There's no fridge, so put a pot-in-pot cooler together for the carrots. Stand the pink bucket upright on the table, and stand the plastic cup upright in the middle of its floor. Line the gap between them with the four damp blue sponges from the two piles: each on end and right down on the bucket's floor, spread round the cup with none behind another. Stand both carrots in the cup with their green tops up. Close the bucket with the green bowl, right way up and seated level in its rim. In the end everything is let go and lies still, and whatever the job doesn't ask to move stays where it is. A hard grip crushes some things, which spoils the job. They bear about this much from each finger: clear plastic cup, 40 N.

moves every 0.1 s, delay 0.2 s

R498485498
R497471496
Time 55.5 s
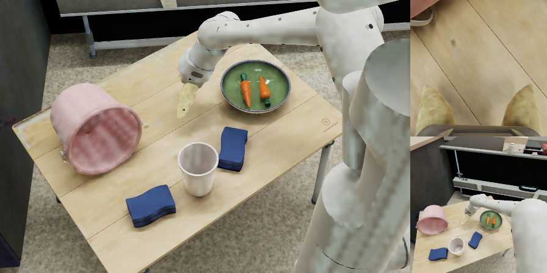C555 R480789489457590498498496400150e573676442

R486456487508494504460
R478451477514489506460
R475451471519486507460
R474454470523484507479
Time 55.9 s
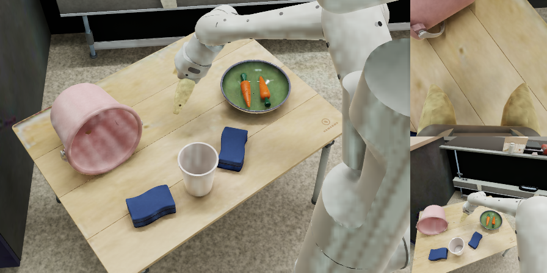C555 R475776483453588502506506400116e574668438

R475461470525483506492
R474464470526483506500
R475472470523485504500
R477477474521487502500
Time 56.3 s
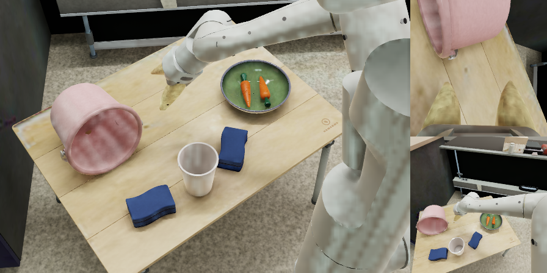C555 R464761472442579521525542413096e574654429

R478483475520488501500
R478487473519489501500
R477493471522489500500
R477497470524489500500
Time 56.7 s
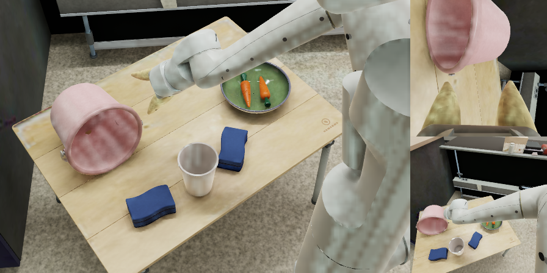C555 R454753461436568536539569439096e570648424

R474502465525489499500
R473504464526490497500
R466504455526490496500
R461503450526490496500
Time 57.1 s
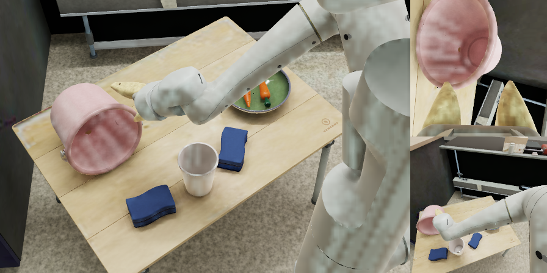C555 R444752450432552552548585477096e559653427

R460504449522491495500
R462505451519492495500
R468504458514494497500
R474505464509496497500
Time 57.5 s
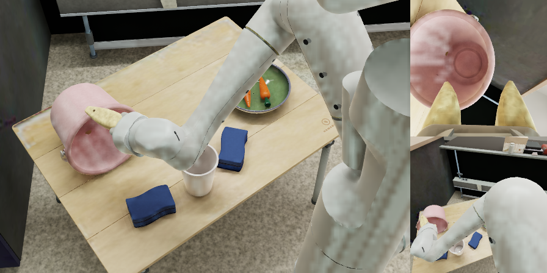C555 R431751435430538561554584509096e538658429

R485504479504497498500
R493503490
hold
hold
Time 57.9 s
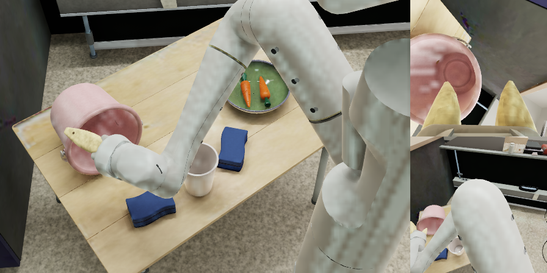C555 R426752428429536561555582516096e527661428

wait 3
R491505512
R483509525
R480512531
R479512531
R483510525
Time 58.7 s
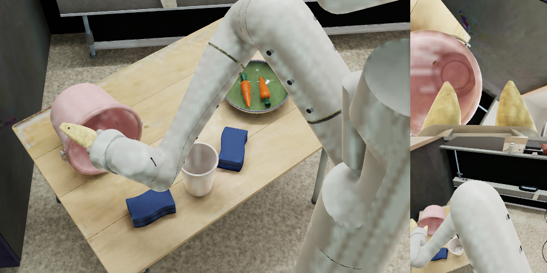C555 R419756438429536560555582516096e526664429

R486508520
R489506515
R492505512
R496503506500500500460
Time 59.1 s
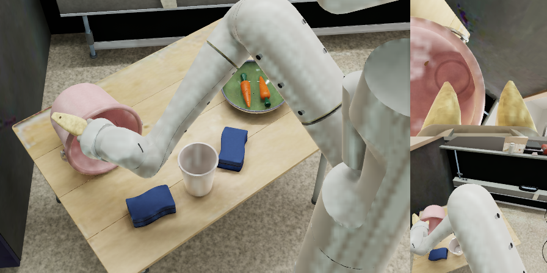C555 R414758445429536561555582516096e524666431

R498501502500500500460
R499500500500500500460
R500500500500500500460
R500500500500500500460
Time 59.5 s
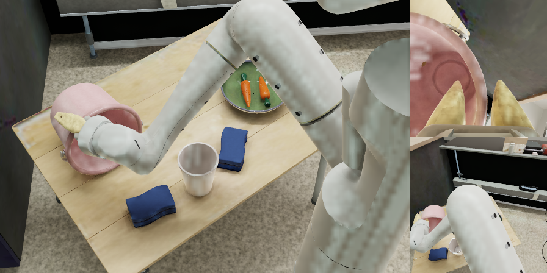C555 R412759447429536561555582516049e523667431

R500500500500501500466
R500500500500501500467
R500500500500500500468
R500500500500500500468
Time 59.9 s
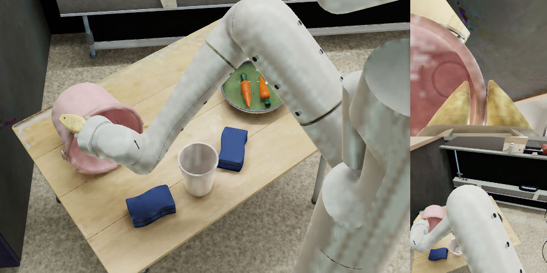C555 R412759447429536561555582516033e523667431

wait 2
R501488501
R501476501
R508460512493501502490
R515451522485502503470
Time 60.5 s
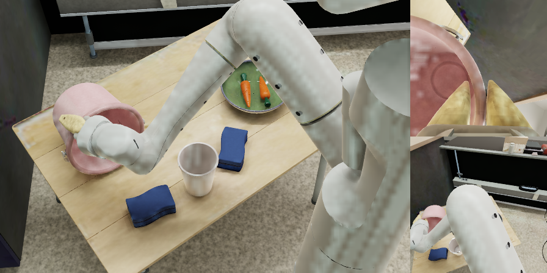C555 R413756446430537561556581515031e527664430

R527453542478507503470
R534464550473509503470
R534475550473511503490
R532482546475512501490
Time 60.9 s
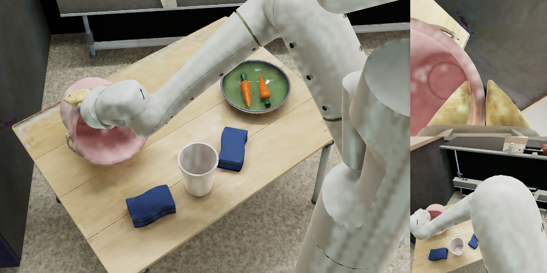C555 R421745455432556547555582483030e543654428

R526488537476511500490
R522489534478511500490
R522494534476513498490
R525499536474515496490
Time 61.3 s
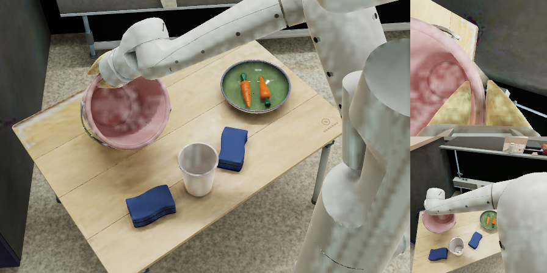C555 R433741471440574531549565441030e555651428

R527507537474517494490
R527512537474518493490
R526522535475518492490
R525529535476518490490
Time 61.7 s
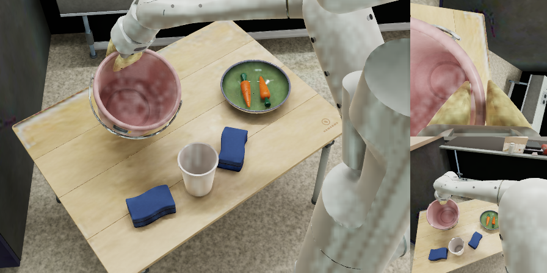C555 R444744485453588512535531412030e554659434

R520535528479515490490
R514537523483513492490
R511534518488510493490
R509529515492507495490
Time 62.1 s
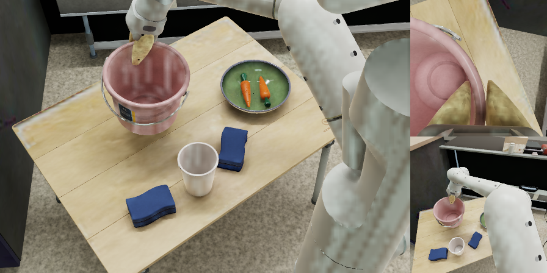C555 R454756496466594495516500401030e548671441

R503516506496503498490
R500506502
hold
R499498500
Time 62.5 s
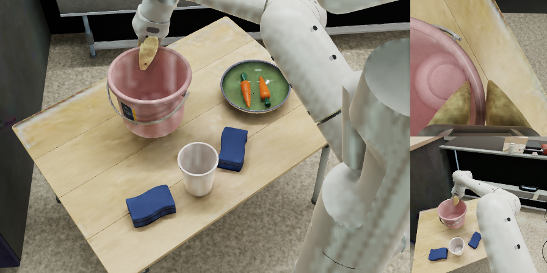C555 R456762499468594491512495401030e544678443

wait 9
R499510500501499498490
R498521500502499497490
R498525498501499497490
R500523498500499498490
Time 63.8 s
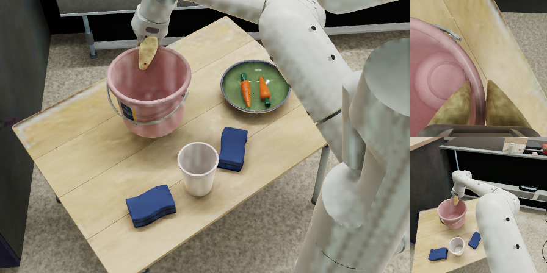C555 R455764499470595493513497401029e543678444

R500517499
R501515499
R501509500
R501505499
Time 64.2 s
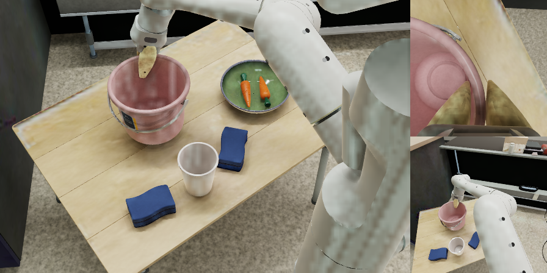C555 R454771499471596493513497401029e542681444

R501503500
R501502500
R501502500
R501502500
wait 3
R500501500500500500540
R500500500500500500540
R501500500500500500538
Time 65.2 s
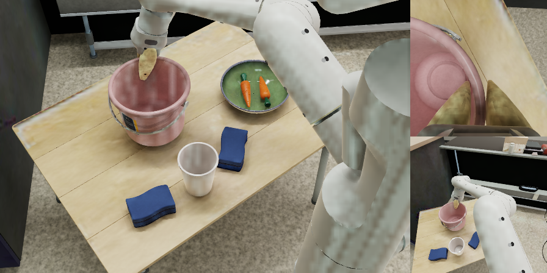C555 R454771499472596493514497401046e542681445

R501500501500500500518
R501500501500500500505
hold
hold
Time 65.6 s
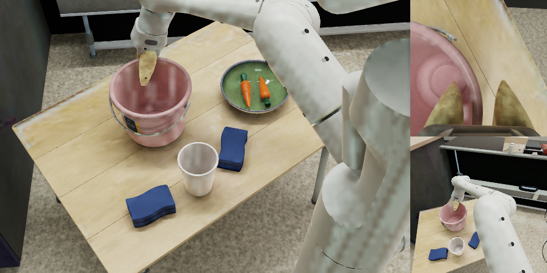C555 R455772499472596493514497401074e542681444

hold
R504485501
R508471502
R512452503501501500480
R515441502501502499480
R518438490500506498490
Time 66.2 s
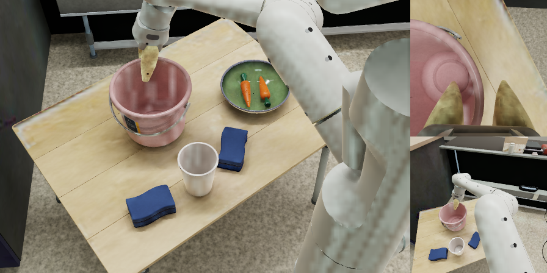C555 R458763498473596492514495401065e545676443

R519441480499508498500
R525457464498509497500
R531472455498511496500
R536484451498512495500
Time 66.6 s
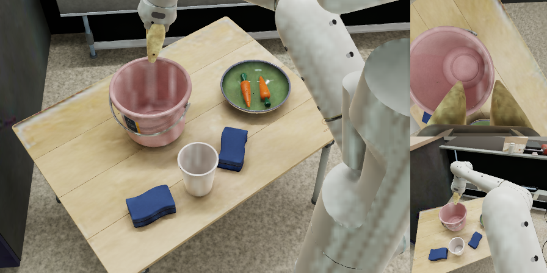C555 R466743489476597492502492400055e553662436

R538488451498513495500
R538492450498513495500
R537492450499513495500
R537496450499513494500
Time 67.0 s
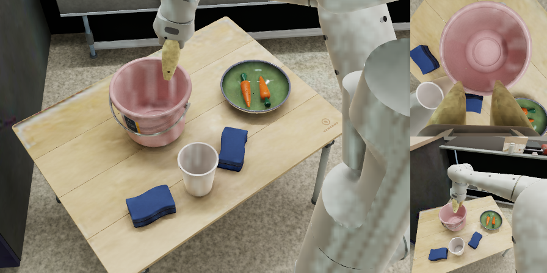C555 R480740467482598491482487402055e567648425

R537498450499513494500
R533513454499512495500
R530526459500511495500
R523535470499508496500
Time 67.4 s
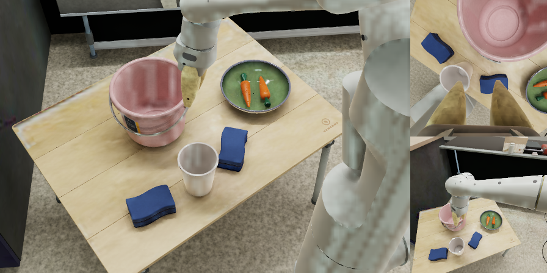C555 R493743446489599491462487408055e577639415

R515537480499506497500
R510535487500504498500
R507531489500502498500
R502517493
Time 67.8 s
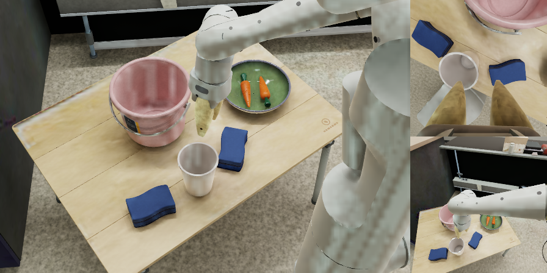C555 R501759436493599491451489413055e579638413

R499506496
R498501498
hold
hold
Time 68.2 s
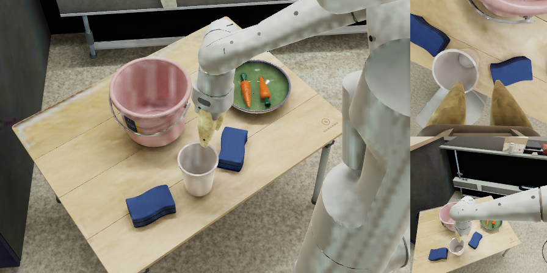C555 R501762435493599491451489413055e578639415

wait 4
R499514499
R499528498
R500531496
R500527496
R500521497
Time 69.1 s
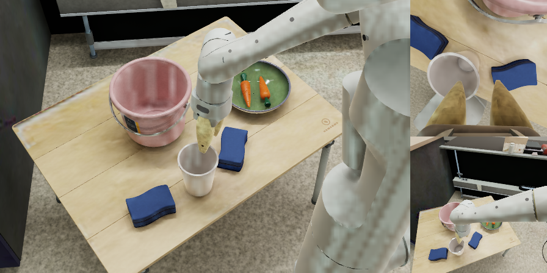C555 R500770434493599491451489413055e576641418

R500517498
R501509499499500500494
R501504499499500500494
R501501501500500500488
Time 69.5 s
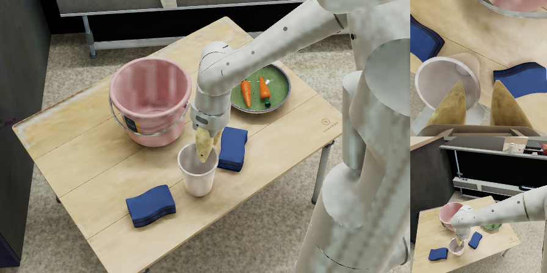C555 R500776433493599491452489413053e573644421

R501501501500500500488
R501500501500501500488
R501500501500501500488
R502500501500500500488
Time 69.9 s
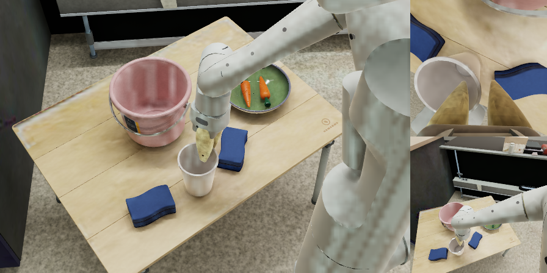C555 R500777433493599490451488413037e573645422

R502500501500500500488
R502500501500500500488
R501500501500500500488
R501500501500500500490
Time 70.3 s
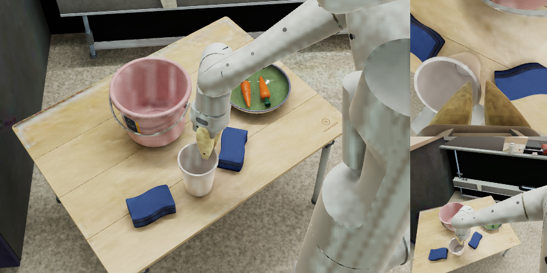C555 R500777433493599490452488413016e573645422

R501500501500500500492
R500500500500500500493
R500500500500500500495
R500500500500500500495
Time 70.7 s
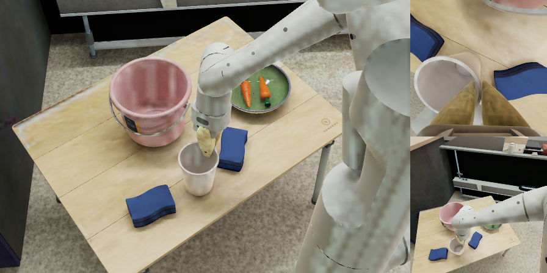C555 R500777433493599490452488413011e573645422

R499489500500500500504
R499477500
R496459505501502500500
R495449508501503500500
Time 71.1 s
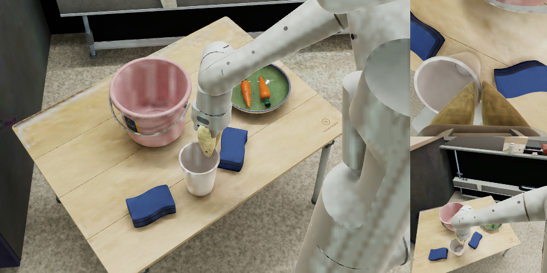C555 R500773433494599490452488413011e574643419

R491439512502505501500
R490435514502507501500
R489433517502509502500
R488433518501510501500
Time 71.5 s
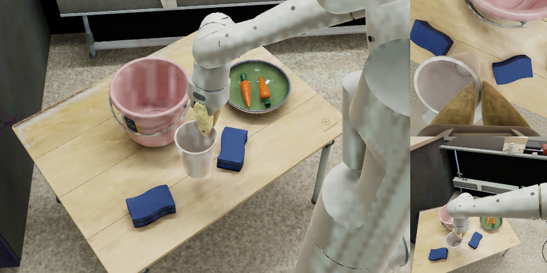C555 R498751436494599490445489417011e578636412

R485436523501511501500
R480439526501511501500
R474456536501510501500
R466471545501509501500
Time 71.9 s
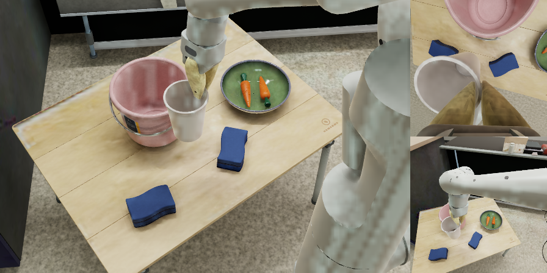C555 R493722448492599492430489429011e577633409

R463493549500508500500
R461506550500507500500
R467516542499506500500
R471520534499504500500
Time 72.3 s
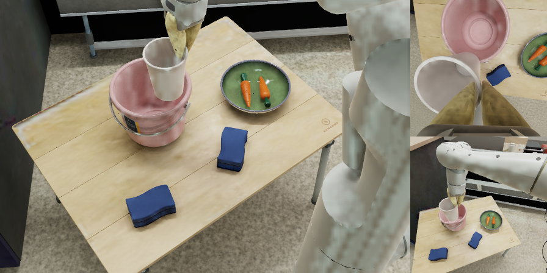C555 R482717467490599495423489438011e567638416

R478520526499503500500
R482518520
R490511510
R495505502
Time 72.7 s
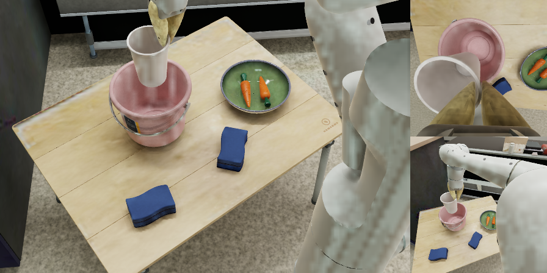C555 R474724480489599494419488442011e557645425

R497500499
R498500499
hold
hold
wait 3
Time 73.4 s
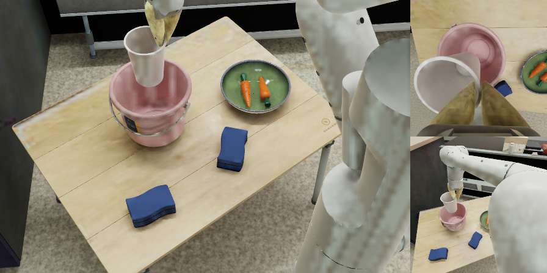C555 R473725480489599494420488442011e555647427

hold
R500511499
R500523499
R502536499
R503544500500501499500
R504548500
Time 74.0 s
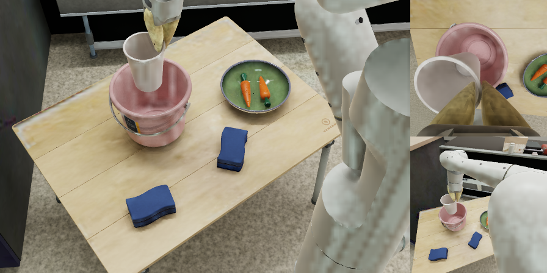C555 R471733480489599495420488441011e554649428

R503548500
R504548500
R504548499
R503543500
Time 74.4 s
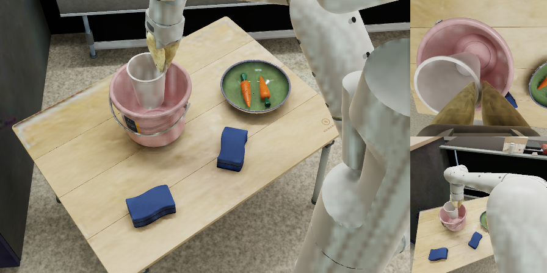C555 R471752480490599495420489441011e553654432

R503538500
R503530500
R503525499
R502519500
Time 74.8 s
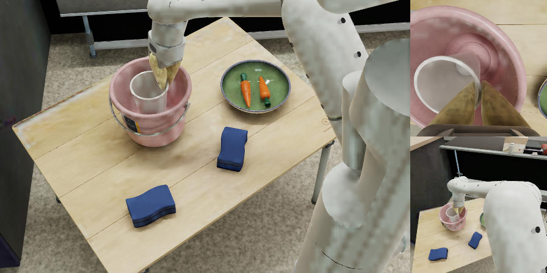C555 R472767480490599495420489441011e551659435

R503516500
R502513500
R502511500
R502506501
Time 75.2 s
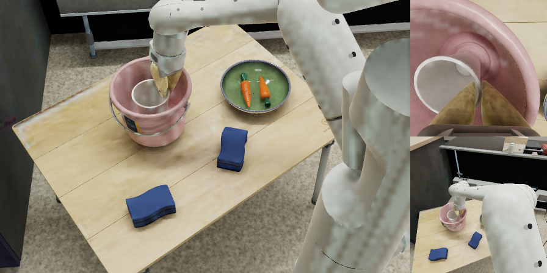C555 R472774480490599495420489441011e550662437

R502502501
hold
hold
hold
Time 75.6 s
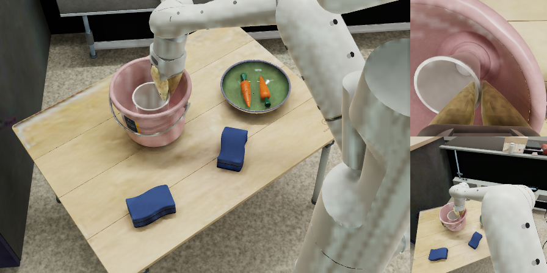C555 R472775480490599495420489442011e550663437

hold
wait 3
R500500500500501500526
R500499500500501500526
R500499500500500500515
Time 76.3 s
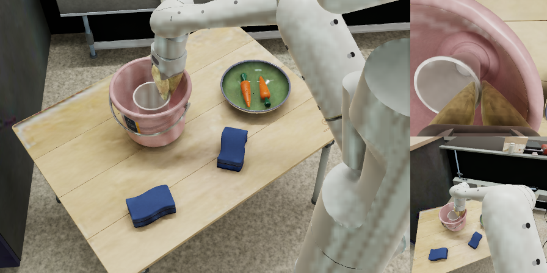C555 R472775480490599495419489442020e550663437

hold
hold
hold
R500483500
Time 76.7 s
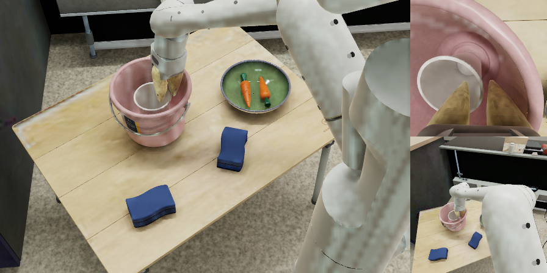C555 R473774480490599494419489442035e551661436

R500467500
R498447501
R499435499
R498432487500494506540
R498435475499487511540
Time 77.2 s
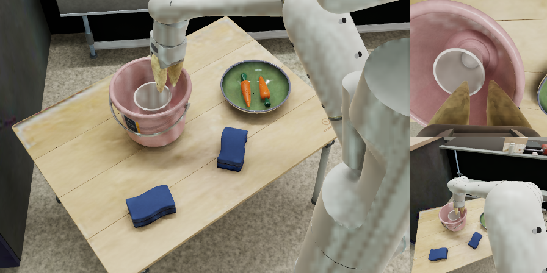C555 R473757479491599493419489443035e555656433

R506454459499483515540
R509471447500480518523
R513484444500479520510
R513489447501479522500
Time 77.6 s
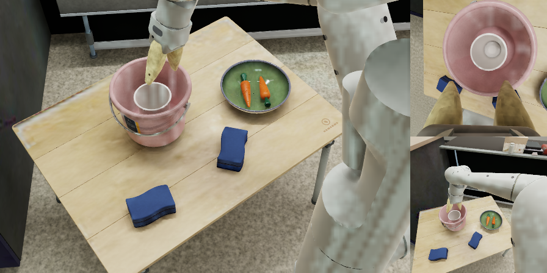C555 R472739461473595487442473424090e569647424

R515498451502480522500
R514503454503481522500
R513517458504483523500
R512528460505484523500
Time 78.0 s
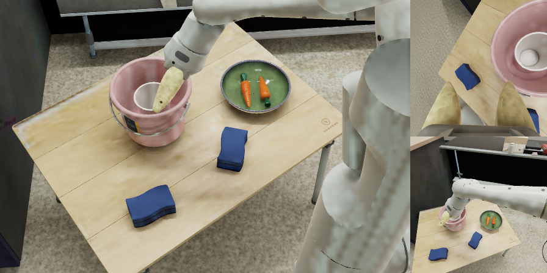C555 R474737438448582477483463409091e589648419

R512541467505484523500
R509549472506485525500
R508556476506487524500
R507559478505489522500
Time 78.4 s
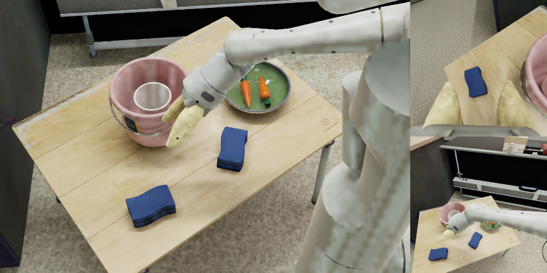C555 R476754423427561469524480405091e607671423

R504555479504492519500
R503550479503494516500
R502540482502496512500
R501534485500498508500
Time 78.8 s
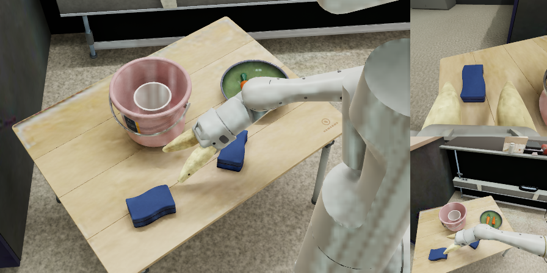C555 R478775415418544464540498408091e617699430

R500518491500499504500
R500506497
hold
hold
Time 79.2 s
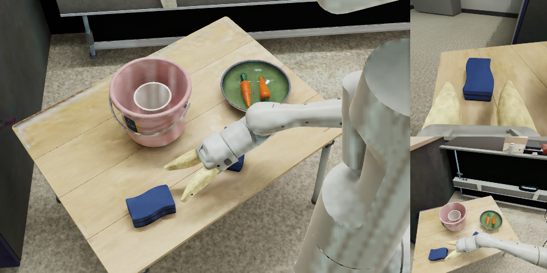C555 R478781412416540463541501409091e619713431

R495512498
R491524496
R490527493
R490523492
R492518494
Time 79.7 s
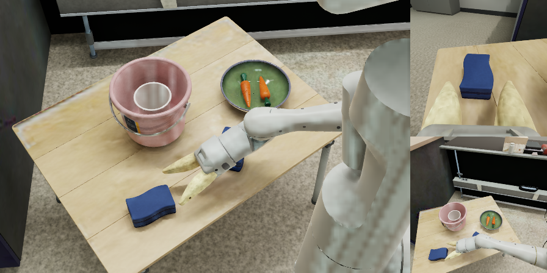C555 R476788412416540463540501409091e617716432

R494514495
R496508497499499500460
R497504497499499500460
R498502498500500500460
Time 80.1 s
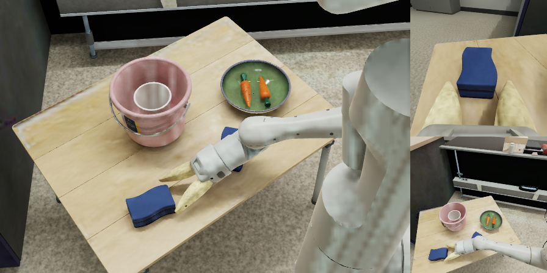C555 R474794411416540463541501409069e614721434

R499501498500500500460
R500501498500500500460
R500501498500500500460
R500501498500500500460
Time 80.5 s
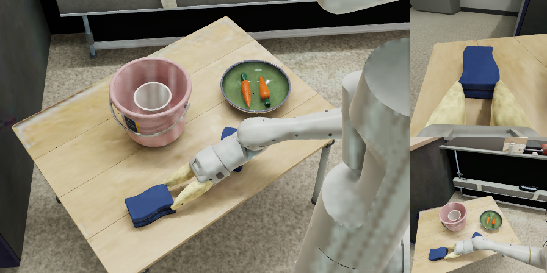C555 R474794411416540463541501409060e614721434

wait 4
R500489500
R500477500
R500460505499501496490
R501451508497503491490
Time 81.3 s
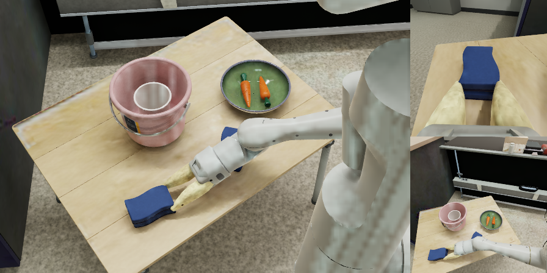C555 R473790409416539462541500409060e613715434

R500444511497504487490
R500443511496505484490
R500444512496507481490
R501445512496508479490
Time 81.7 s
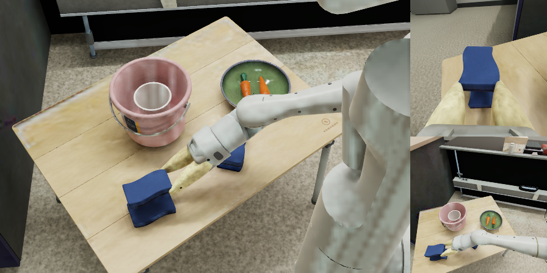C555 R474770412422551463532482407060e609690431

R500444511496510477490
R499443513496512475490
R498443511498513475490
R496443510499514476490
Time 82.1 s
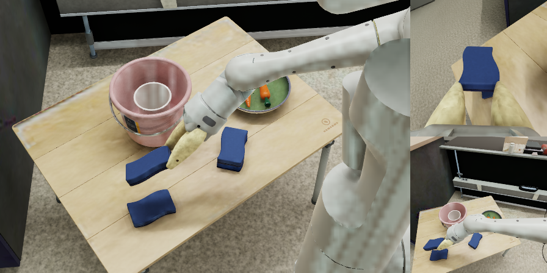C555 R477747417441574468501461408060e597654418

R496443512500515477490
R495444515500516478490
R496454524501516478490
R496465534502517479490
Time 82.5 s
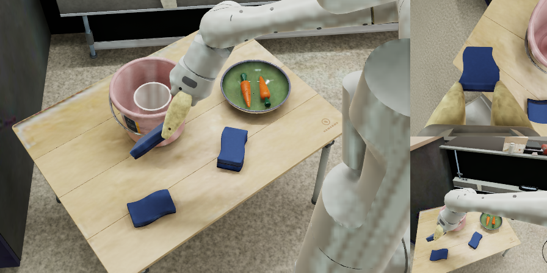C555 R478729423462589476467462414059e586637409

R497482544503517480490
R499493552503516481490
R498506546502513485490
R497515538502510489490
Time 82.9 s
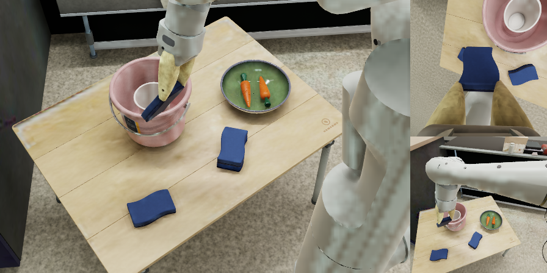C555 R481720443487598486434481427059e574634410

R499517529502507492490
R499516523502505495490
R499509511501502497490
R499503502
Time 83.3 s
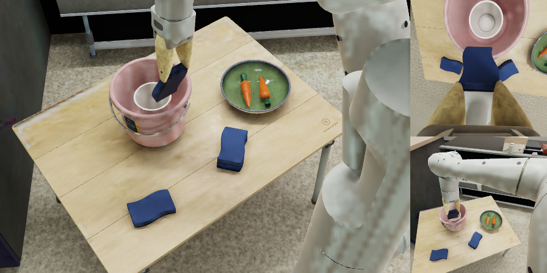C555 R481726456498599490424492436059e564637417

hold
hold
hold
hold
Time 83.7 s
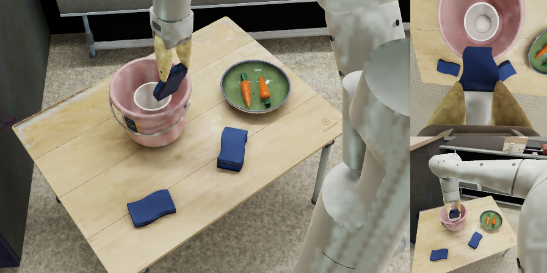C555 R481727457499600490424493436059e561639419

hold
R497511502497501497508
R494522504494501493500
R491534504491500489500
R489538503490499488500
R489542501493499492500
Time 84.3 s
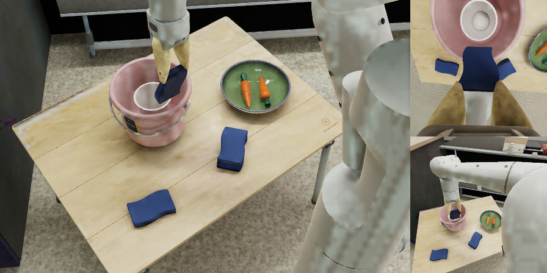C555 R479735459510598481422496437060e553645424

R491542500497499497500e475515509
R495540502e483510506
R495538501
R495539500
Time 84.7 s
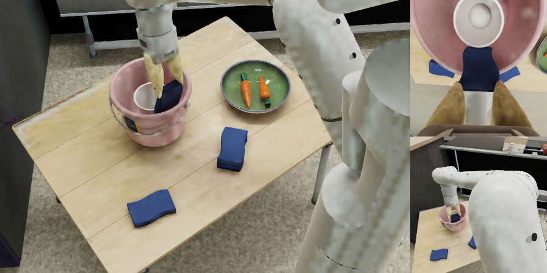C555 R476749461514596478422497437060e544652429

R497539501
R498535501
R498531500
R498525500
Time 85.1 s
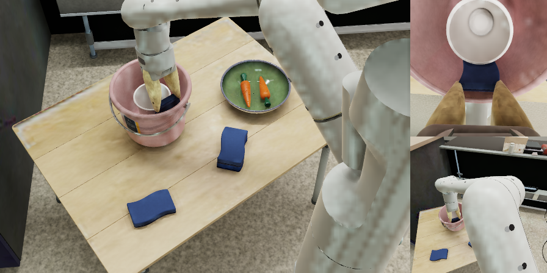C555 R474765461514596478422497437060e539658433

R499520500
R500511500
R500504500
hold
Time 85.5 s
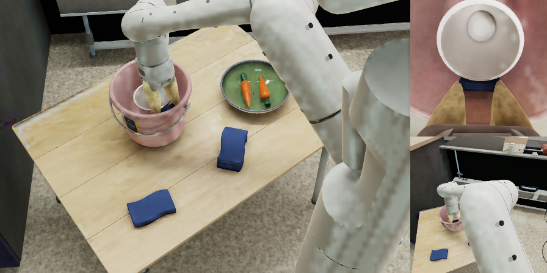C555 R473771462515596477422497437060e537662435

hold
hold
R498498501500500500515
R497496503500500500515
R498498502500500500508
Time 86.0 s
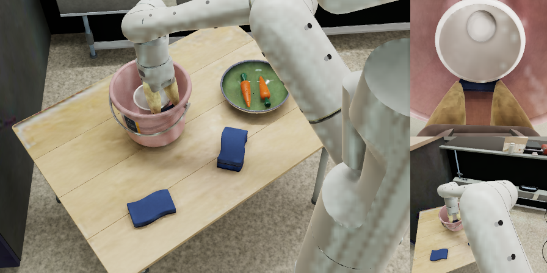C555 R473771462515596477422497437069e537662435

hold
hold
hold
hold
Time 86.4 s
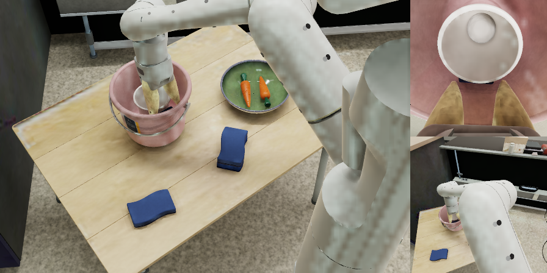C555 R473770462515596477422497437074e536662434

R495486505
R490473511
R488454513
R490441511
R509440507496506502518
R528445502492512502518
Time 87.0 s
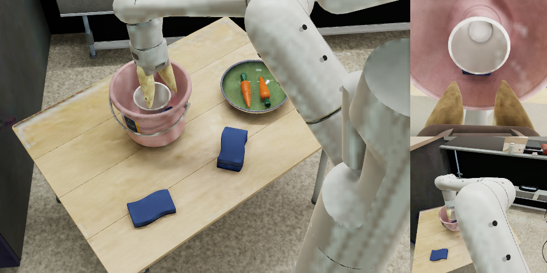C555 R470751466515596475422496438078e538658433

R553463504489518500509e539480495
R565478503487521499500e544483496
R570495502485522497500
R569504500482523496500
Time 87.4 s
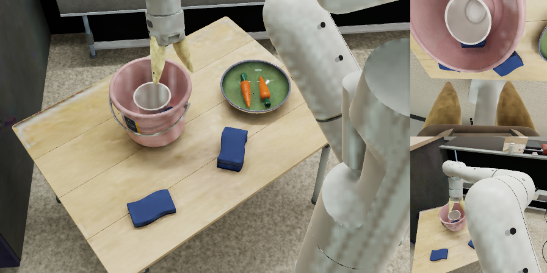C555 R486739466508590458411488457091e547655432

R561528501480523494500
R551548501480522493500e518531521
R538561499480520492500e504542526
R529565499481518491500
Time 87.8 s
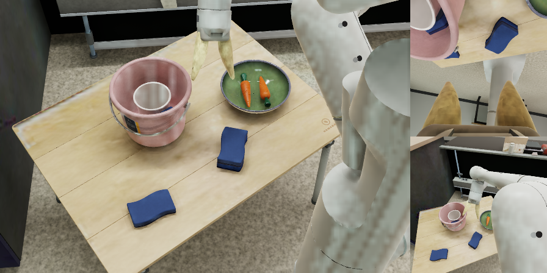C555 R510750465494573432401487495091e559663438

R522562499483513492500
R522557499486510494500
R517545498491507496500
R515536498493505496500e496529510
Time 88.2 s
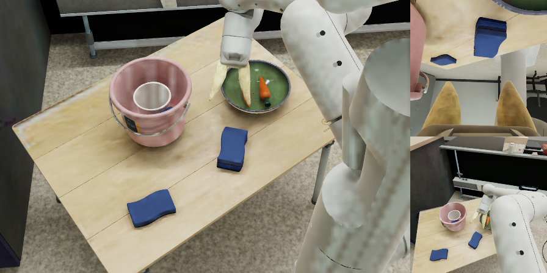C555 R517770465488558420401497513091e559678446

R508519500496503498500e495515505
R503508499
hold
hold
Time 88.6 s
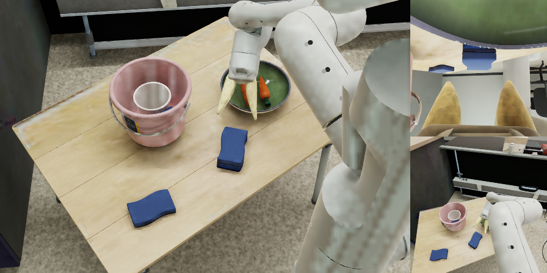C555 R520779465486554417402501517091e559688449

hold
R499512496
R498525492
R499528489
R499524490
R499518492
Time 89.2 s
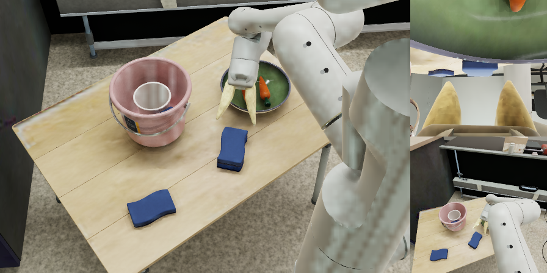C555 R520787463486554417402500518091e558690450

R499514493
R499508496500500500460e493500500
R500504497500500500460e492498499
R500501499500500499460
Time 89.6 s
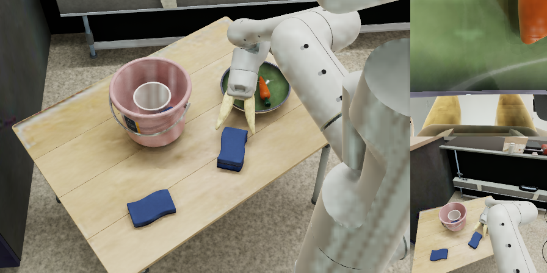C555 R520792460485554417402500518076e557693450

R499500500500500500460
R499500500500500500460
R500500500500500500460
R500500500500500500460
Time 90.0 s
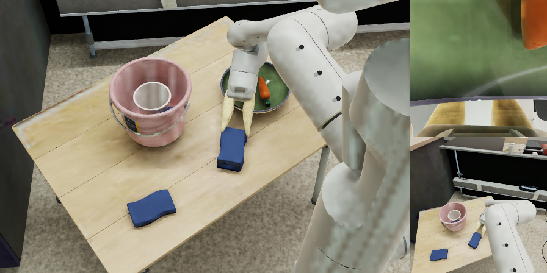C555 R520793460485554417402501518061e556692450

hold
R499489500
R499478500
R494462503504500502490
R490452505508499505490
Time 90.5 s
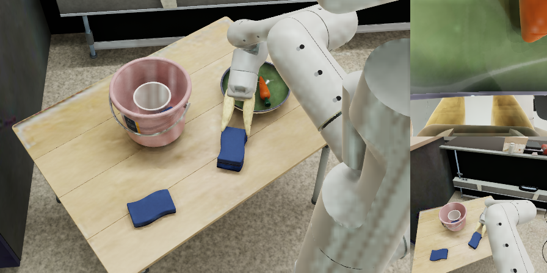C555 R520789460486554417402501518061e556688449

R483441509514497508490
R478437511519496510490
R474434513524494512490
R472435512527492513490
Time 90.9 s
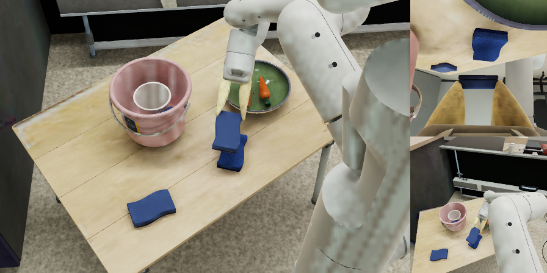C555 R512767463483569430402487512061e561667440

R471437511528491512490
R473439510528490511490
R472441510528488509490
R472443510529488507490
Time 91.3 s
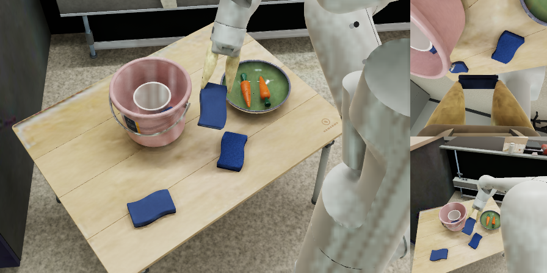C555 R502744468478589460405472490061e566645425

R464451511529487506490
R459457512528487505490
R449473514528486502490
R441485516528486500490
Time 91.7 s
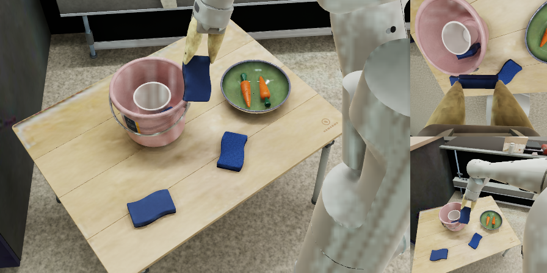C555 R491729474476597491410475465060e566634414

R436494515525487499490
R436497516522488498490
R443499513517490497490
R450502510513493497490
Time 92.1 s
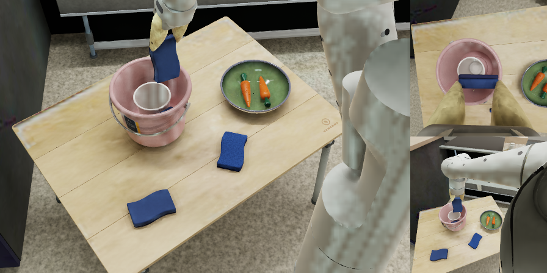C555 R468725483477594525417495444060e556631411

R461502508509495498490
R468502506506496499490
R483502504503498499490
R494502500
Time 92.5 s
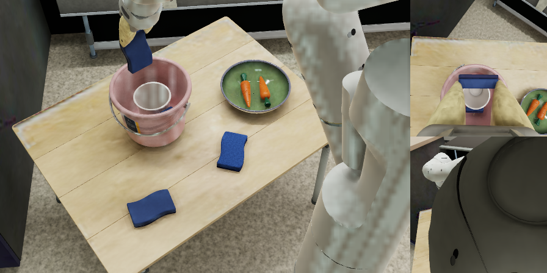C555 R452725488477590537422506438060e545633413

hold
hold
hold
R500512501500500500508
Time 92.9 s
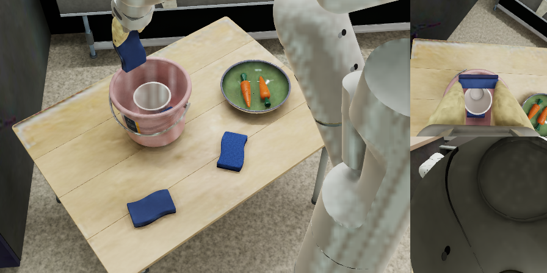C555 R451726488478590537422507437060e542634413

R499523502
R500535502
R501539502
R504541500
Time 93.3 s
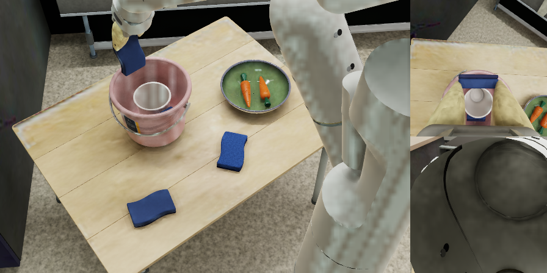C555 R449733488477590538422506437061e540636415

R506540499
R507540498
R507540498
R508539497
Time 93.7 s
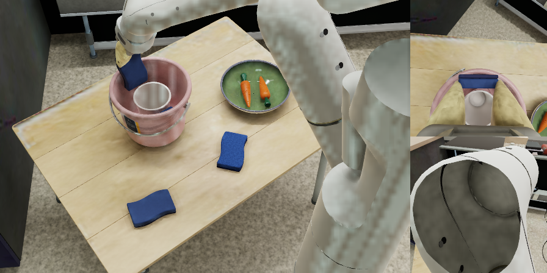C555 R450749488477590538422506437061e536639417

R508539497
R507535497
R506531497
R504524498
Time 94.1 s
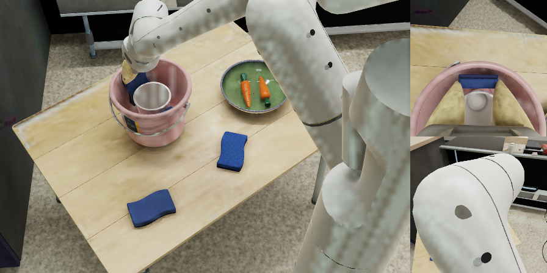C555 R453763487477590537422506437061e532643420

R503521498
R502512499
R502505499
hold
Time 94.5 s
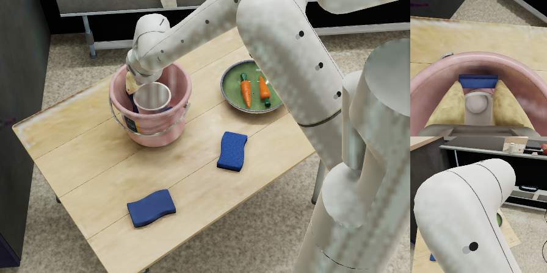C555 R454771487478590537422507437061e529646421

hold
R502498499500501500515
R503496497500501500515
R502496498501500500508
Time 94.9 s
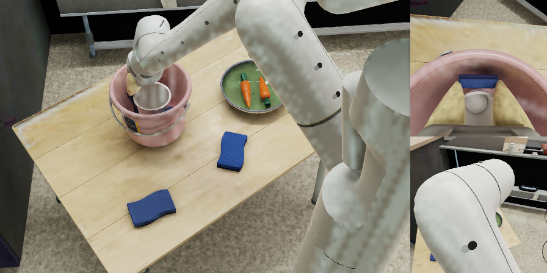C555 R454771486478590537422507438067e529646421

R500497499
R499498499
R499498500
hold
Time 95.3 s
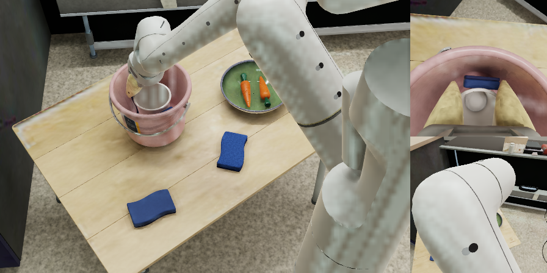C555 R454770486478590538422507438075e530645421

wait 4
R505486494
R510472488
R510450486500499501517
R511437488500498501517
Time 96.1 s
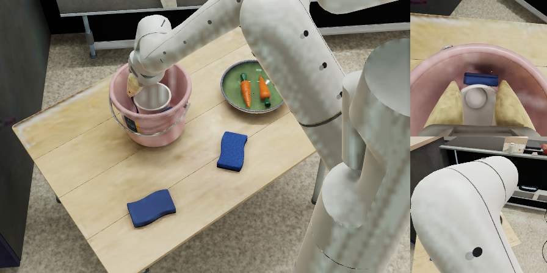C555 R456766483479590537422507438075e534641418

R512438476498492505509
R514447461497486507500
R522463451497482509500
R523475444497478511500
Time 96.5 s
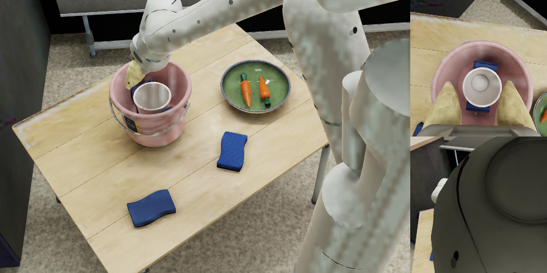C555 R460744470470590531431502428091e551632411

R526487447497478511500
R526492451498478512500
R525501459498481512500
R525507468498485511500
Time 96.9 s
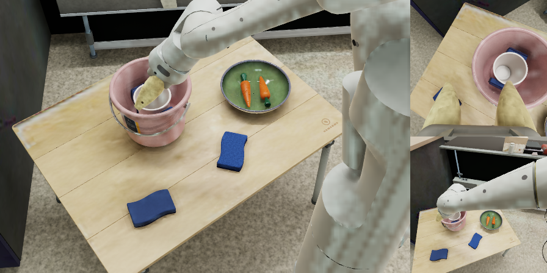C555 R465738444447584511465490407091e572628404

R523519472498486511500
R521526474499486512500
R520537479499486513500
R517543482498485514500
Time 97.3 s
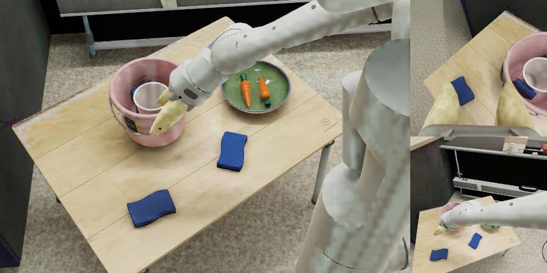C555 R471742429432573495495488401091e589638408

R514547486497487514500
R511548488497488514500
R509550486498488514500
R508551485498489514500
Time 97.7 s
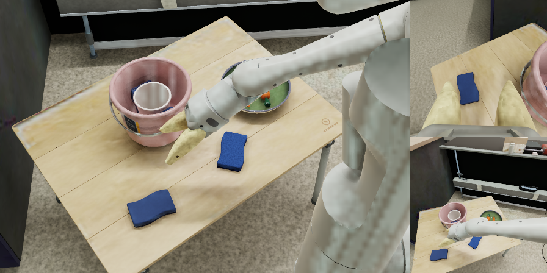C555 R475762421421557476525493403091e605669424

R507549485498491513500
R505547485498493512500
R504540486498495509500
R504534488498497506500
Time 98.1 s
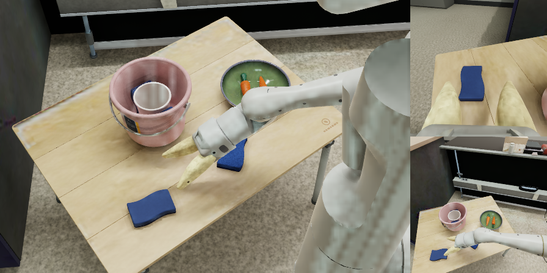C555 R478781415417543465539500408091e614699432

R502518494499499503500
R501506498
hold
hold
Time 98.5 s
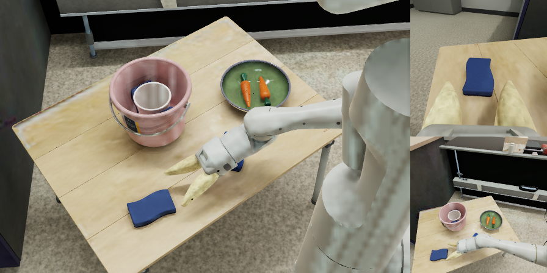C555 R478787412417540462542501409091e616713433

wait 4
R495511499
R491523496
R490527492
R491523492
R493518494
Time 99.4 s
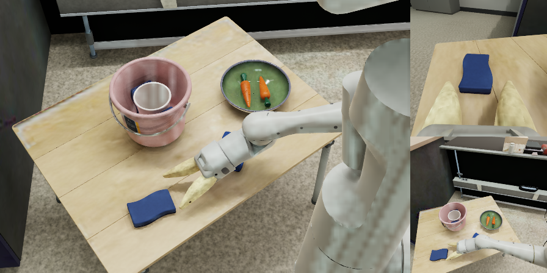C555 R476795412416540463540501409091e614718435

R495515494
R497509496499500500460
R498504497499500500460
R499502498500500500460
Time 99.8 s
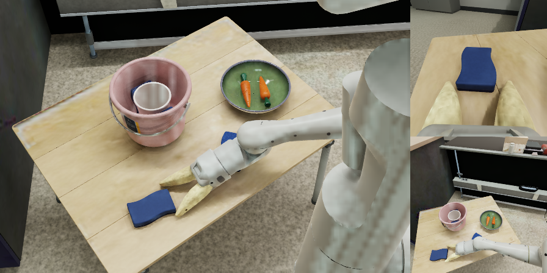C555 R474799411416539463540501409077e611722436

R499501498500500500460
R500501498500499500460
R500501497500499500460
R499501499500500500460
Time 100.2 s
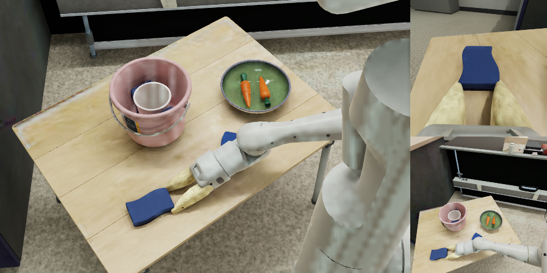C555 R474800411416539463540501409059e611722436

hold
hold
hold
R501488500
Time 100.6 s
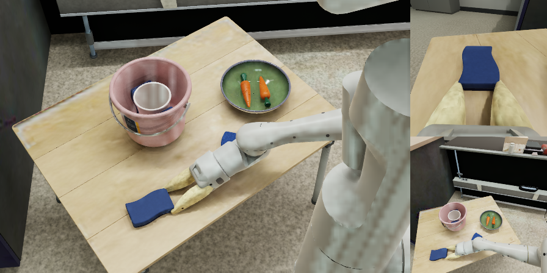C555 R474800411416539463540501408059e611721436

R500477500
R500460508503500497490
R501450514506501494490
R500443521510500492490
R501443523512499490490
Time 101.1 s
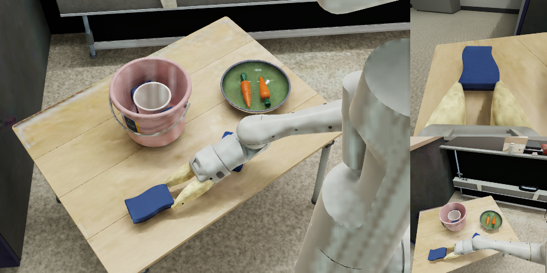C555 R474787412418544464540499408059e609706435

R501444525514499487490
R501445526516498486490
R499441527518497484490
R498438529518498482490
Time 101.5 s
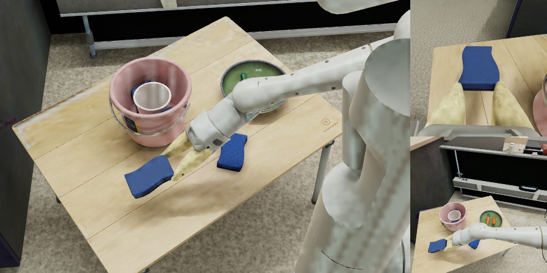C555 R476764422431567473541506409059e600668425

R497434529519497480490
R496432529520496479490
R494435534520495478490
R494441539519495477490
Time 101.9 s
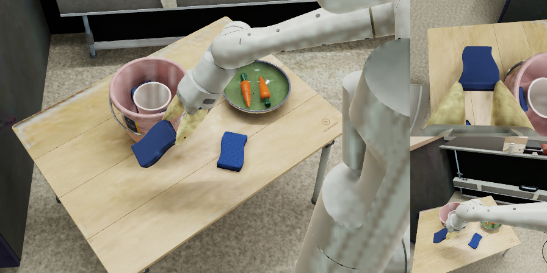C555 R479743434453588488546512412059e588644415

R492459548517495478490
R492476554515495480490
R493491557511495481490
R494499558509496482490
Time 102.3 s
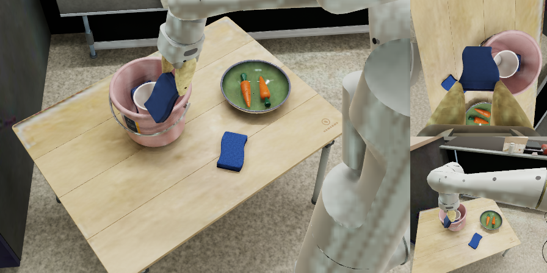C555 R481726456487599510555515418059e572636413

R494503551507497486490
R494503543505497489490
R496503534503498492490
R497503527502499495490
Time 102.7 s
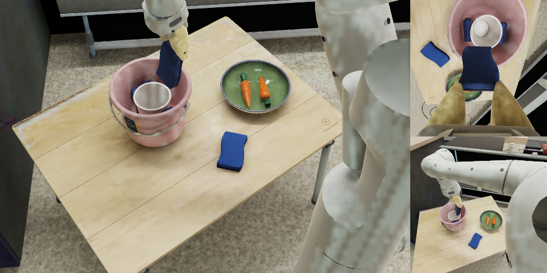C555 R481725480510597521562511422059e555641421

R498502515e486501501
R498501504e493497497
R497498498
R498497499
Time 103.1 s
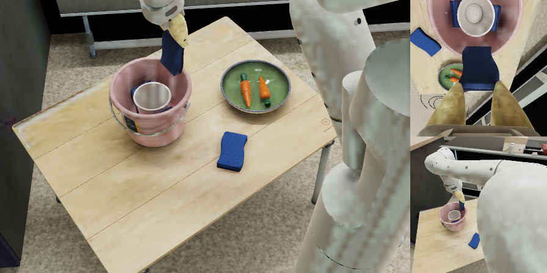C555 R481726486513597523562509422059e550643423

R499497500
R500498500
hold
hold
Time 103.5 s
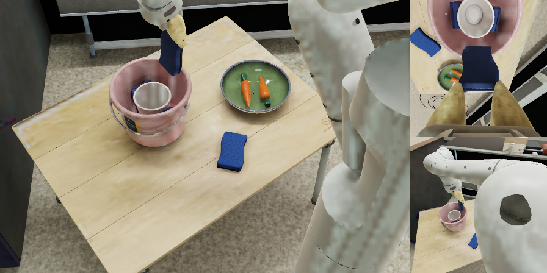C555 R480726486513597523563510423059e549643423

hold
hold
R499511503498500498508
R498522505496500495500
R496535505494500492500
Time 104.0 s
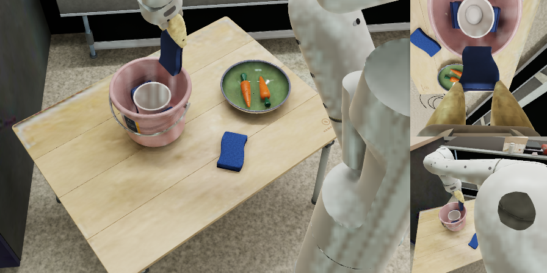C555 R481726486513597522563509423059e547644424

R493541505493499492500e462521511
R493544501496499495500e469515507
R492542496
R496541494
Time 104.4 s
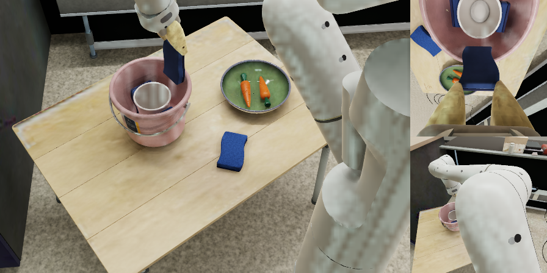C555 R479742489522596515563498422060e538651428

R498540495
R499541495
R500541494e486511505
R500537494e486510504
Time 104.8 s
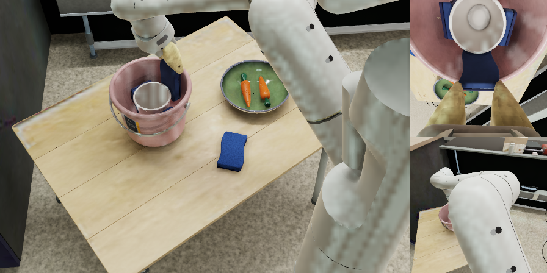C555 R477756487522596516564498423060e534654429

R498531495
R497526496
R498522496
R498513496
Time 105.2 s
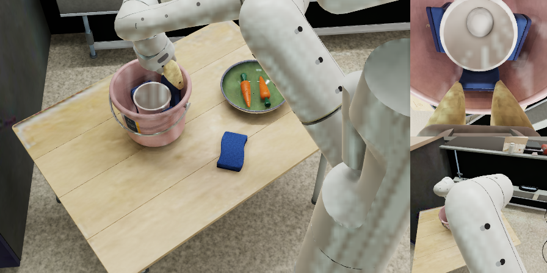C555 R477768486522596516563498422060e531658431

R499506497
R499502498
R499502498
R499502499
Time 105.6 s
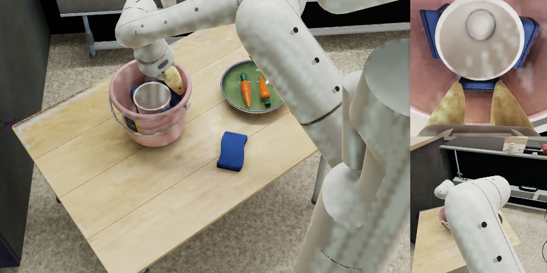C555 R477771485523596515563497423060e530659432

hold
hold
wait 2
R498498499500500500515
R497496497500500500515
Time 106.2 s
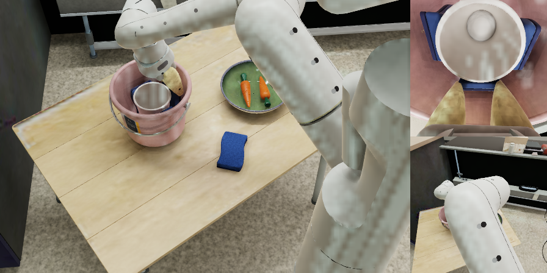C555 R477771485523596515563497423060e530660432

R497496498499500500509
R499497499
hold
hold
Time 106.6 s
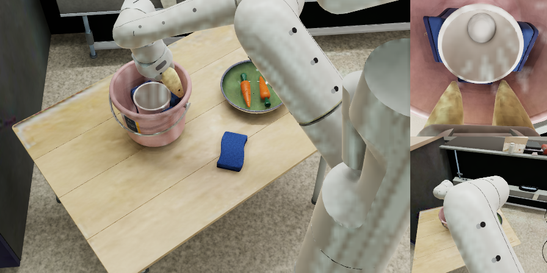C555 R476770484522596514563497423074e529659431

hold
R495487496
R490474491
R485454490
R486442491
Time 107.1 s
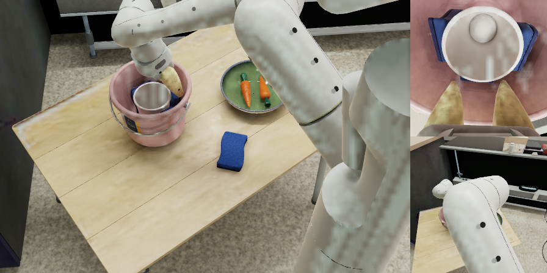C555 R475766482523596514563496423074e530657430

R500440485504496501518
R515445476507493500518
R530458467508490499509
R540470464509489500500
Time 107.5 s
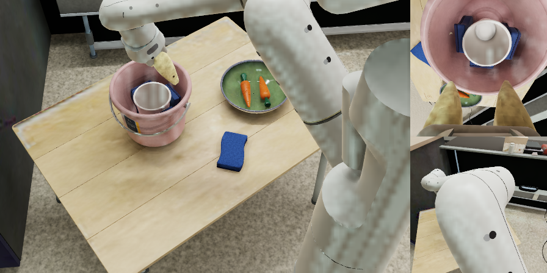C555 R476744473524595521569499428091e538644421

R546481462511488499500e549460464
R547486462512487498500e546465462
R543497462512485496500
R541507463513485496500
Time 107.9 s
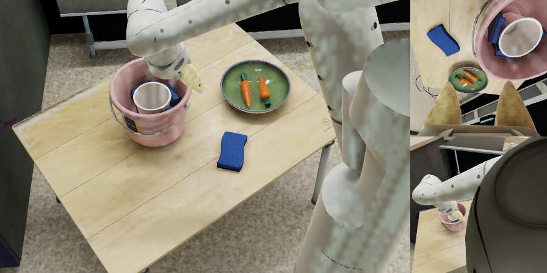C555 R492740458522591536580505440091e552632410

R534519471512487496500
R526525479510488495500
R517527485508490495500
R509526489506492496500
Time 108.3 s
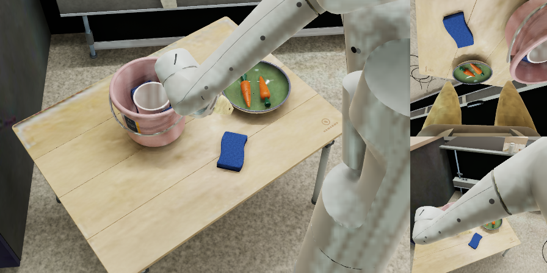C555 R506747445519582555590508457091e559626403

R504517494502496498500
R501506497
R500500500
hold
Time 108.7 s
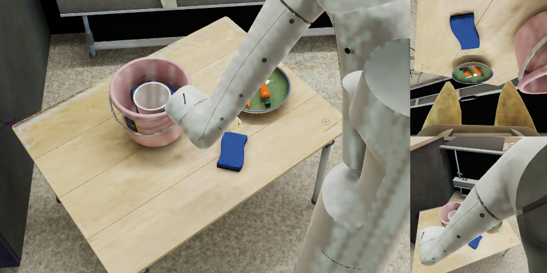C555 R508754442517578560593507464091e554628404

R503514497502498499500
R506527494503497498500
R509540490503495496500
R511546489505493495500
R512548487506492494500
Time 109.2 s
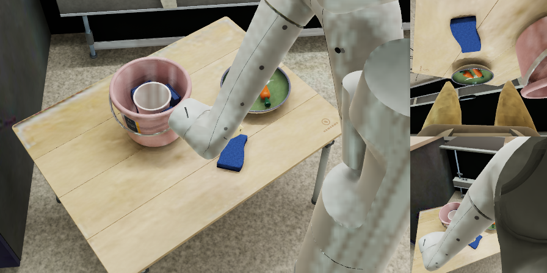C555 R510762441516575564594508467091e545632407

R510548486505492494500
R509545489504493494500
R508542493503494494500
R506537499502495495500
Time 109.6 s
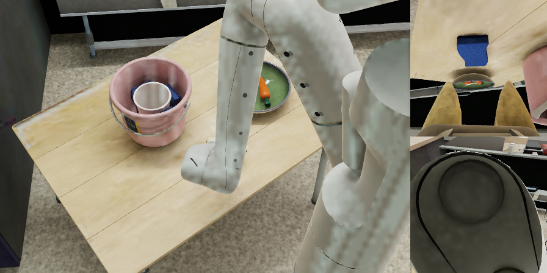C555 R514782437514567573597504477091e522647416

R505532503501497496500
R505526505
R503523505
R503517504e481516500
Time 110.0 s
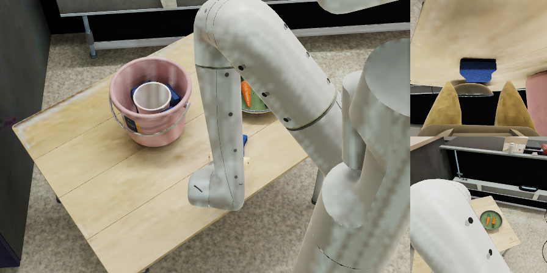C555 R515793438513566574598501481091e510658419

R503513503e482512498
R499507501500499500460
R500504500500500500460
R501502500500500500460
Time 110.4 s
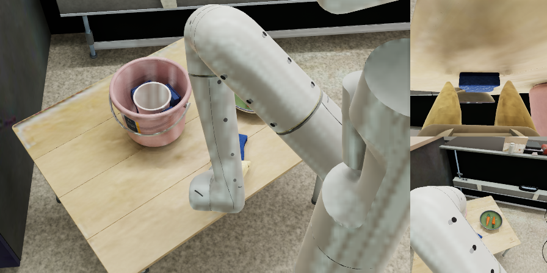C555 R516798439514566574598501481077e504663420

R500501501500500500460
R500500501500500500460
R500500500501500500460
hold
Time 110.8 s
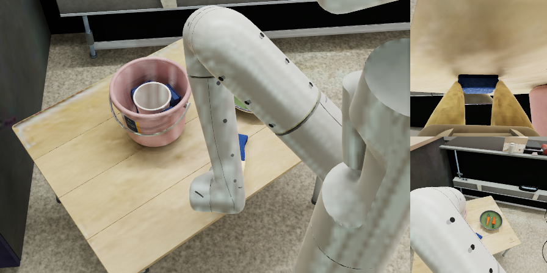C555 R516798439514566574598501481063e504664420

hold
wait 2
R500489500
R500478500
R496465503498501503490
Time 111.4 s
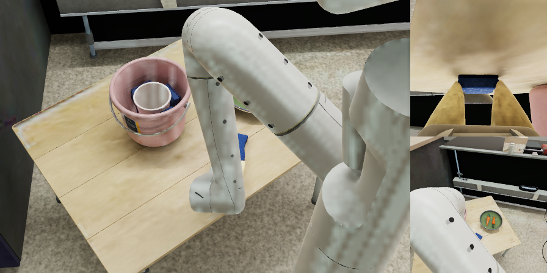C555 R516796439514565574598500481063e508659419

R495457504497501506490
R492448507496502510490
R490444507493502512490
R488437510491504515490
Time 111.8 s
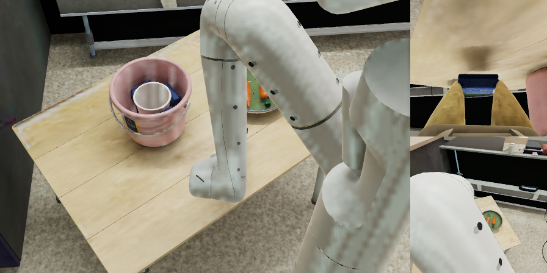C555 R514781438509572568598505481063e529642412

R487434511490506517490
R487430513488507520490
R487429512485508521490
R490429513484510520490
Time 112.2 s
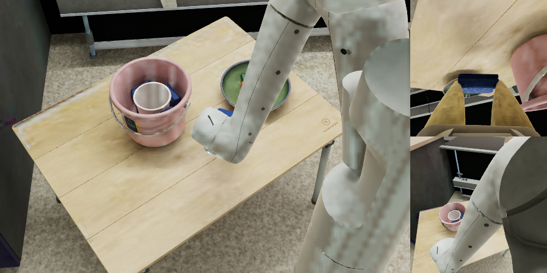C555 R508761439497584554595519476063e559626399

R490431512483510519490
R486435513481510518490
R482438514479510517490
R470452518478510515490
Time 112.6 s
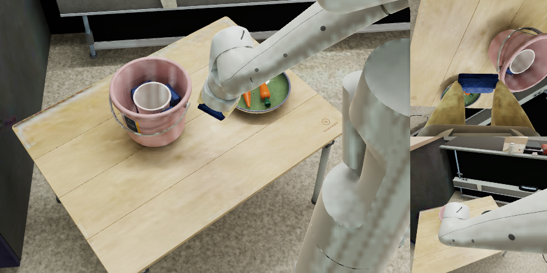C555 R500731442475593526583534455062e583620387

R459466521477510513490
R449486521476508511490
R444499523477507509490
R444511523479506507490
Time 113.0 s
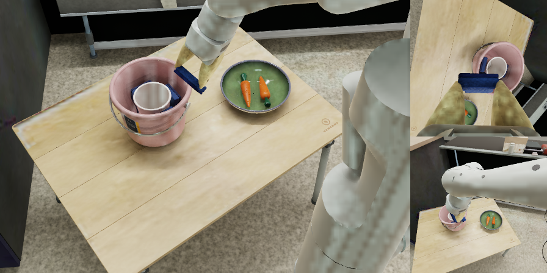C555 R484717448460591502571532437062e581623394

R443516521481504506490e457536556
R452520517484503503490e462535547
R461522515487503502490
R470520512491502501490
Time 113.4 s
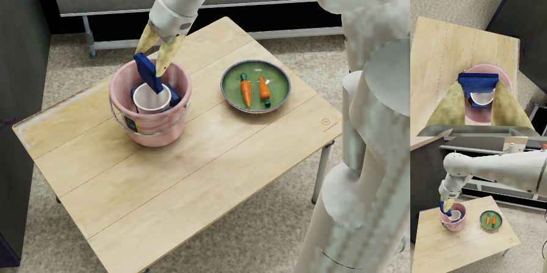C555 R460721458450584480563519425062e564635415

R475518508494501501490
R486511504497501500490
R496505501
hold
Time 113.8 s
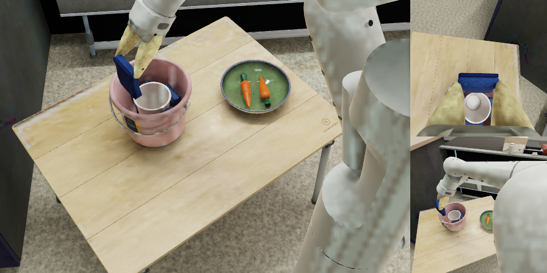C555 R452726460449582474561514422062e557641422

hold
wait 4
R498513501499499499508
R495527501497499497500
R494540500496500496500
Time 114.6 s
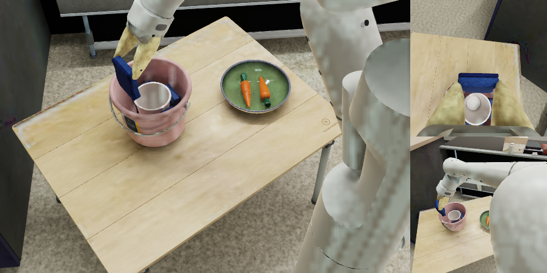C555 R452727461449582474561514422062e555644424

R493544500497500496500
R498546502498500497500
R501546504
R504546504
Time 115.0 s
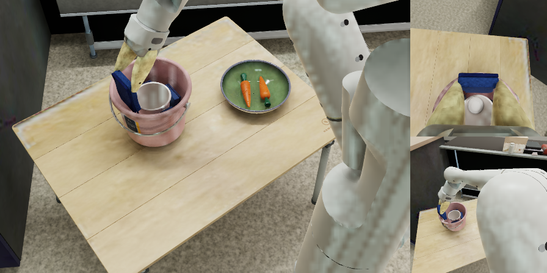C555 R449743462452583471562508422062e549650429

R505546505
R505542504
R506539503
R505531503e501518511
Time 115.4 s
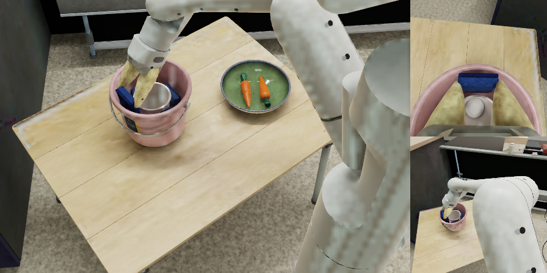C555 R450762464453583471562508422062e546658434

R505525502e502516510
R503513502
R502505501
hold
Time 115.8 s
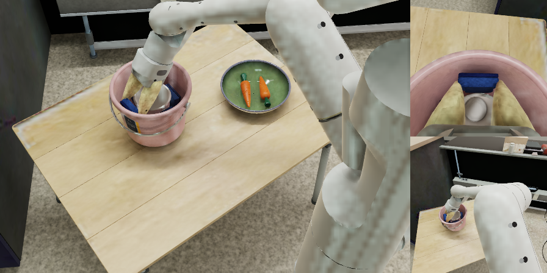C555 R451770465453583470562507422062e546663437

hold
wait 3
R502498502500500500515
R503496503500500500515
R503497502500500500509
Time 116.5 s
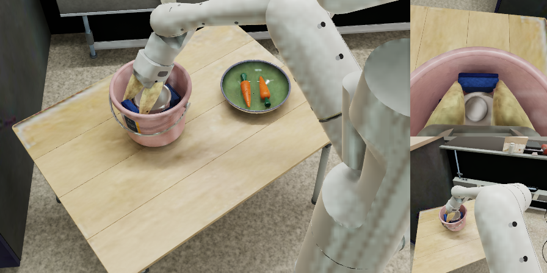C555 R451770465453583470562507422072e546663437

R501498501
R501498501
R500498500
hold
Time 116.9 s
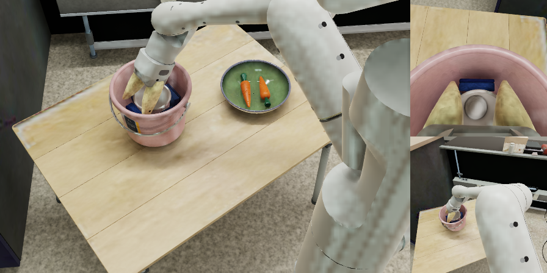C555 R452769465453583470562507422077e547663437

hold
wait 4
R507486505
R513471510
R516451516502500501465
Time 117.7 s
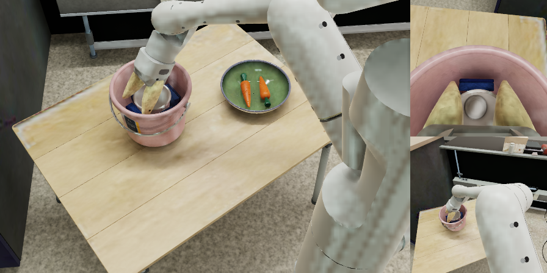C555 R454766466454583469563506422077e549660436

R517439515503499501465
R535450518510496500479
R554467520516492498500
R567483521521490495500
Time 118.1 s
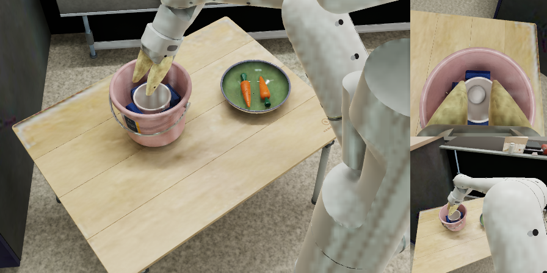C555 R462749470455585473566511425043e556653431

R568491521524488495500
R568494518524485492500e539473471
R567494518525485490500
R562500517525484489500
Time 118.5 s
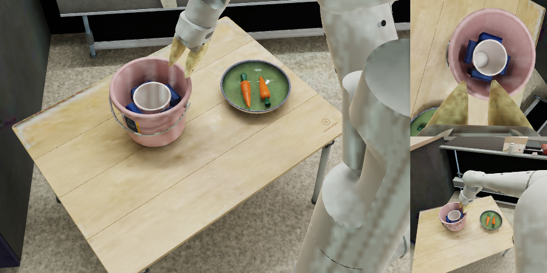C555 R490745478468595495581525446043e569641421

R560505515524483487500
R554519513522483485500
R550531512521483483500
R541537508518485483500
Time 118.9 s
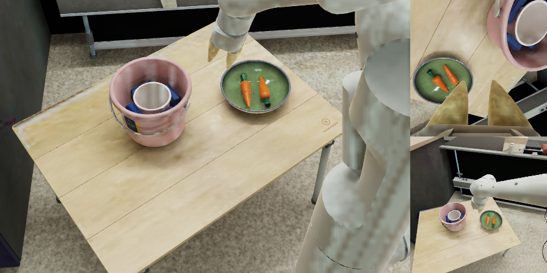C555 R515749485485596524595521477043e577634412

R533538506515486485500
R523532504510489488500
R519529501506493490500
R508517500503496494500
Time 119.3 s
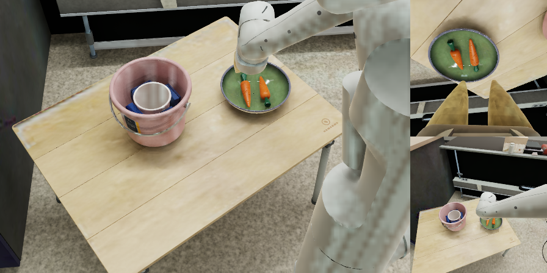C555 R531763489499589545600502499043e575633411

R502508498
R498502499
R499502500
R499502500
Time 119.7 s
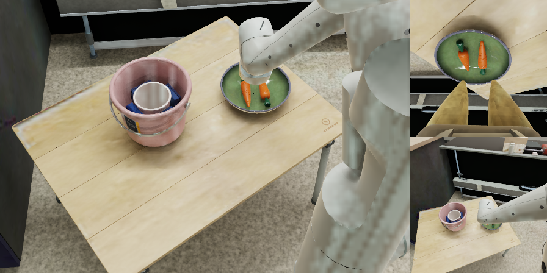C555 R533767489502588547600497502043e572634413

R499502500
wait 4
R510512502502499498500
R520523505503497496500
R531536505504496493500
R536541507505496491500
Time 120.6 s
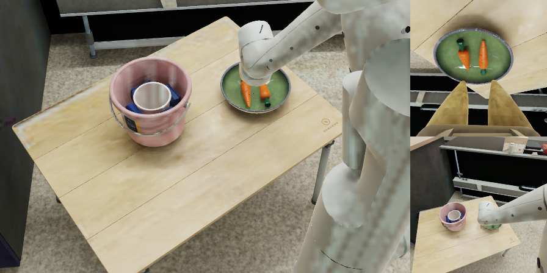C555 R537773491503586551600493506043e571638417

R526544504503497492500
R514542503502498495500
R506535502
R505529502
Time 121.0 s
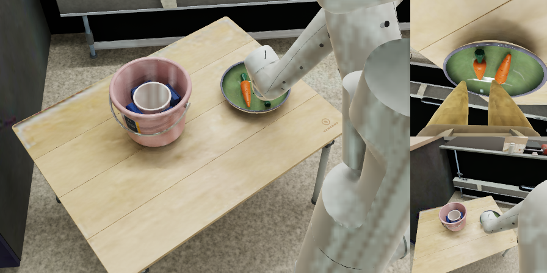C555 R544786494508582557598483510043e568645425

R504521502
R504517501
R503509500499501499460
R503505499499501500460
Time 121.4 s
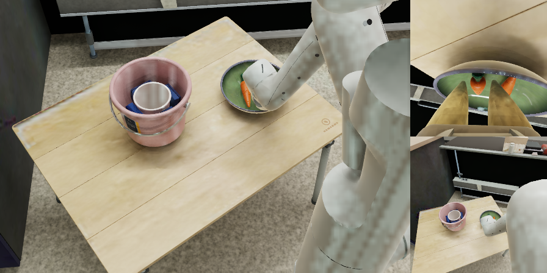C555 R545796495509582556598483510035e566652431

R501501501500500500473
R501500500500500500478
R501500500500501500479
R501500500500501500479
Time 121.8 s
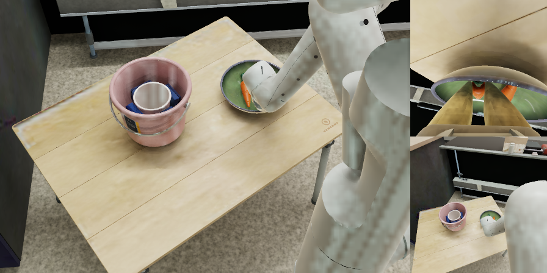C555 R545796495509583556598483510021e565653431

hold
hold
R500488500
R500477500
R492458500499501503490
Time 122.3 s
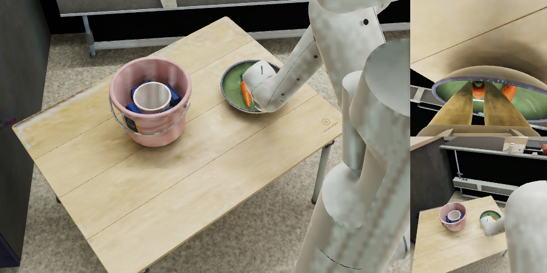C555 R546794495510583555598482509021e567649428

R484447498497502506490
R474437498494505509490
R467435496491507512490
R461434496489508514490
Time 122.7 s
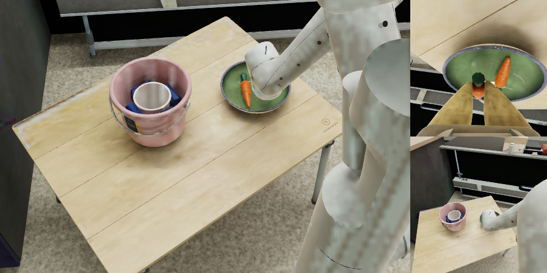C555 R542778492507588547599489505021e570641420

R463437495487510515490
R464438495485512515490
R467438494483514514490
R464441493481515514490
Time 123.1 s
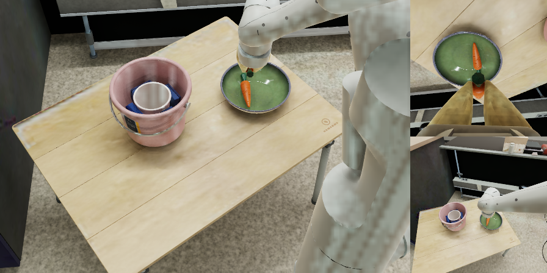C555 R527754489494596527599509491021e575633411

R462444493479515513490
R454460490477514511490
R444474486477514509490
R435491482477512507490
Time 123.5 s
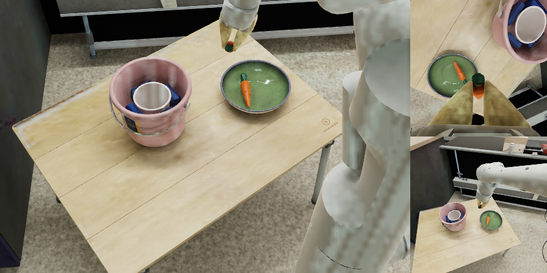C555 R511731485478597499591520463020e575635413

R432500481478511506490
R433506480479510503490
R434505480481508502490
R441505482485505502490e466527521
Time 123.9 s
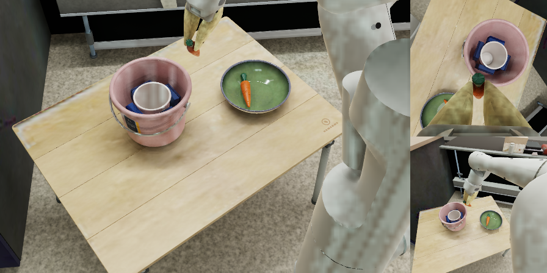C555 R481728476465589470579511439020e561644425

R449505484489504501490e471524517
R460504487492503501490
R467503489494501501490
R482502493497500500490
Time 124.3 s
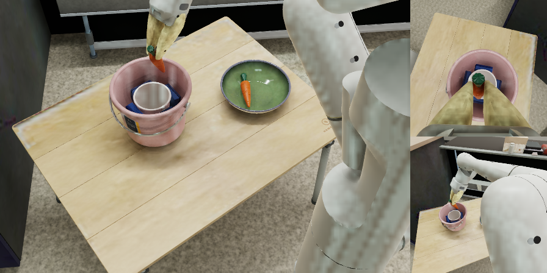C555 R464729472461583461574503433020e552652431

R493502497
hold
hold
hold
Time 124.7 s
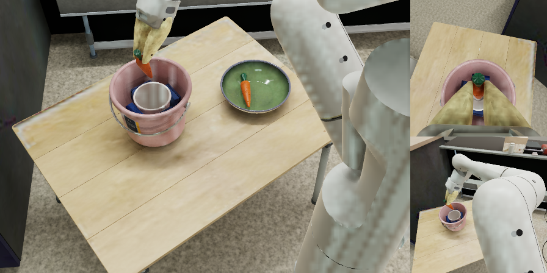C555 R460729470461582458574501433020e547655432

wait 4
R500512500
R501524500
R503538500
R505545502
R505550502
R505550502
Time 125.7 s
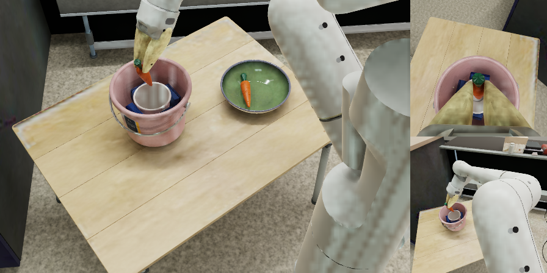C555 R459742471461582459575502433019e547658435

R505549502
R505547502
R504540501
R504534500
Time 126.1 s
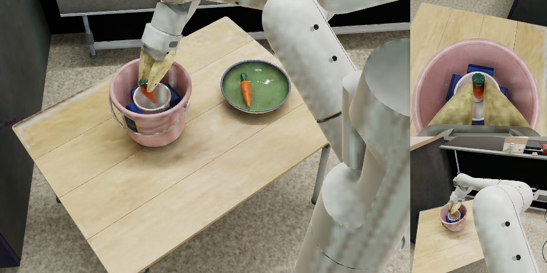C555 R460761472461582459575502433019e545666439

R504526501
R504521501
R502512500
R501504500
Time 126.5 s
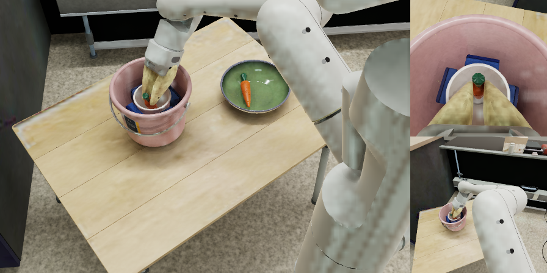C555 R461773472461582459574501433019e544671441

hold
hold
R501498500500500499514
R501495500500500499513
R500495501500500500510
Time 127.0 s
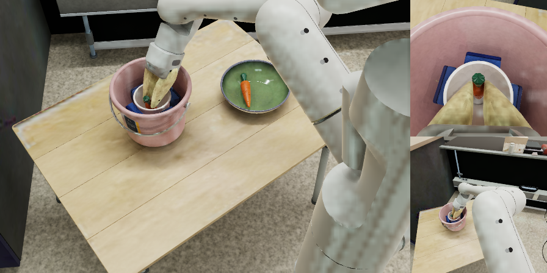C555 R461773472462582458574501433021e544672442

R499496501
R499498500
hold
hold
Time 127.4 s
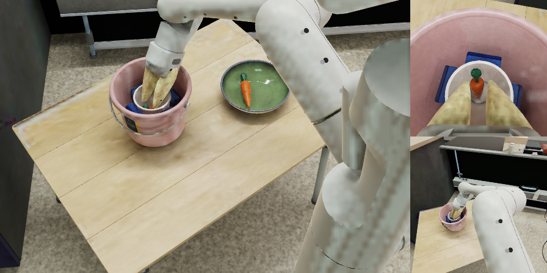C555 R461773472462582458574500433031e544671441

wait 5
R502484502500500500494
R504468505500500500494
R506449510500502500500
R509439511500504499500
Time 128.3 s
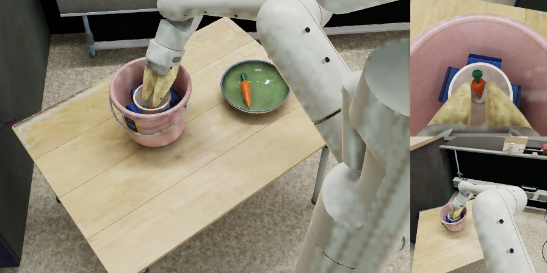C555 R462764472462582457574499433026e545667440

R524443520497512493516
R538453528492519488516
R545471531491523486508
R546485530491525484500
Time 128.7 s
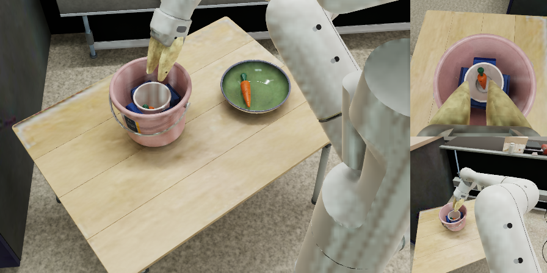C555 R471744478464583457562487423040e549662437

R544493527490525483500
R541498526490525483500
R539502524491525483500
R538504523491525483500
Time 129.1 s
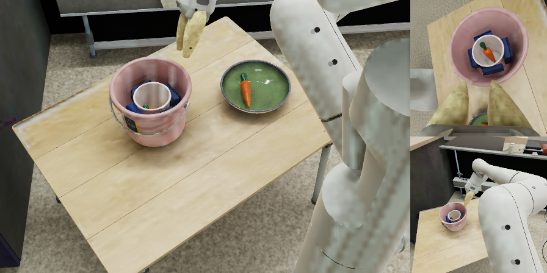C555 R491739490469585457519461410041e551662438

R537506522491525483500
R537508522492525483500
R536513521492525482500
R536517521492525482500
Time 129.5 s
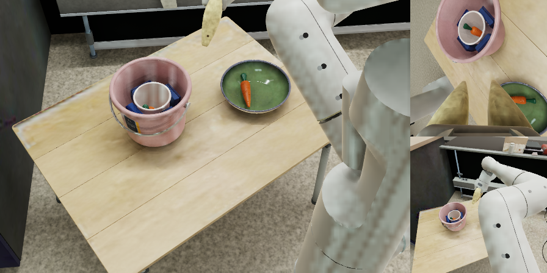C555 R505739498475587457474451417041e551667441

R533527518493525482500
R531532517493526482500
R526537514493526482500
R525543513493525482500
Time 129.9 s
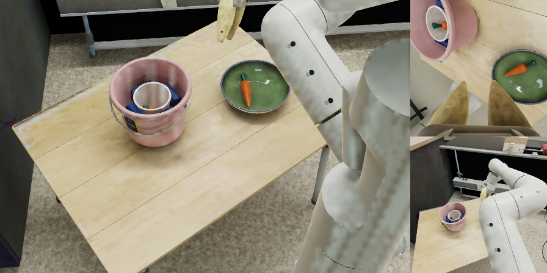C555 R516748505480588456433455441041e551677445

R523550512494525482500
R525555511494525481500
R523554510494522484500
R523553510496518486500
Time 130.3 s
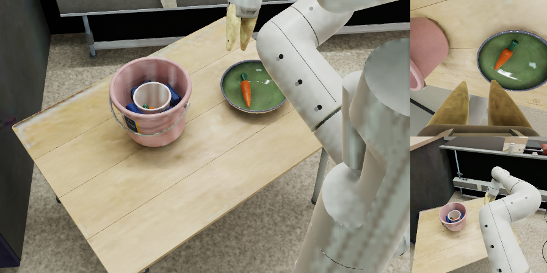C555 R524765510486588455407472474041e550691449

R522545507497513490500
R517535505497509493500
R511520503498505496500
R510514500e502508501
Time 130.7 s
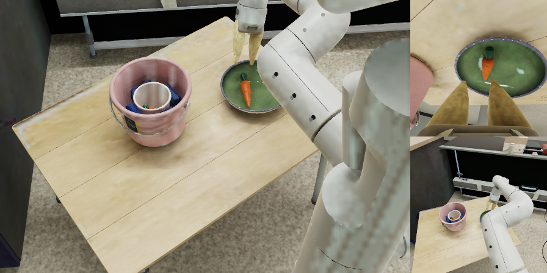C555 R528777513489588454402483491041e552704452

R505504499e497496499
R503502500e496493499
Re497494499
Re497494500
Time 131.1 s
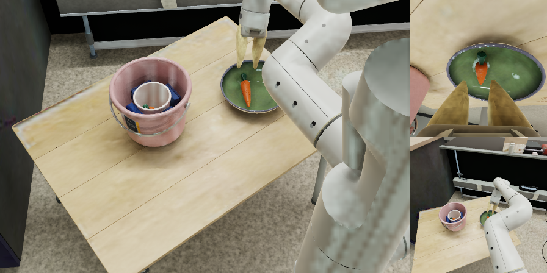C555 R531781513489588453402484493041e555710453

R501502499e497494500
Re497493499
Re497493499
Re497493499
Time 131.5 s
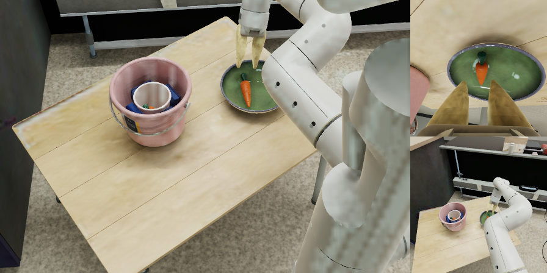C555 R531782513490588453401485493041e553710452

Re497493499
Re497493499
R500509498e491489499
R500517496e487488498
R495519495
R493520496
R495519496
R496517496
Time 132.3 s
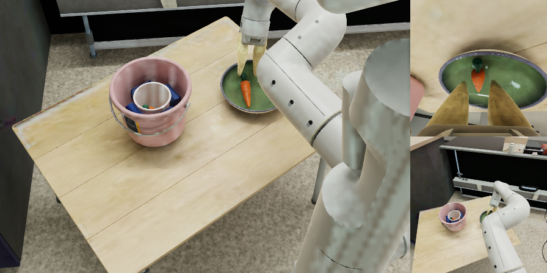C555 R531791511490588453401485493041e550709452

R497514497
R497511498
R498507499500499501460
R498504499500499501460
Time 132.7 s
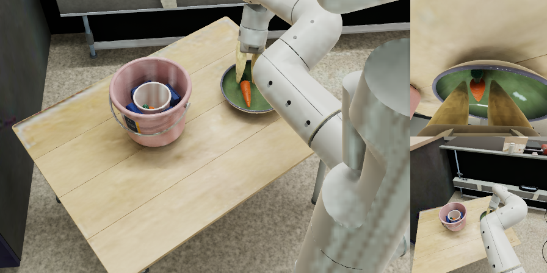C555 R531795510490588453401485493041e549709452

R498501500501500500475
R498500500501500500485
R497499500500499500487
R497499500500499500488
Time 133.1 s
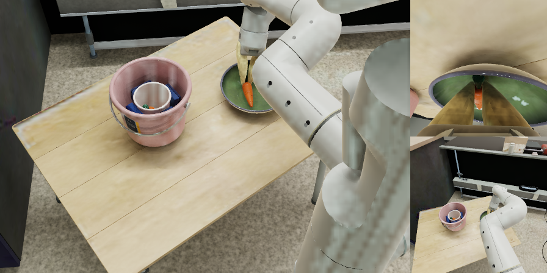C555 R531797510490588454401485493013e549709452

R500501500500500500488
hold
hold
hold
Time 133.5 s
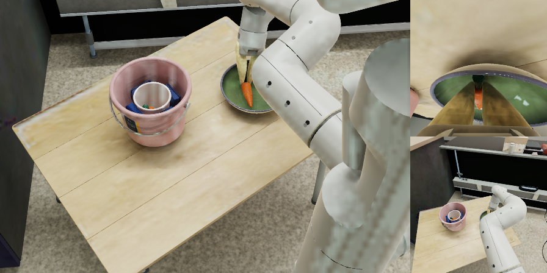C555 R530797510490588453402484492013e548708452

R500487500
R499476500
R493459499503498503490
R487449497506496506490
R475437494510493510490
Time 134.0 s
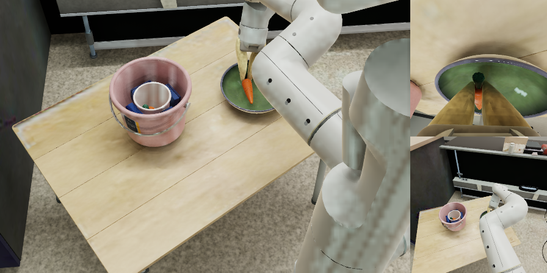C555 R531790509489588454402483491013e548700450

R469433492513491513490
R465430489517488515490
R465430489519487516490
R464428487521485516490e529423456
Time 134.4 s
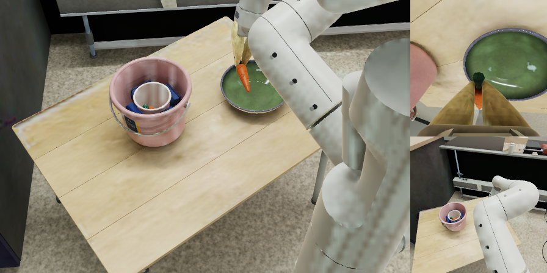C555 R520764505478593471409470471013e548667438

R466429487524484515490e537431454
R464429486525484515490
R463432484525484513490
R452450478526484511490
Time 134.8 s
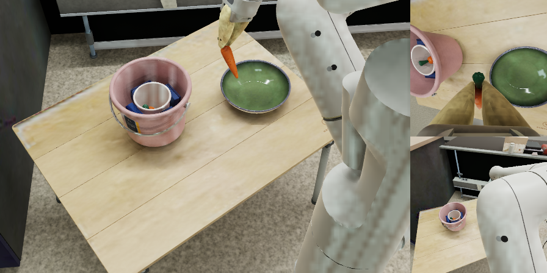C555 R507740501464593497426469440013e558641422

R443466474527484509490
R436481468526484507490
R434489467525486505490
R436494467520488503490
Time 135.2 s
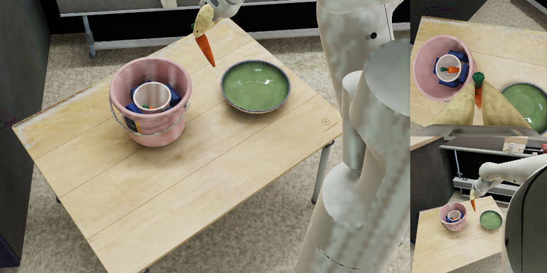C555 R489730494453586521441487420013e563629409

R436494466516489502490
R449496473511492501490
R456497476507494501490
R469498484505496501490
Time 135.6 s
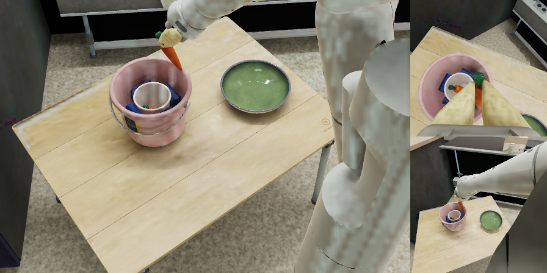C555 R466729484447577536452508413012e555624401

R475499485504496500490
R486499491
R491499493
R497498498
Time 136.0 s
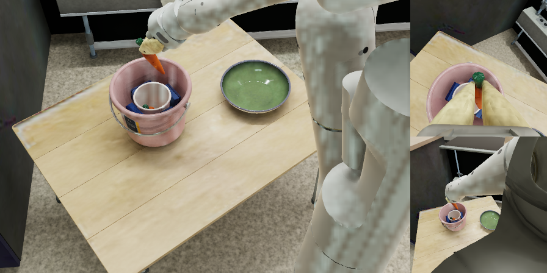C555 R459729480446575538455512411012e549622399

hold
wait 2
R501511500
R502522500499501501490
R504538499
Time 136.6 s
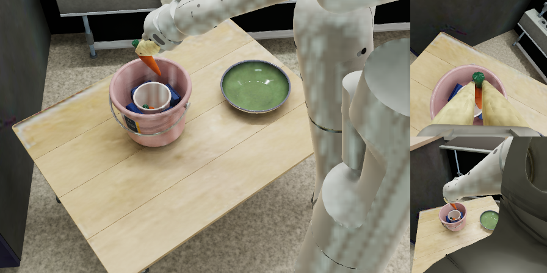C555 R458730479445574538455512411012e547623399

R507546500499502500490
R507551499
R506552498
R507550499
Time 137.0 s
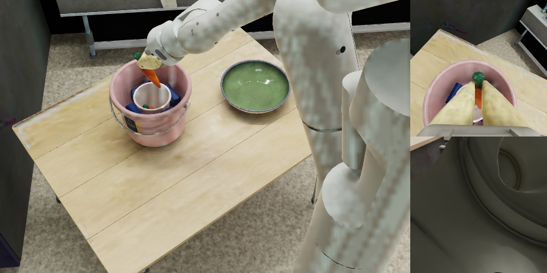C555 R458747479444573538454510412012e537627403

R508548500
R508540500
R507534499
R506527500
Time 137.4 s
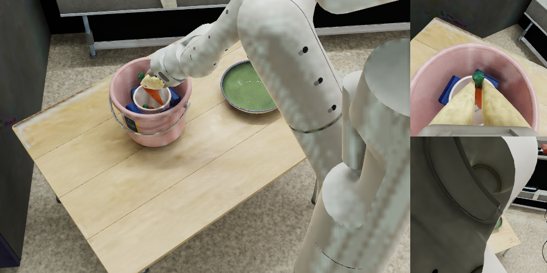C555 R459762478444574538454510412012e527633407

R505523500
R505514500
R504507500
R502503501
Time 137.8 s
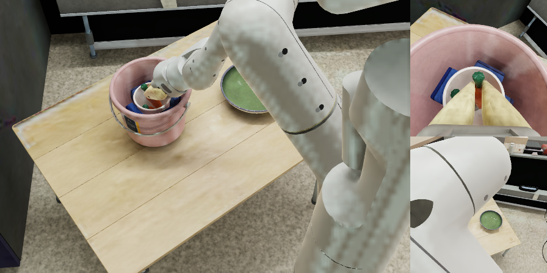C555 R460769478445574538454510412012e522637409

R502502501
R501502500
R501501500
hold
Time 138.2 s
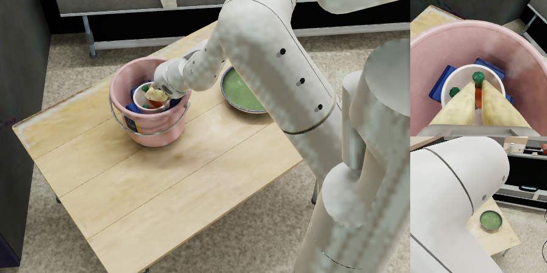C555 R461770478445575538453510412012e521637410

hold
R501498500500500500518
R501496500500500500518
R500495500500500500513
R499496500
R499498501
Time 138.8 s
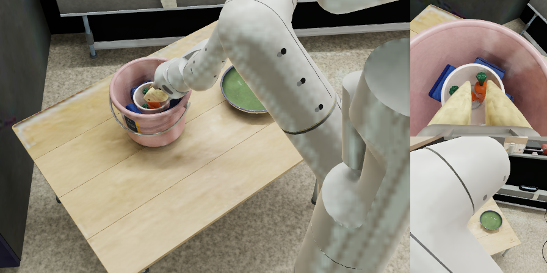C555 R461769478445575538453510412029e522637410

R499498501
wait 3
R502484499500500501494
R505470498500500501494
R513453498500502501521
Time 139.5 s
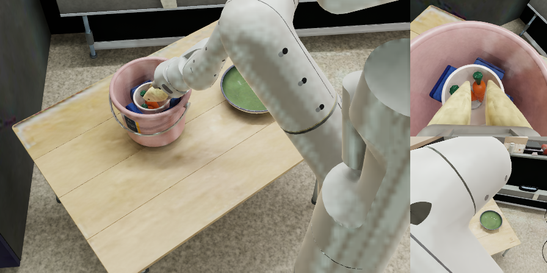C555 R461767478445575537454510412027e526635408

R520444498498503502524
R533456499494507505513
R552472505492513508500
R563488509490517507500
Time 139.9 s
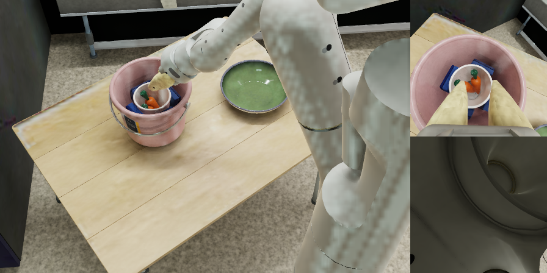C555 R469750476445576536449505414047e543627404

R562495510488519506500
R559498510487519507500
R558498510488520507500
R564501512486523507500
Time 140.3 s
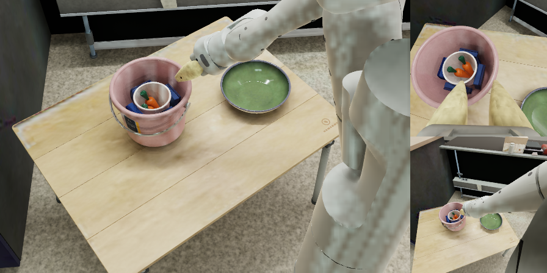C555 R490747477446576536432485428047e566625402

R560502509485522507500
R564505511485525508500
R566509510484527509500
R560519507483526509500
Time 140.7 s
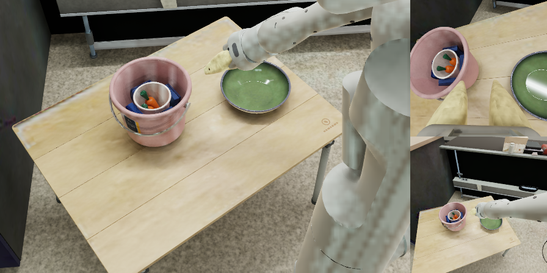C555 R512747480449578536416464459047e584627401

R559528507483526508500
R556539505483526508500
R552544504484525508500
R551548503485523507500
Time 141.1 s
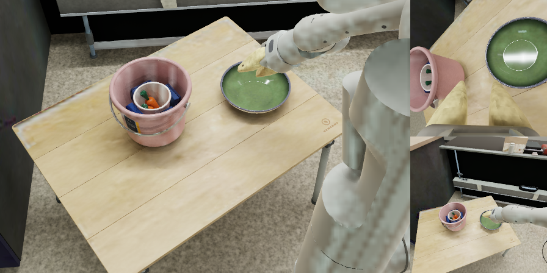C555 R535758482452580535416447506047e598633402

R551550503486522507500
R545546502488519506500
R541541501490515504500
R532532501493510503500
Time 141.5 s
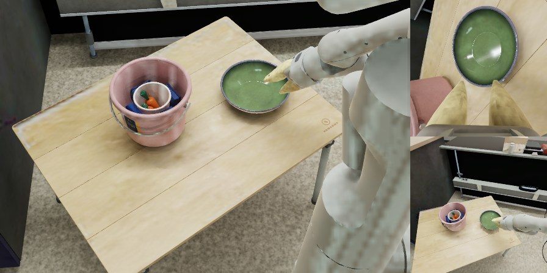C555 R551773484454582535426443536047e606641407

R526527500495508503500
R515516499497504502500
R506508498
R500502499
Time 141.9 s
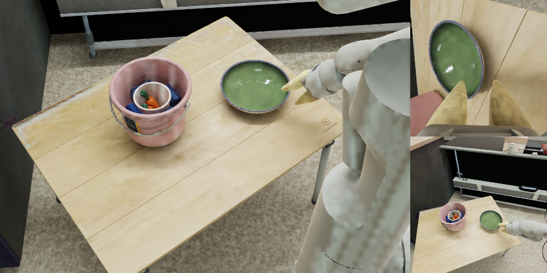C555 R561783484455583534432444548047e612648410

R499502499
R499502499
hold
hold
hold
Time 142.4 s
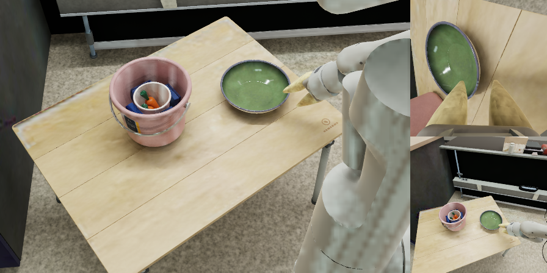C555 R561783484455583533433444548047e613650411

hold
R494510504
R489519508
R486522507
R488520506
R491515504
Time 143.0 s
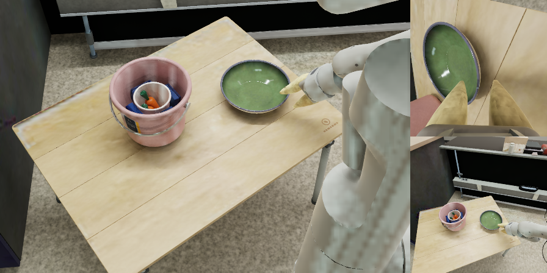C555 R558788487455582534433443548047e611653415

R492512503
R495507502500500499460
R497504501500500499460
R498502500500500500467
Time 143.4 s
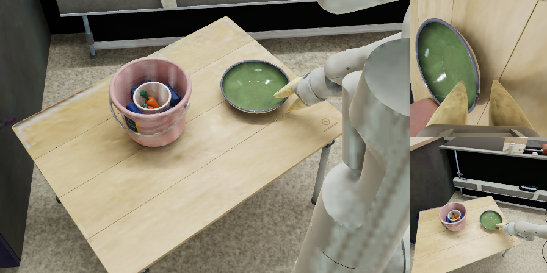C555 R556793489455583534433444548033e610656419

R499501500500500500487
R500501499499500500492
R500501499499500500492
R499501500500500500492
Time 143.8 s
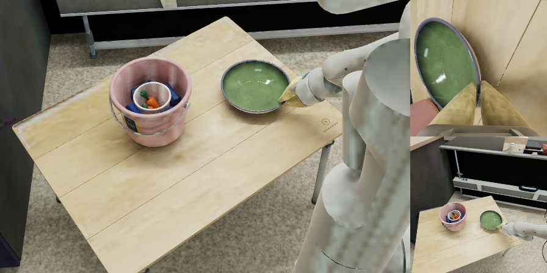C555 R556793489455583534432444548008e609657420

hold
hold
hold
hold
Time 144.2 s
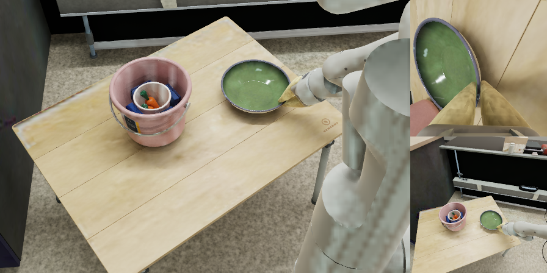C555 R556793488455583534433444548008e608655419

R499489499
R499478499
R496458502501497500492
R492443506502496499492
R484433506502492499492
R477428505502487499492
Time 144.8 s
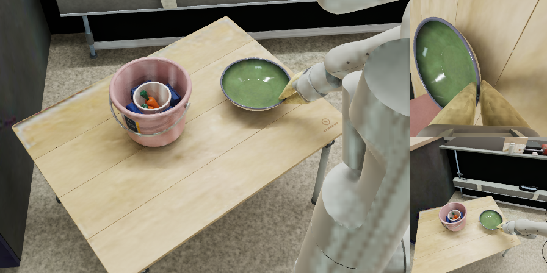C555 R555782486455584530431446548008e606648414

R474426506503485500492
R474426505503484500492
R470430503503482500492
R465433503503481501492
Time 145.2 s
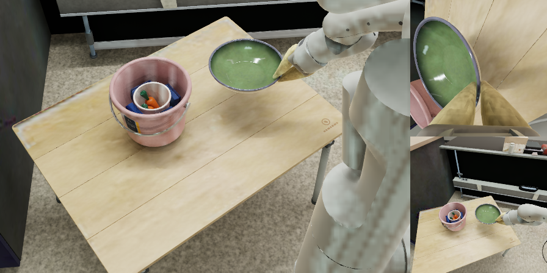C555 R545754485450585517420447530008e601636405

R452447500502481502492
R443460499503481502492
R434477495502480503492
R430487494501481503492e479511524
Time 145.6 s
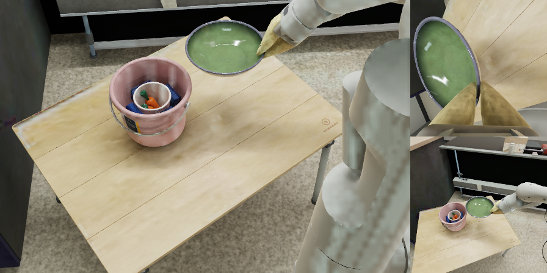C555 R526737484446584503416446506008e595634406

R431500492500483503492
R434506492501486504492
R444510493501489503492
R450510494500491503492
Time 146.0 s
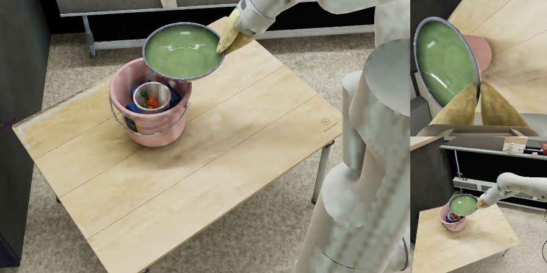C555 R501738481443582491419443487008e585639415

R461509496500494502492
R469508497501495502492
R482502499501497501492
R493497500
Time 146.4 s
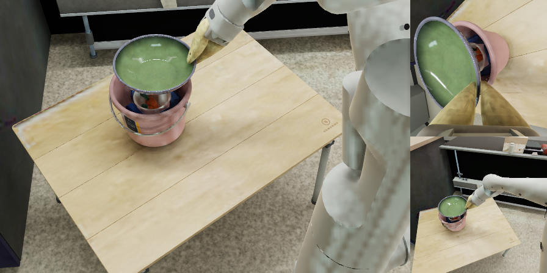C555 R487743479443581486422441480008e578643421

R498494502
R499494503
R499494503
R499494503
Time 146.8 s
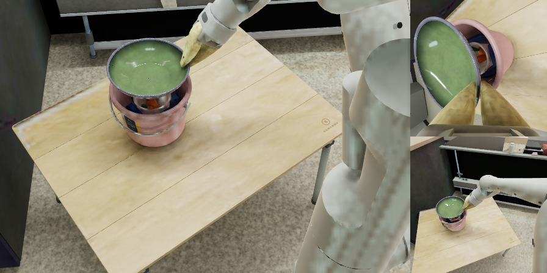C555 R486743479443581485422441480008e576644422

R500495502
R500496501
R500497501
hold
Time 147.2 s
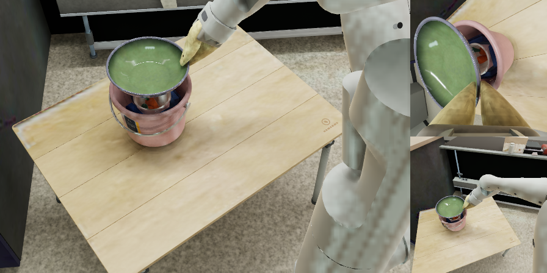C555 R486742479443581486422441479008e577644422

hold
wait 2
R500511501501501501492
R499522502502501501492
R501527499
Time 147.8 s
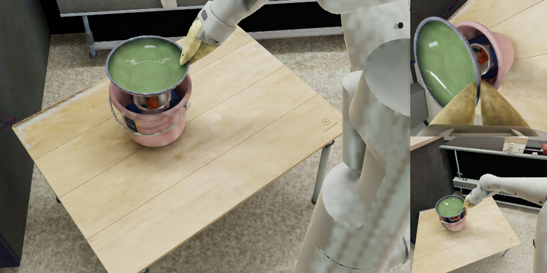C555 R485743480441580488422440479008e577644423

R501524498500499499492
R501519498
R500516498
R500510498
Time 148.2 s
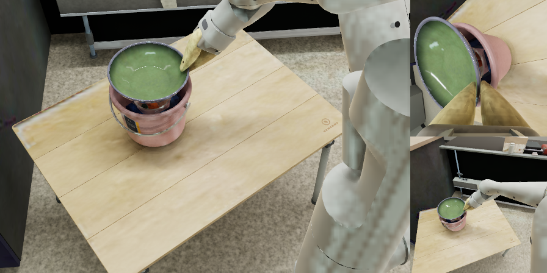C555 R485750480442581489422441478008e576646425

R500506498
R500503498
R500503498
R500503498
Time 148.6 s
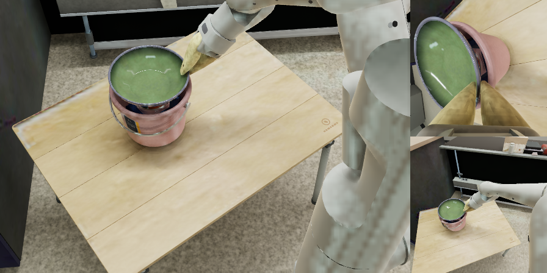C555 R485752480442581489422441478008e576647426

R500503499
hold
hold
hold
hold
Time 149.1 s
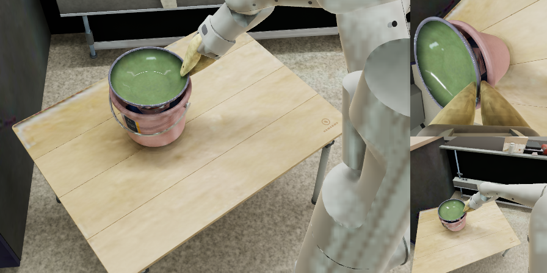C555 R485753480442581488422441478008e576648426

R507498502500500500526
R515496503500500500526
R513497503500501500519
R506499502
hold
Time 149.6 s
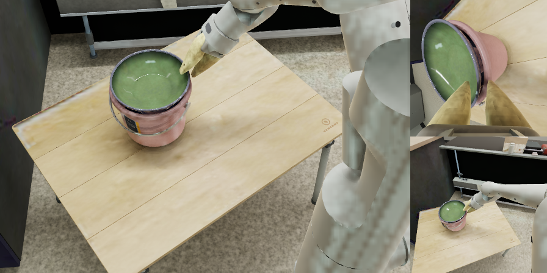C555 R489752481442580489422441478033e578647425

R501502499
R501502499
R501502499
R501502499
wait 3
R509489502500500500540
R517477504500500500540
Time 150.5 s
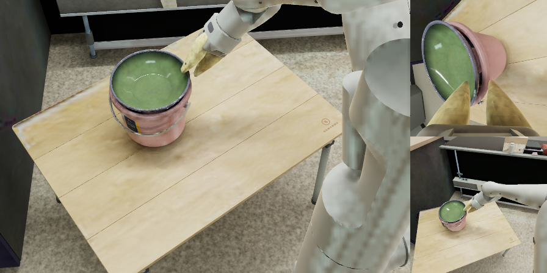C555 R489752481442580489422441479033e579647424

R524464509501500501540
R527460510501500501532
R524465510502501500519
R519470508502501500507
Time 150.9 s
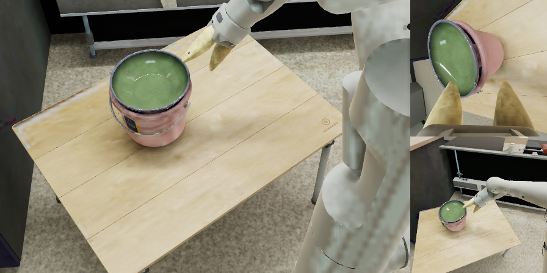C555 R497741482442580487423441478093e583644421

R509482505
R503492504
R500498501
hold
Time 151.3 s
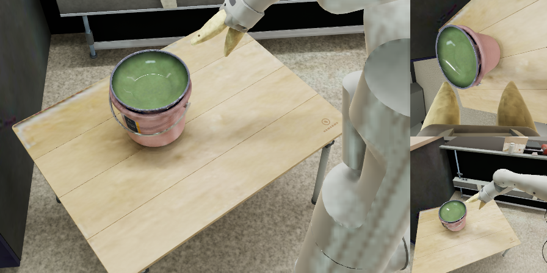C555 R502734484442581489422441478099e586641417

hold
hold
hold
hold
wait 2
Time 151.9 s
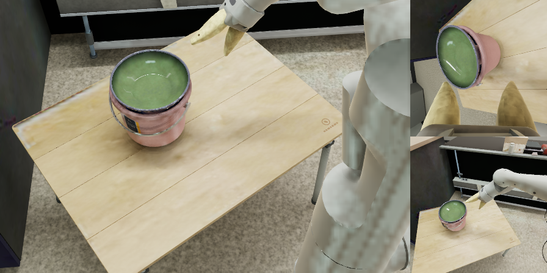C555 R502733484442581489422441478099e586641417

hold
hold
hold
hold
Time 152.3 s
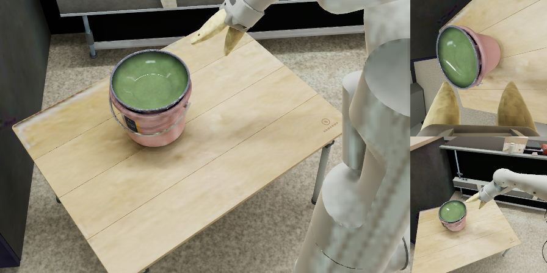C555 R502733484442581489422441478099e586641417

hold
hold
hold
hold
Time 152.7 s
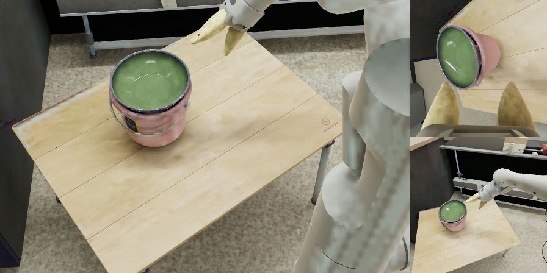C555 R502733484442581489422441478099e586641417

hold
hold
hold
hold
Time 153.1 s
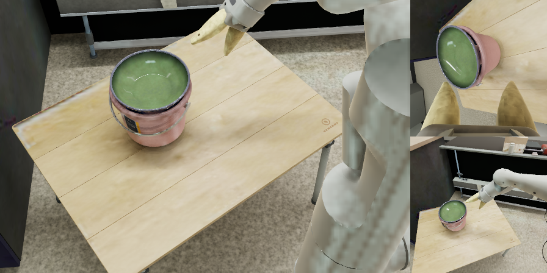C555 R502733484442581489422441478099e586641417

done
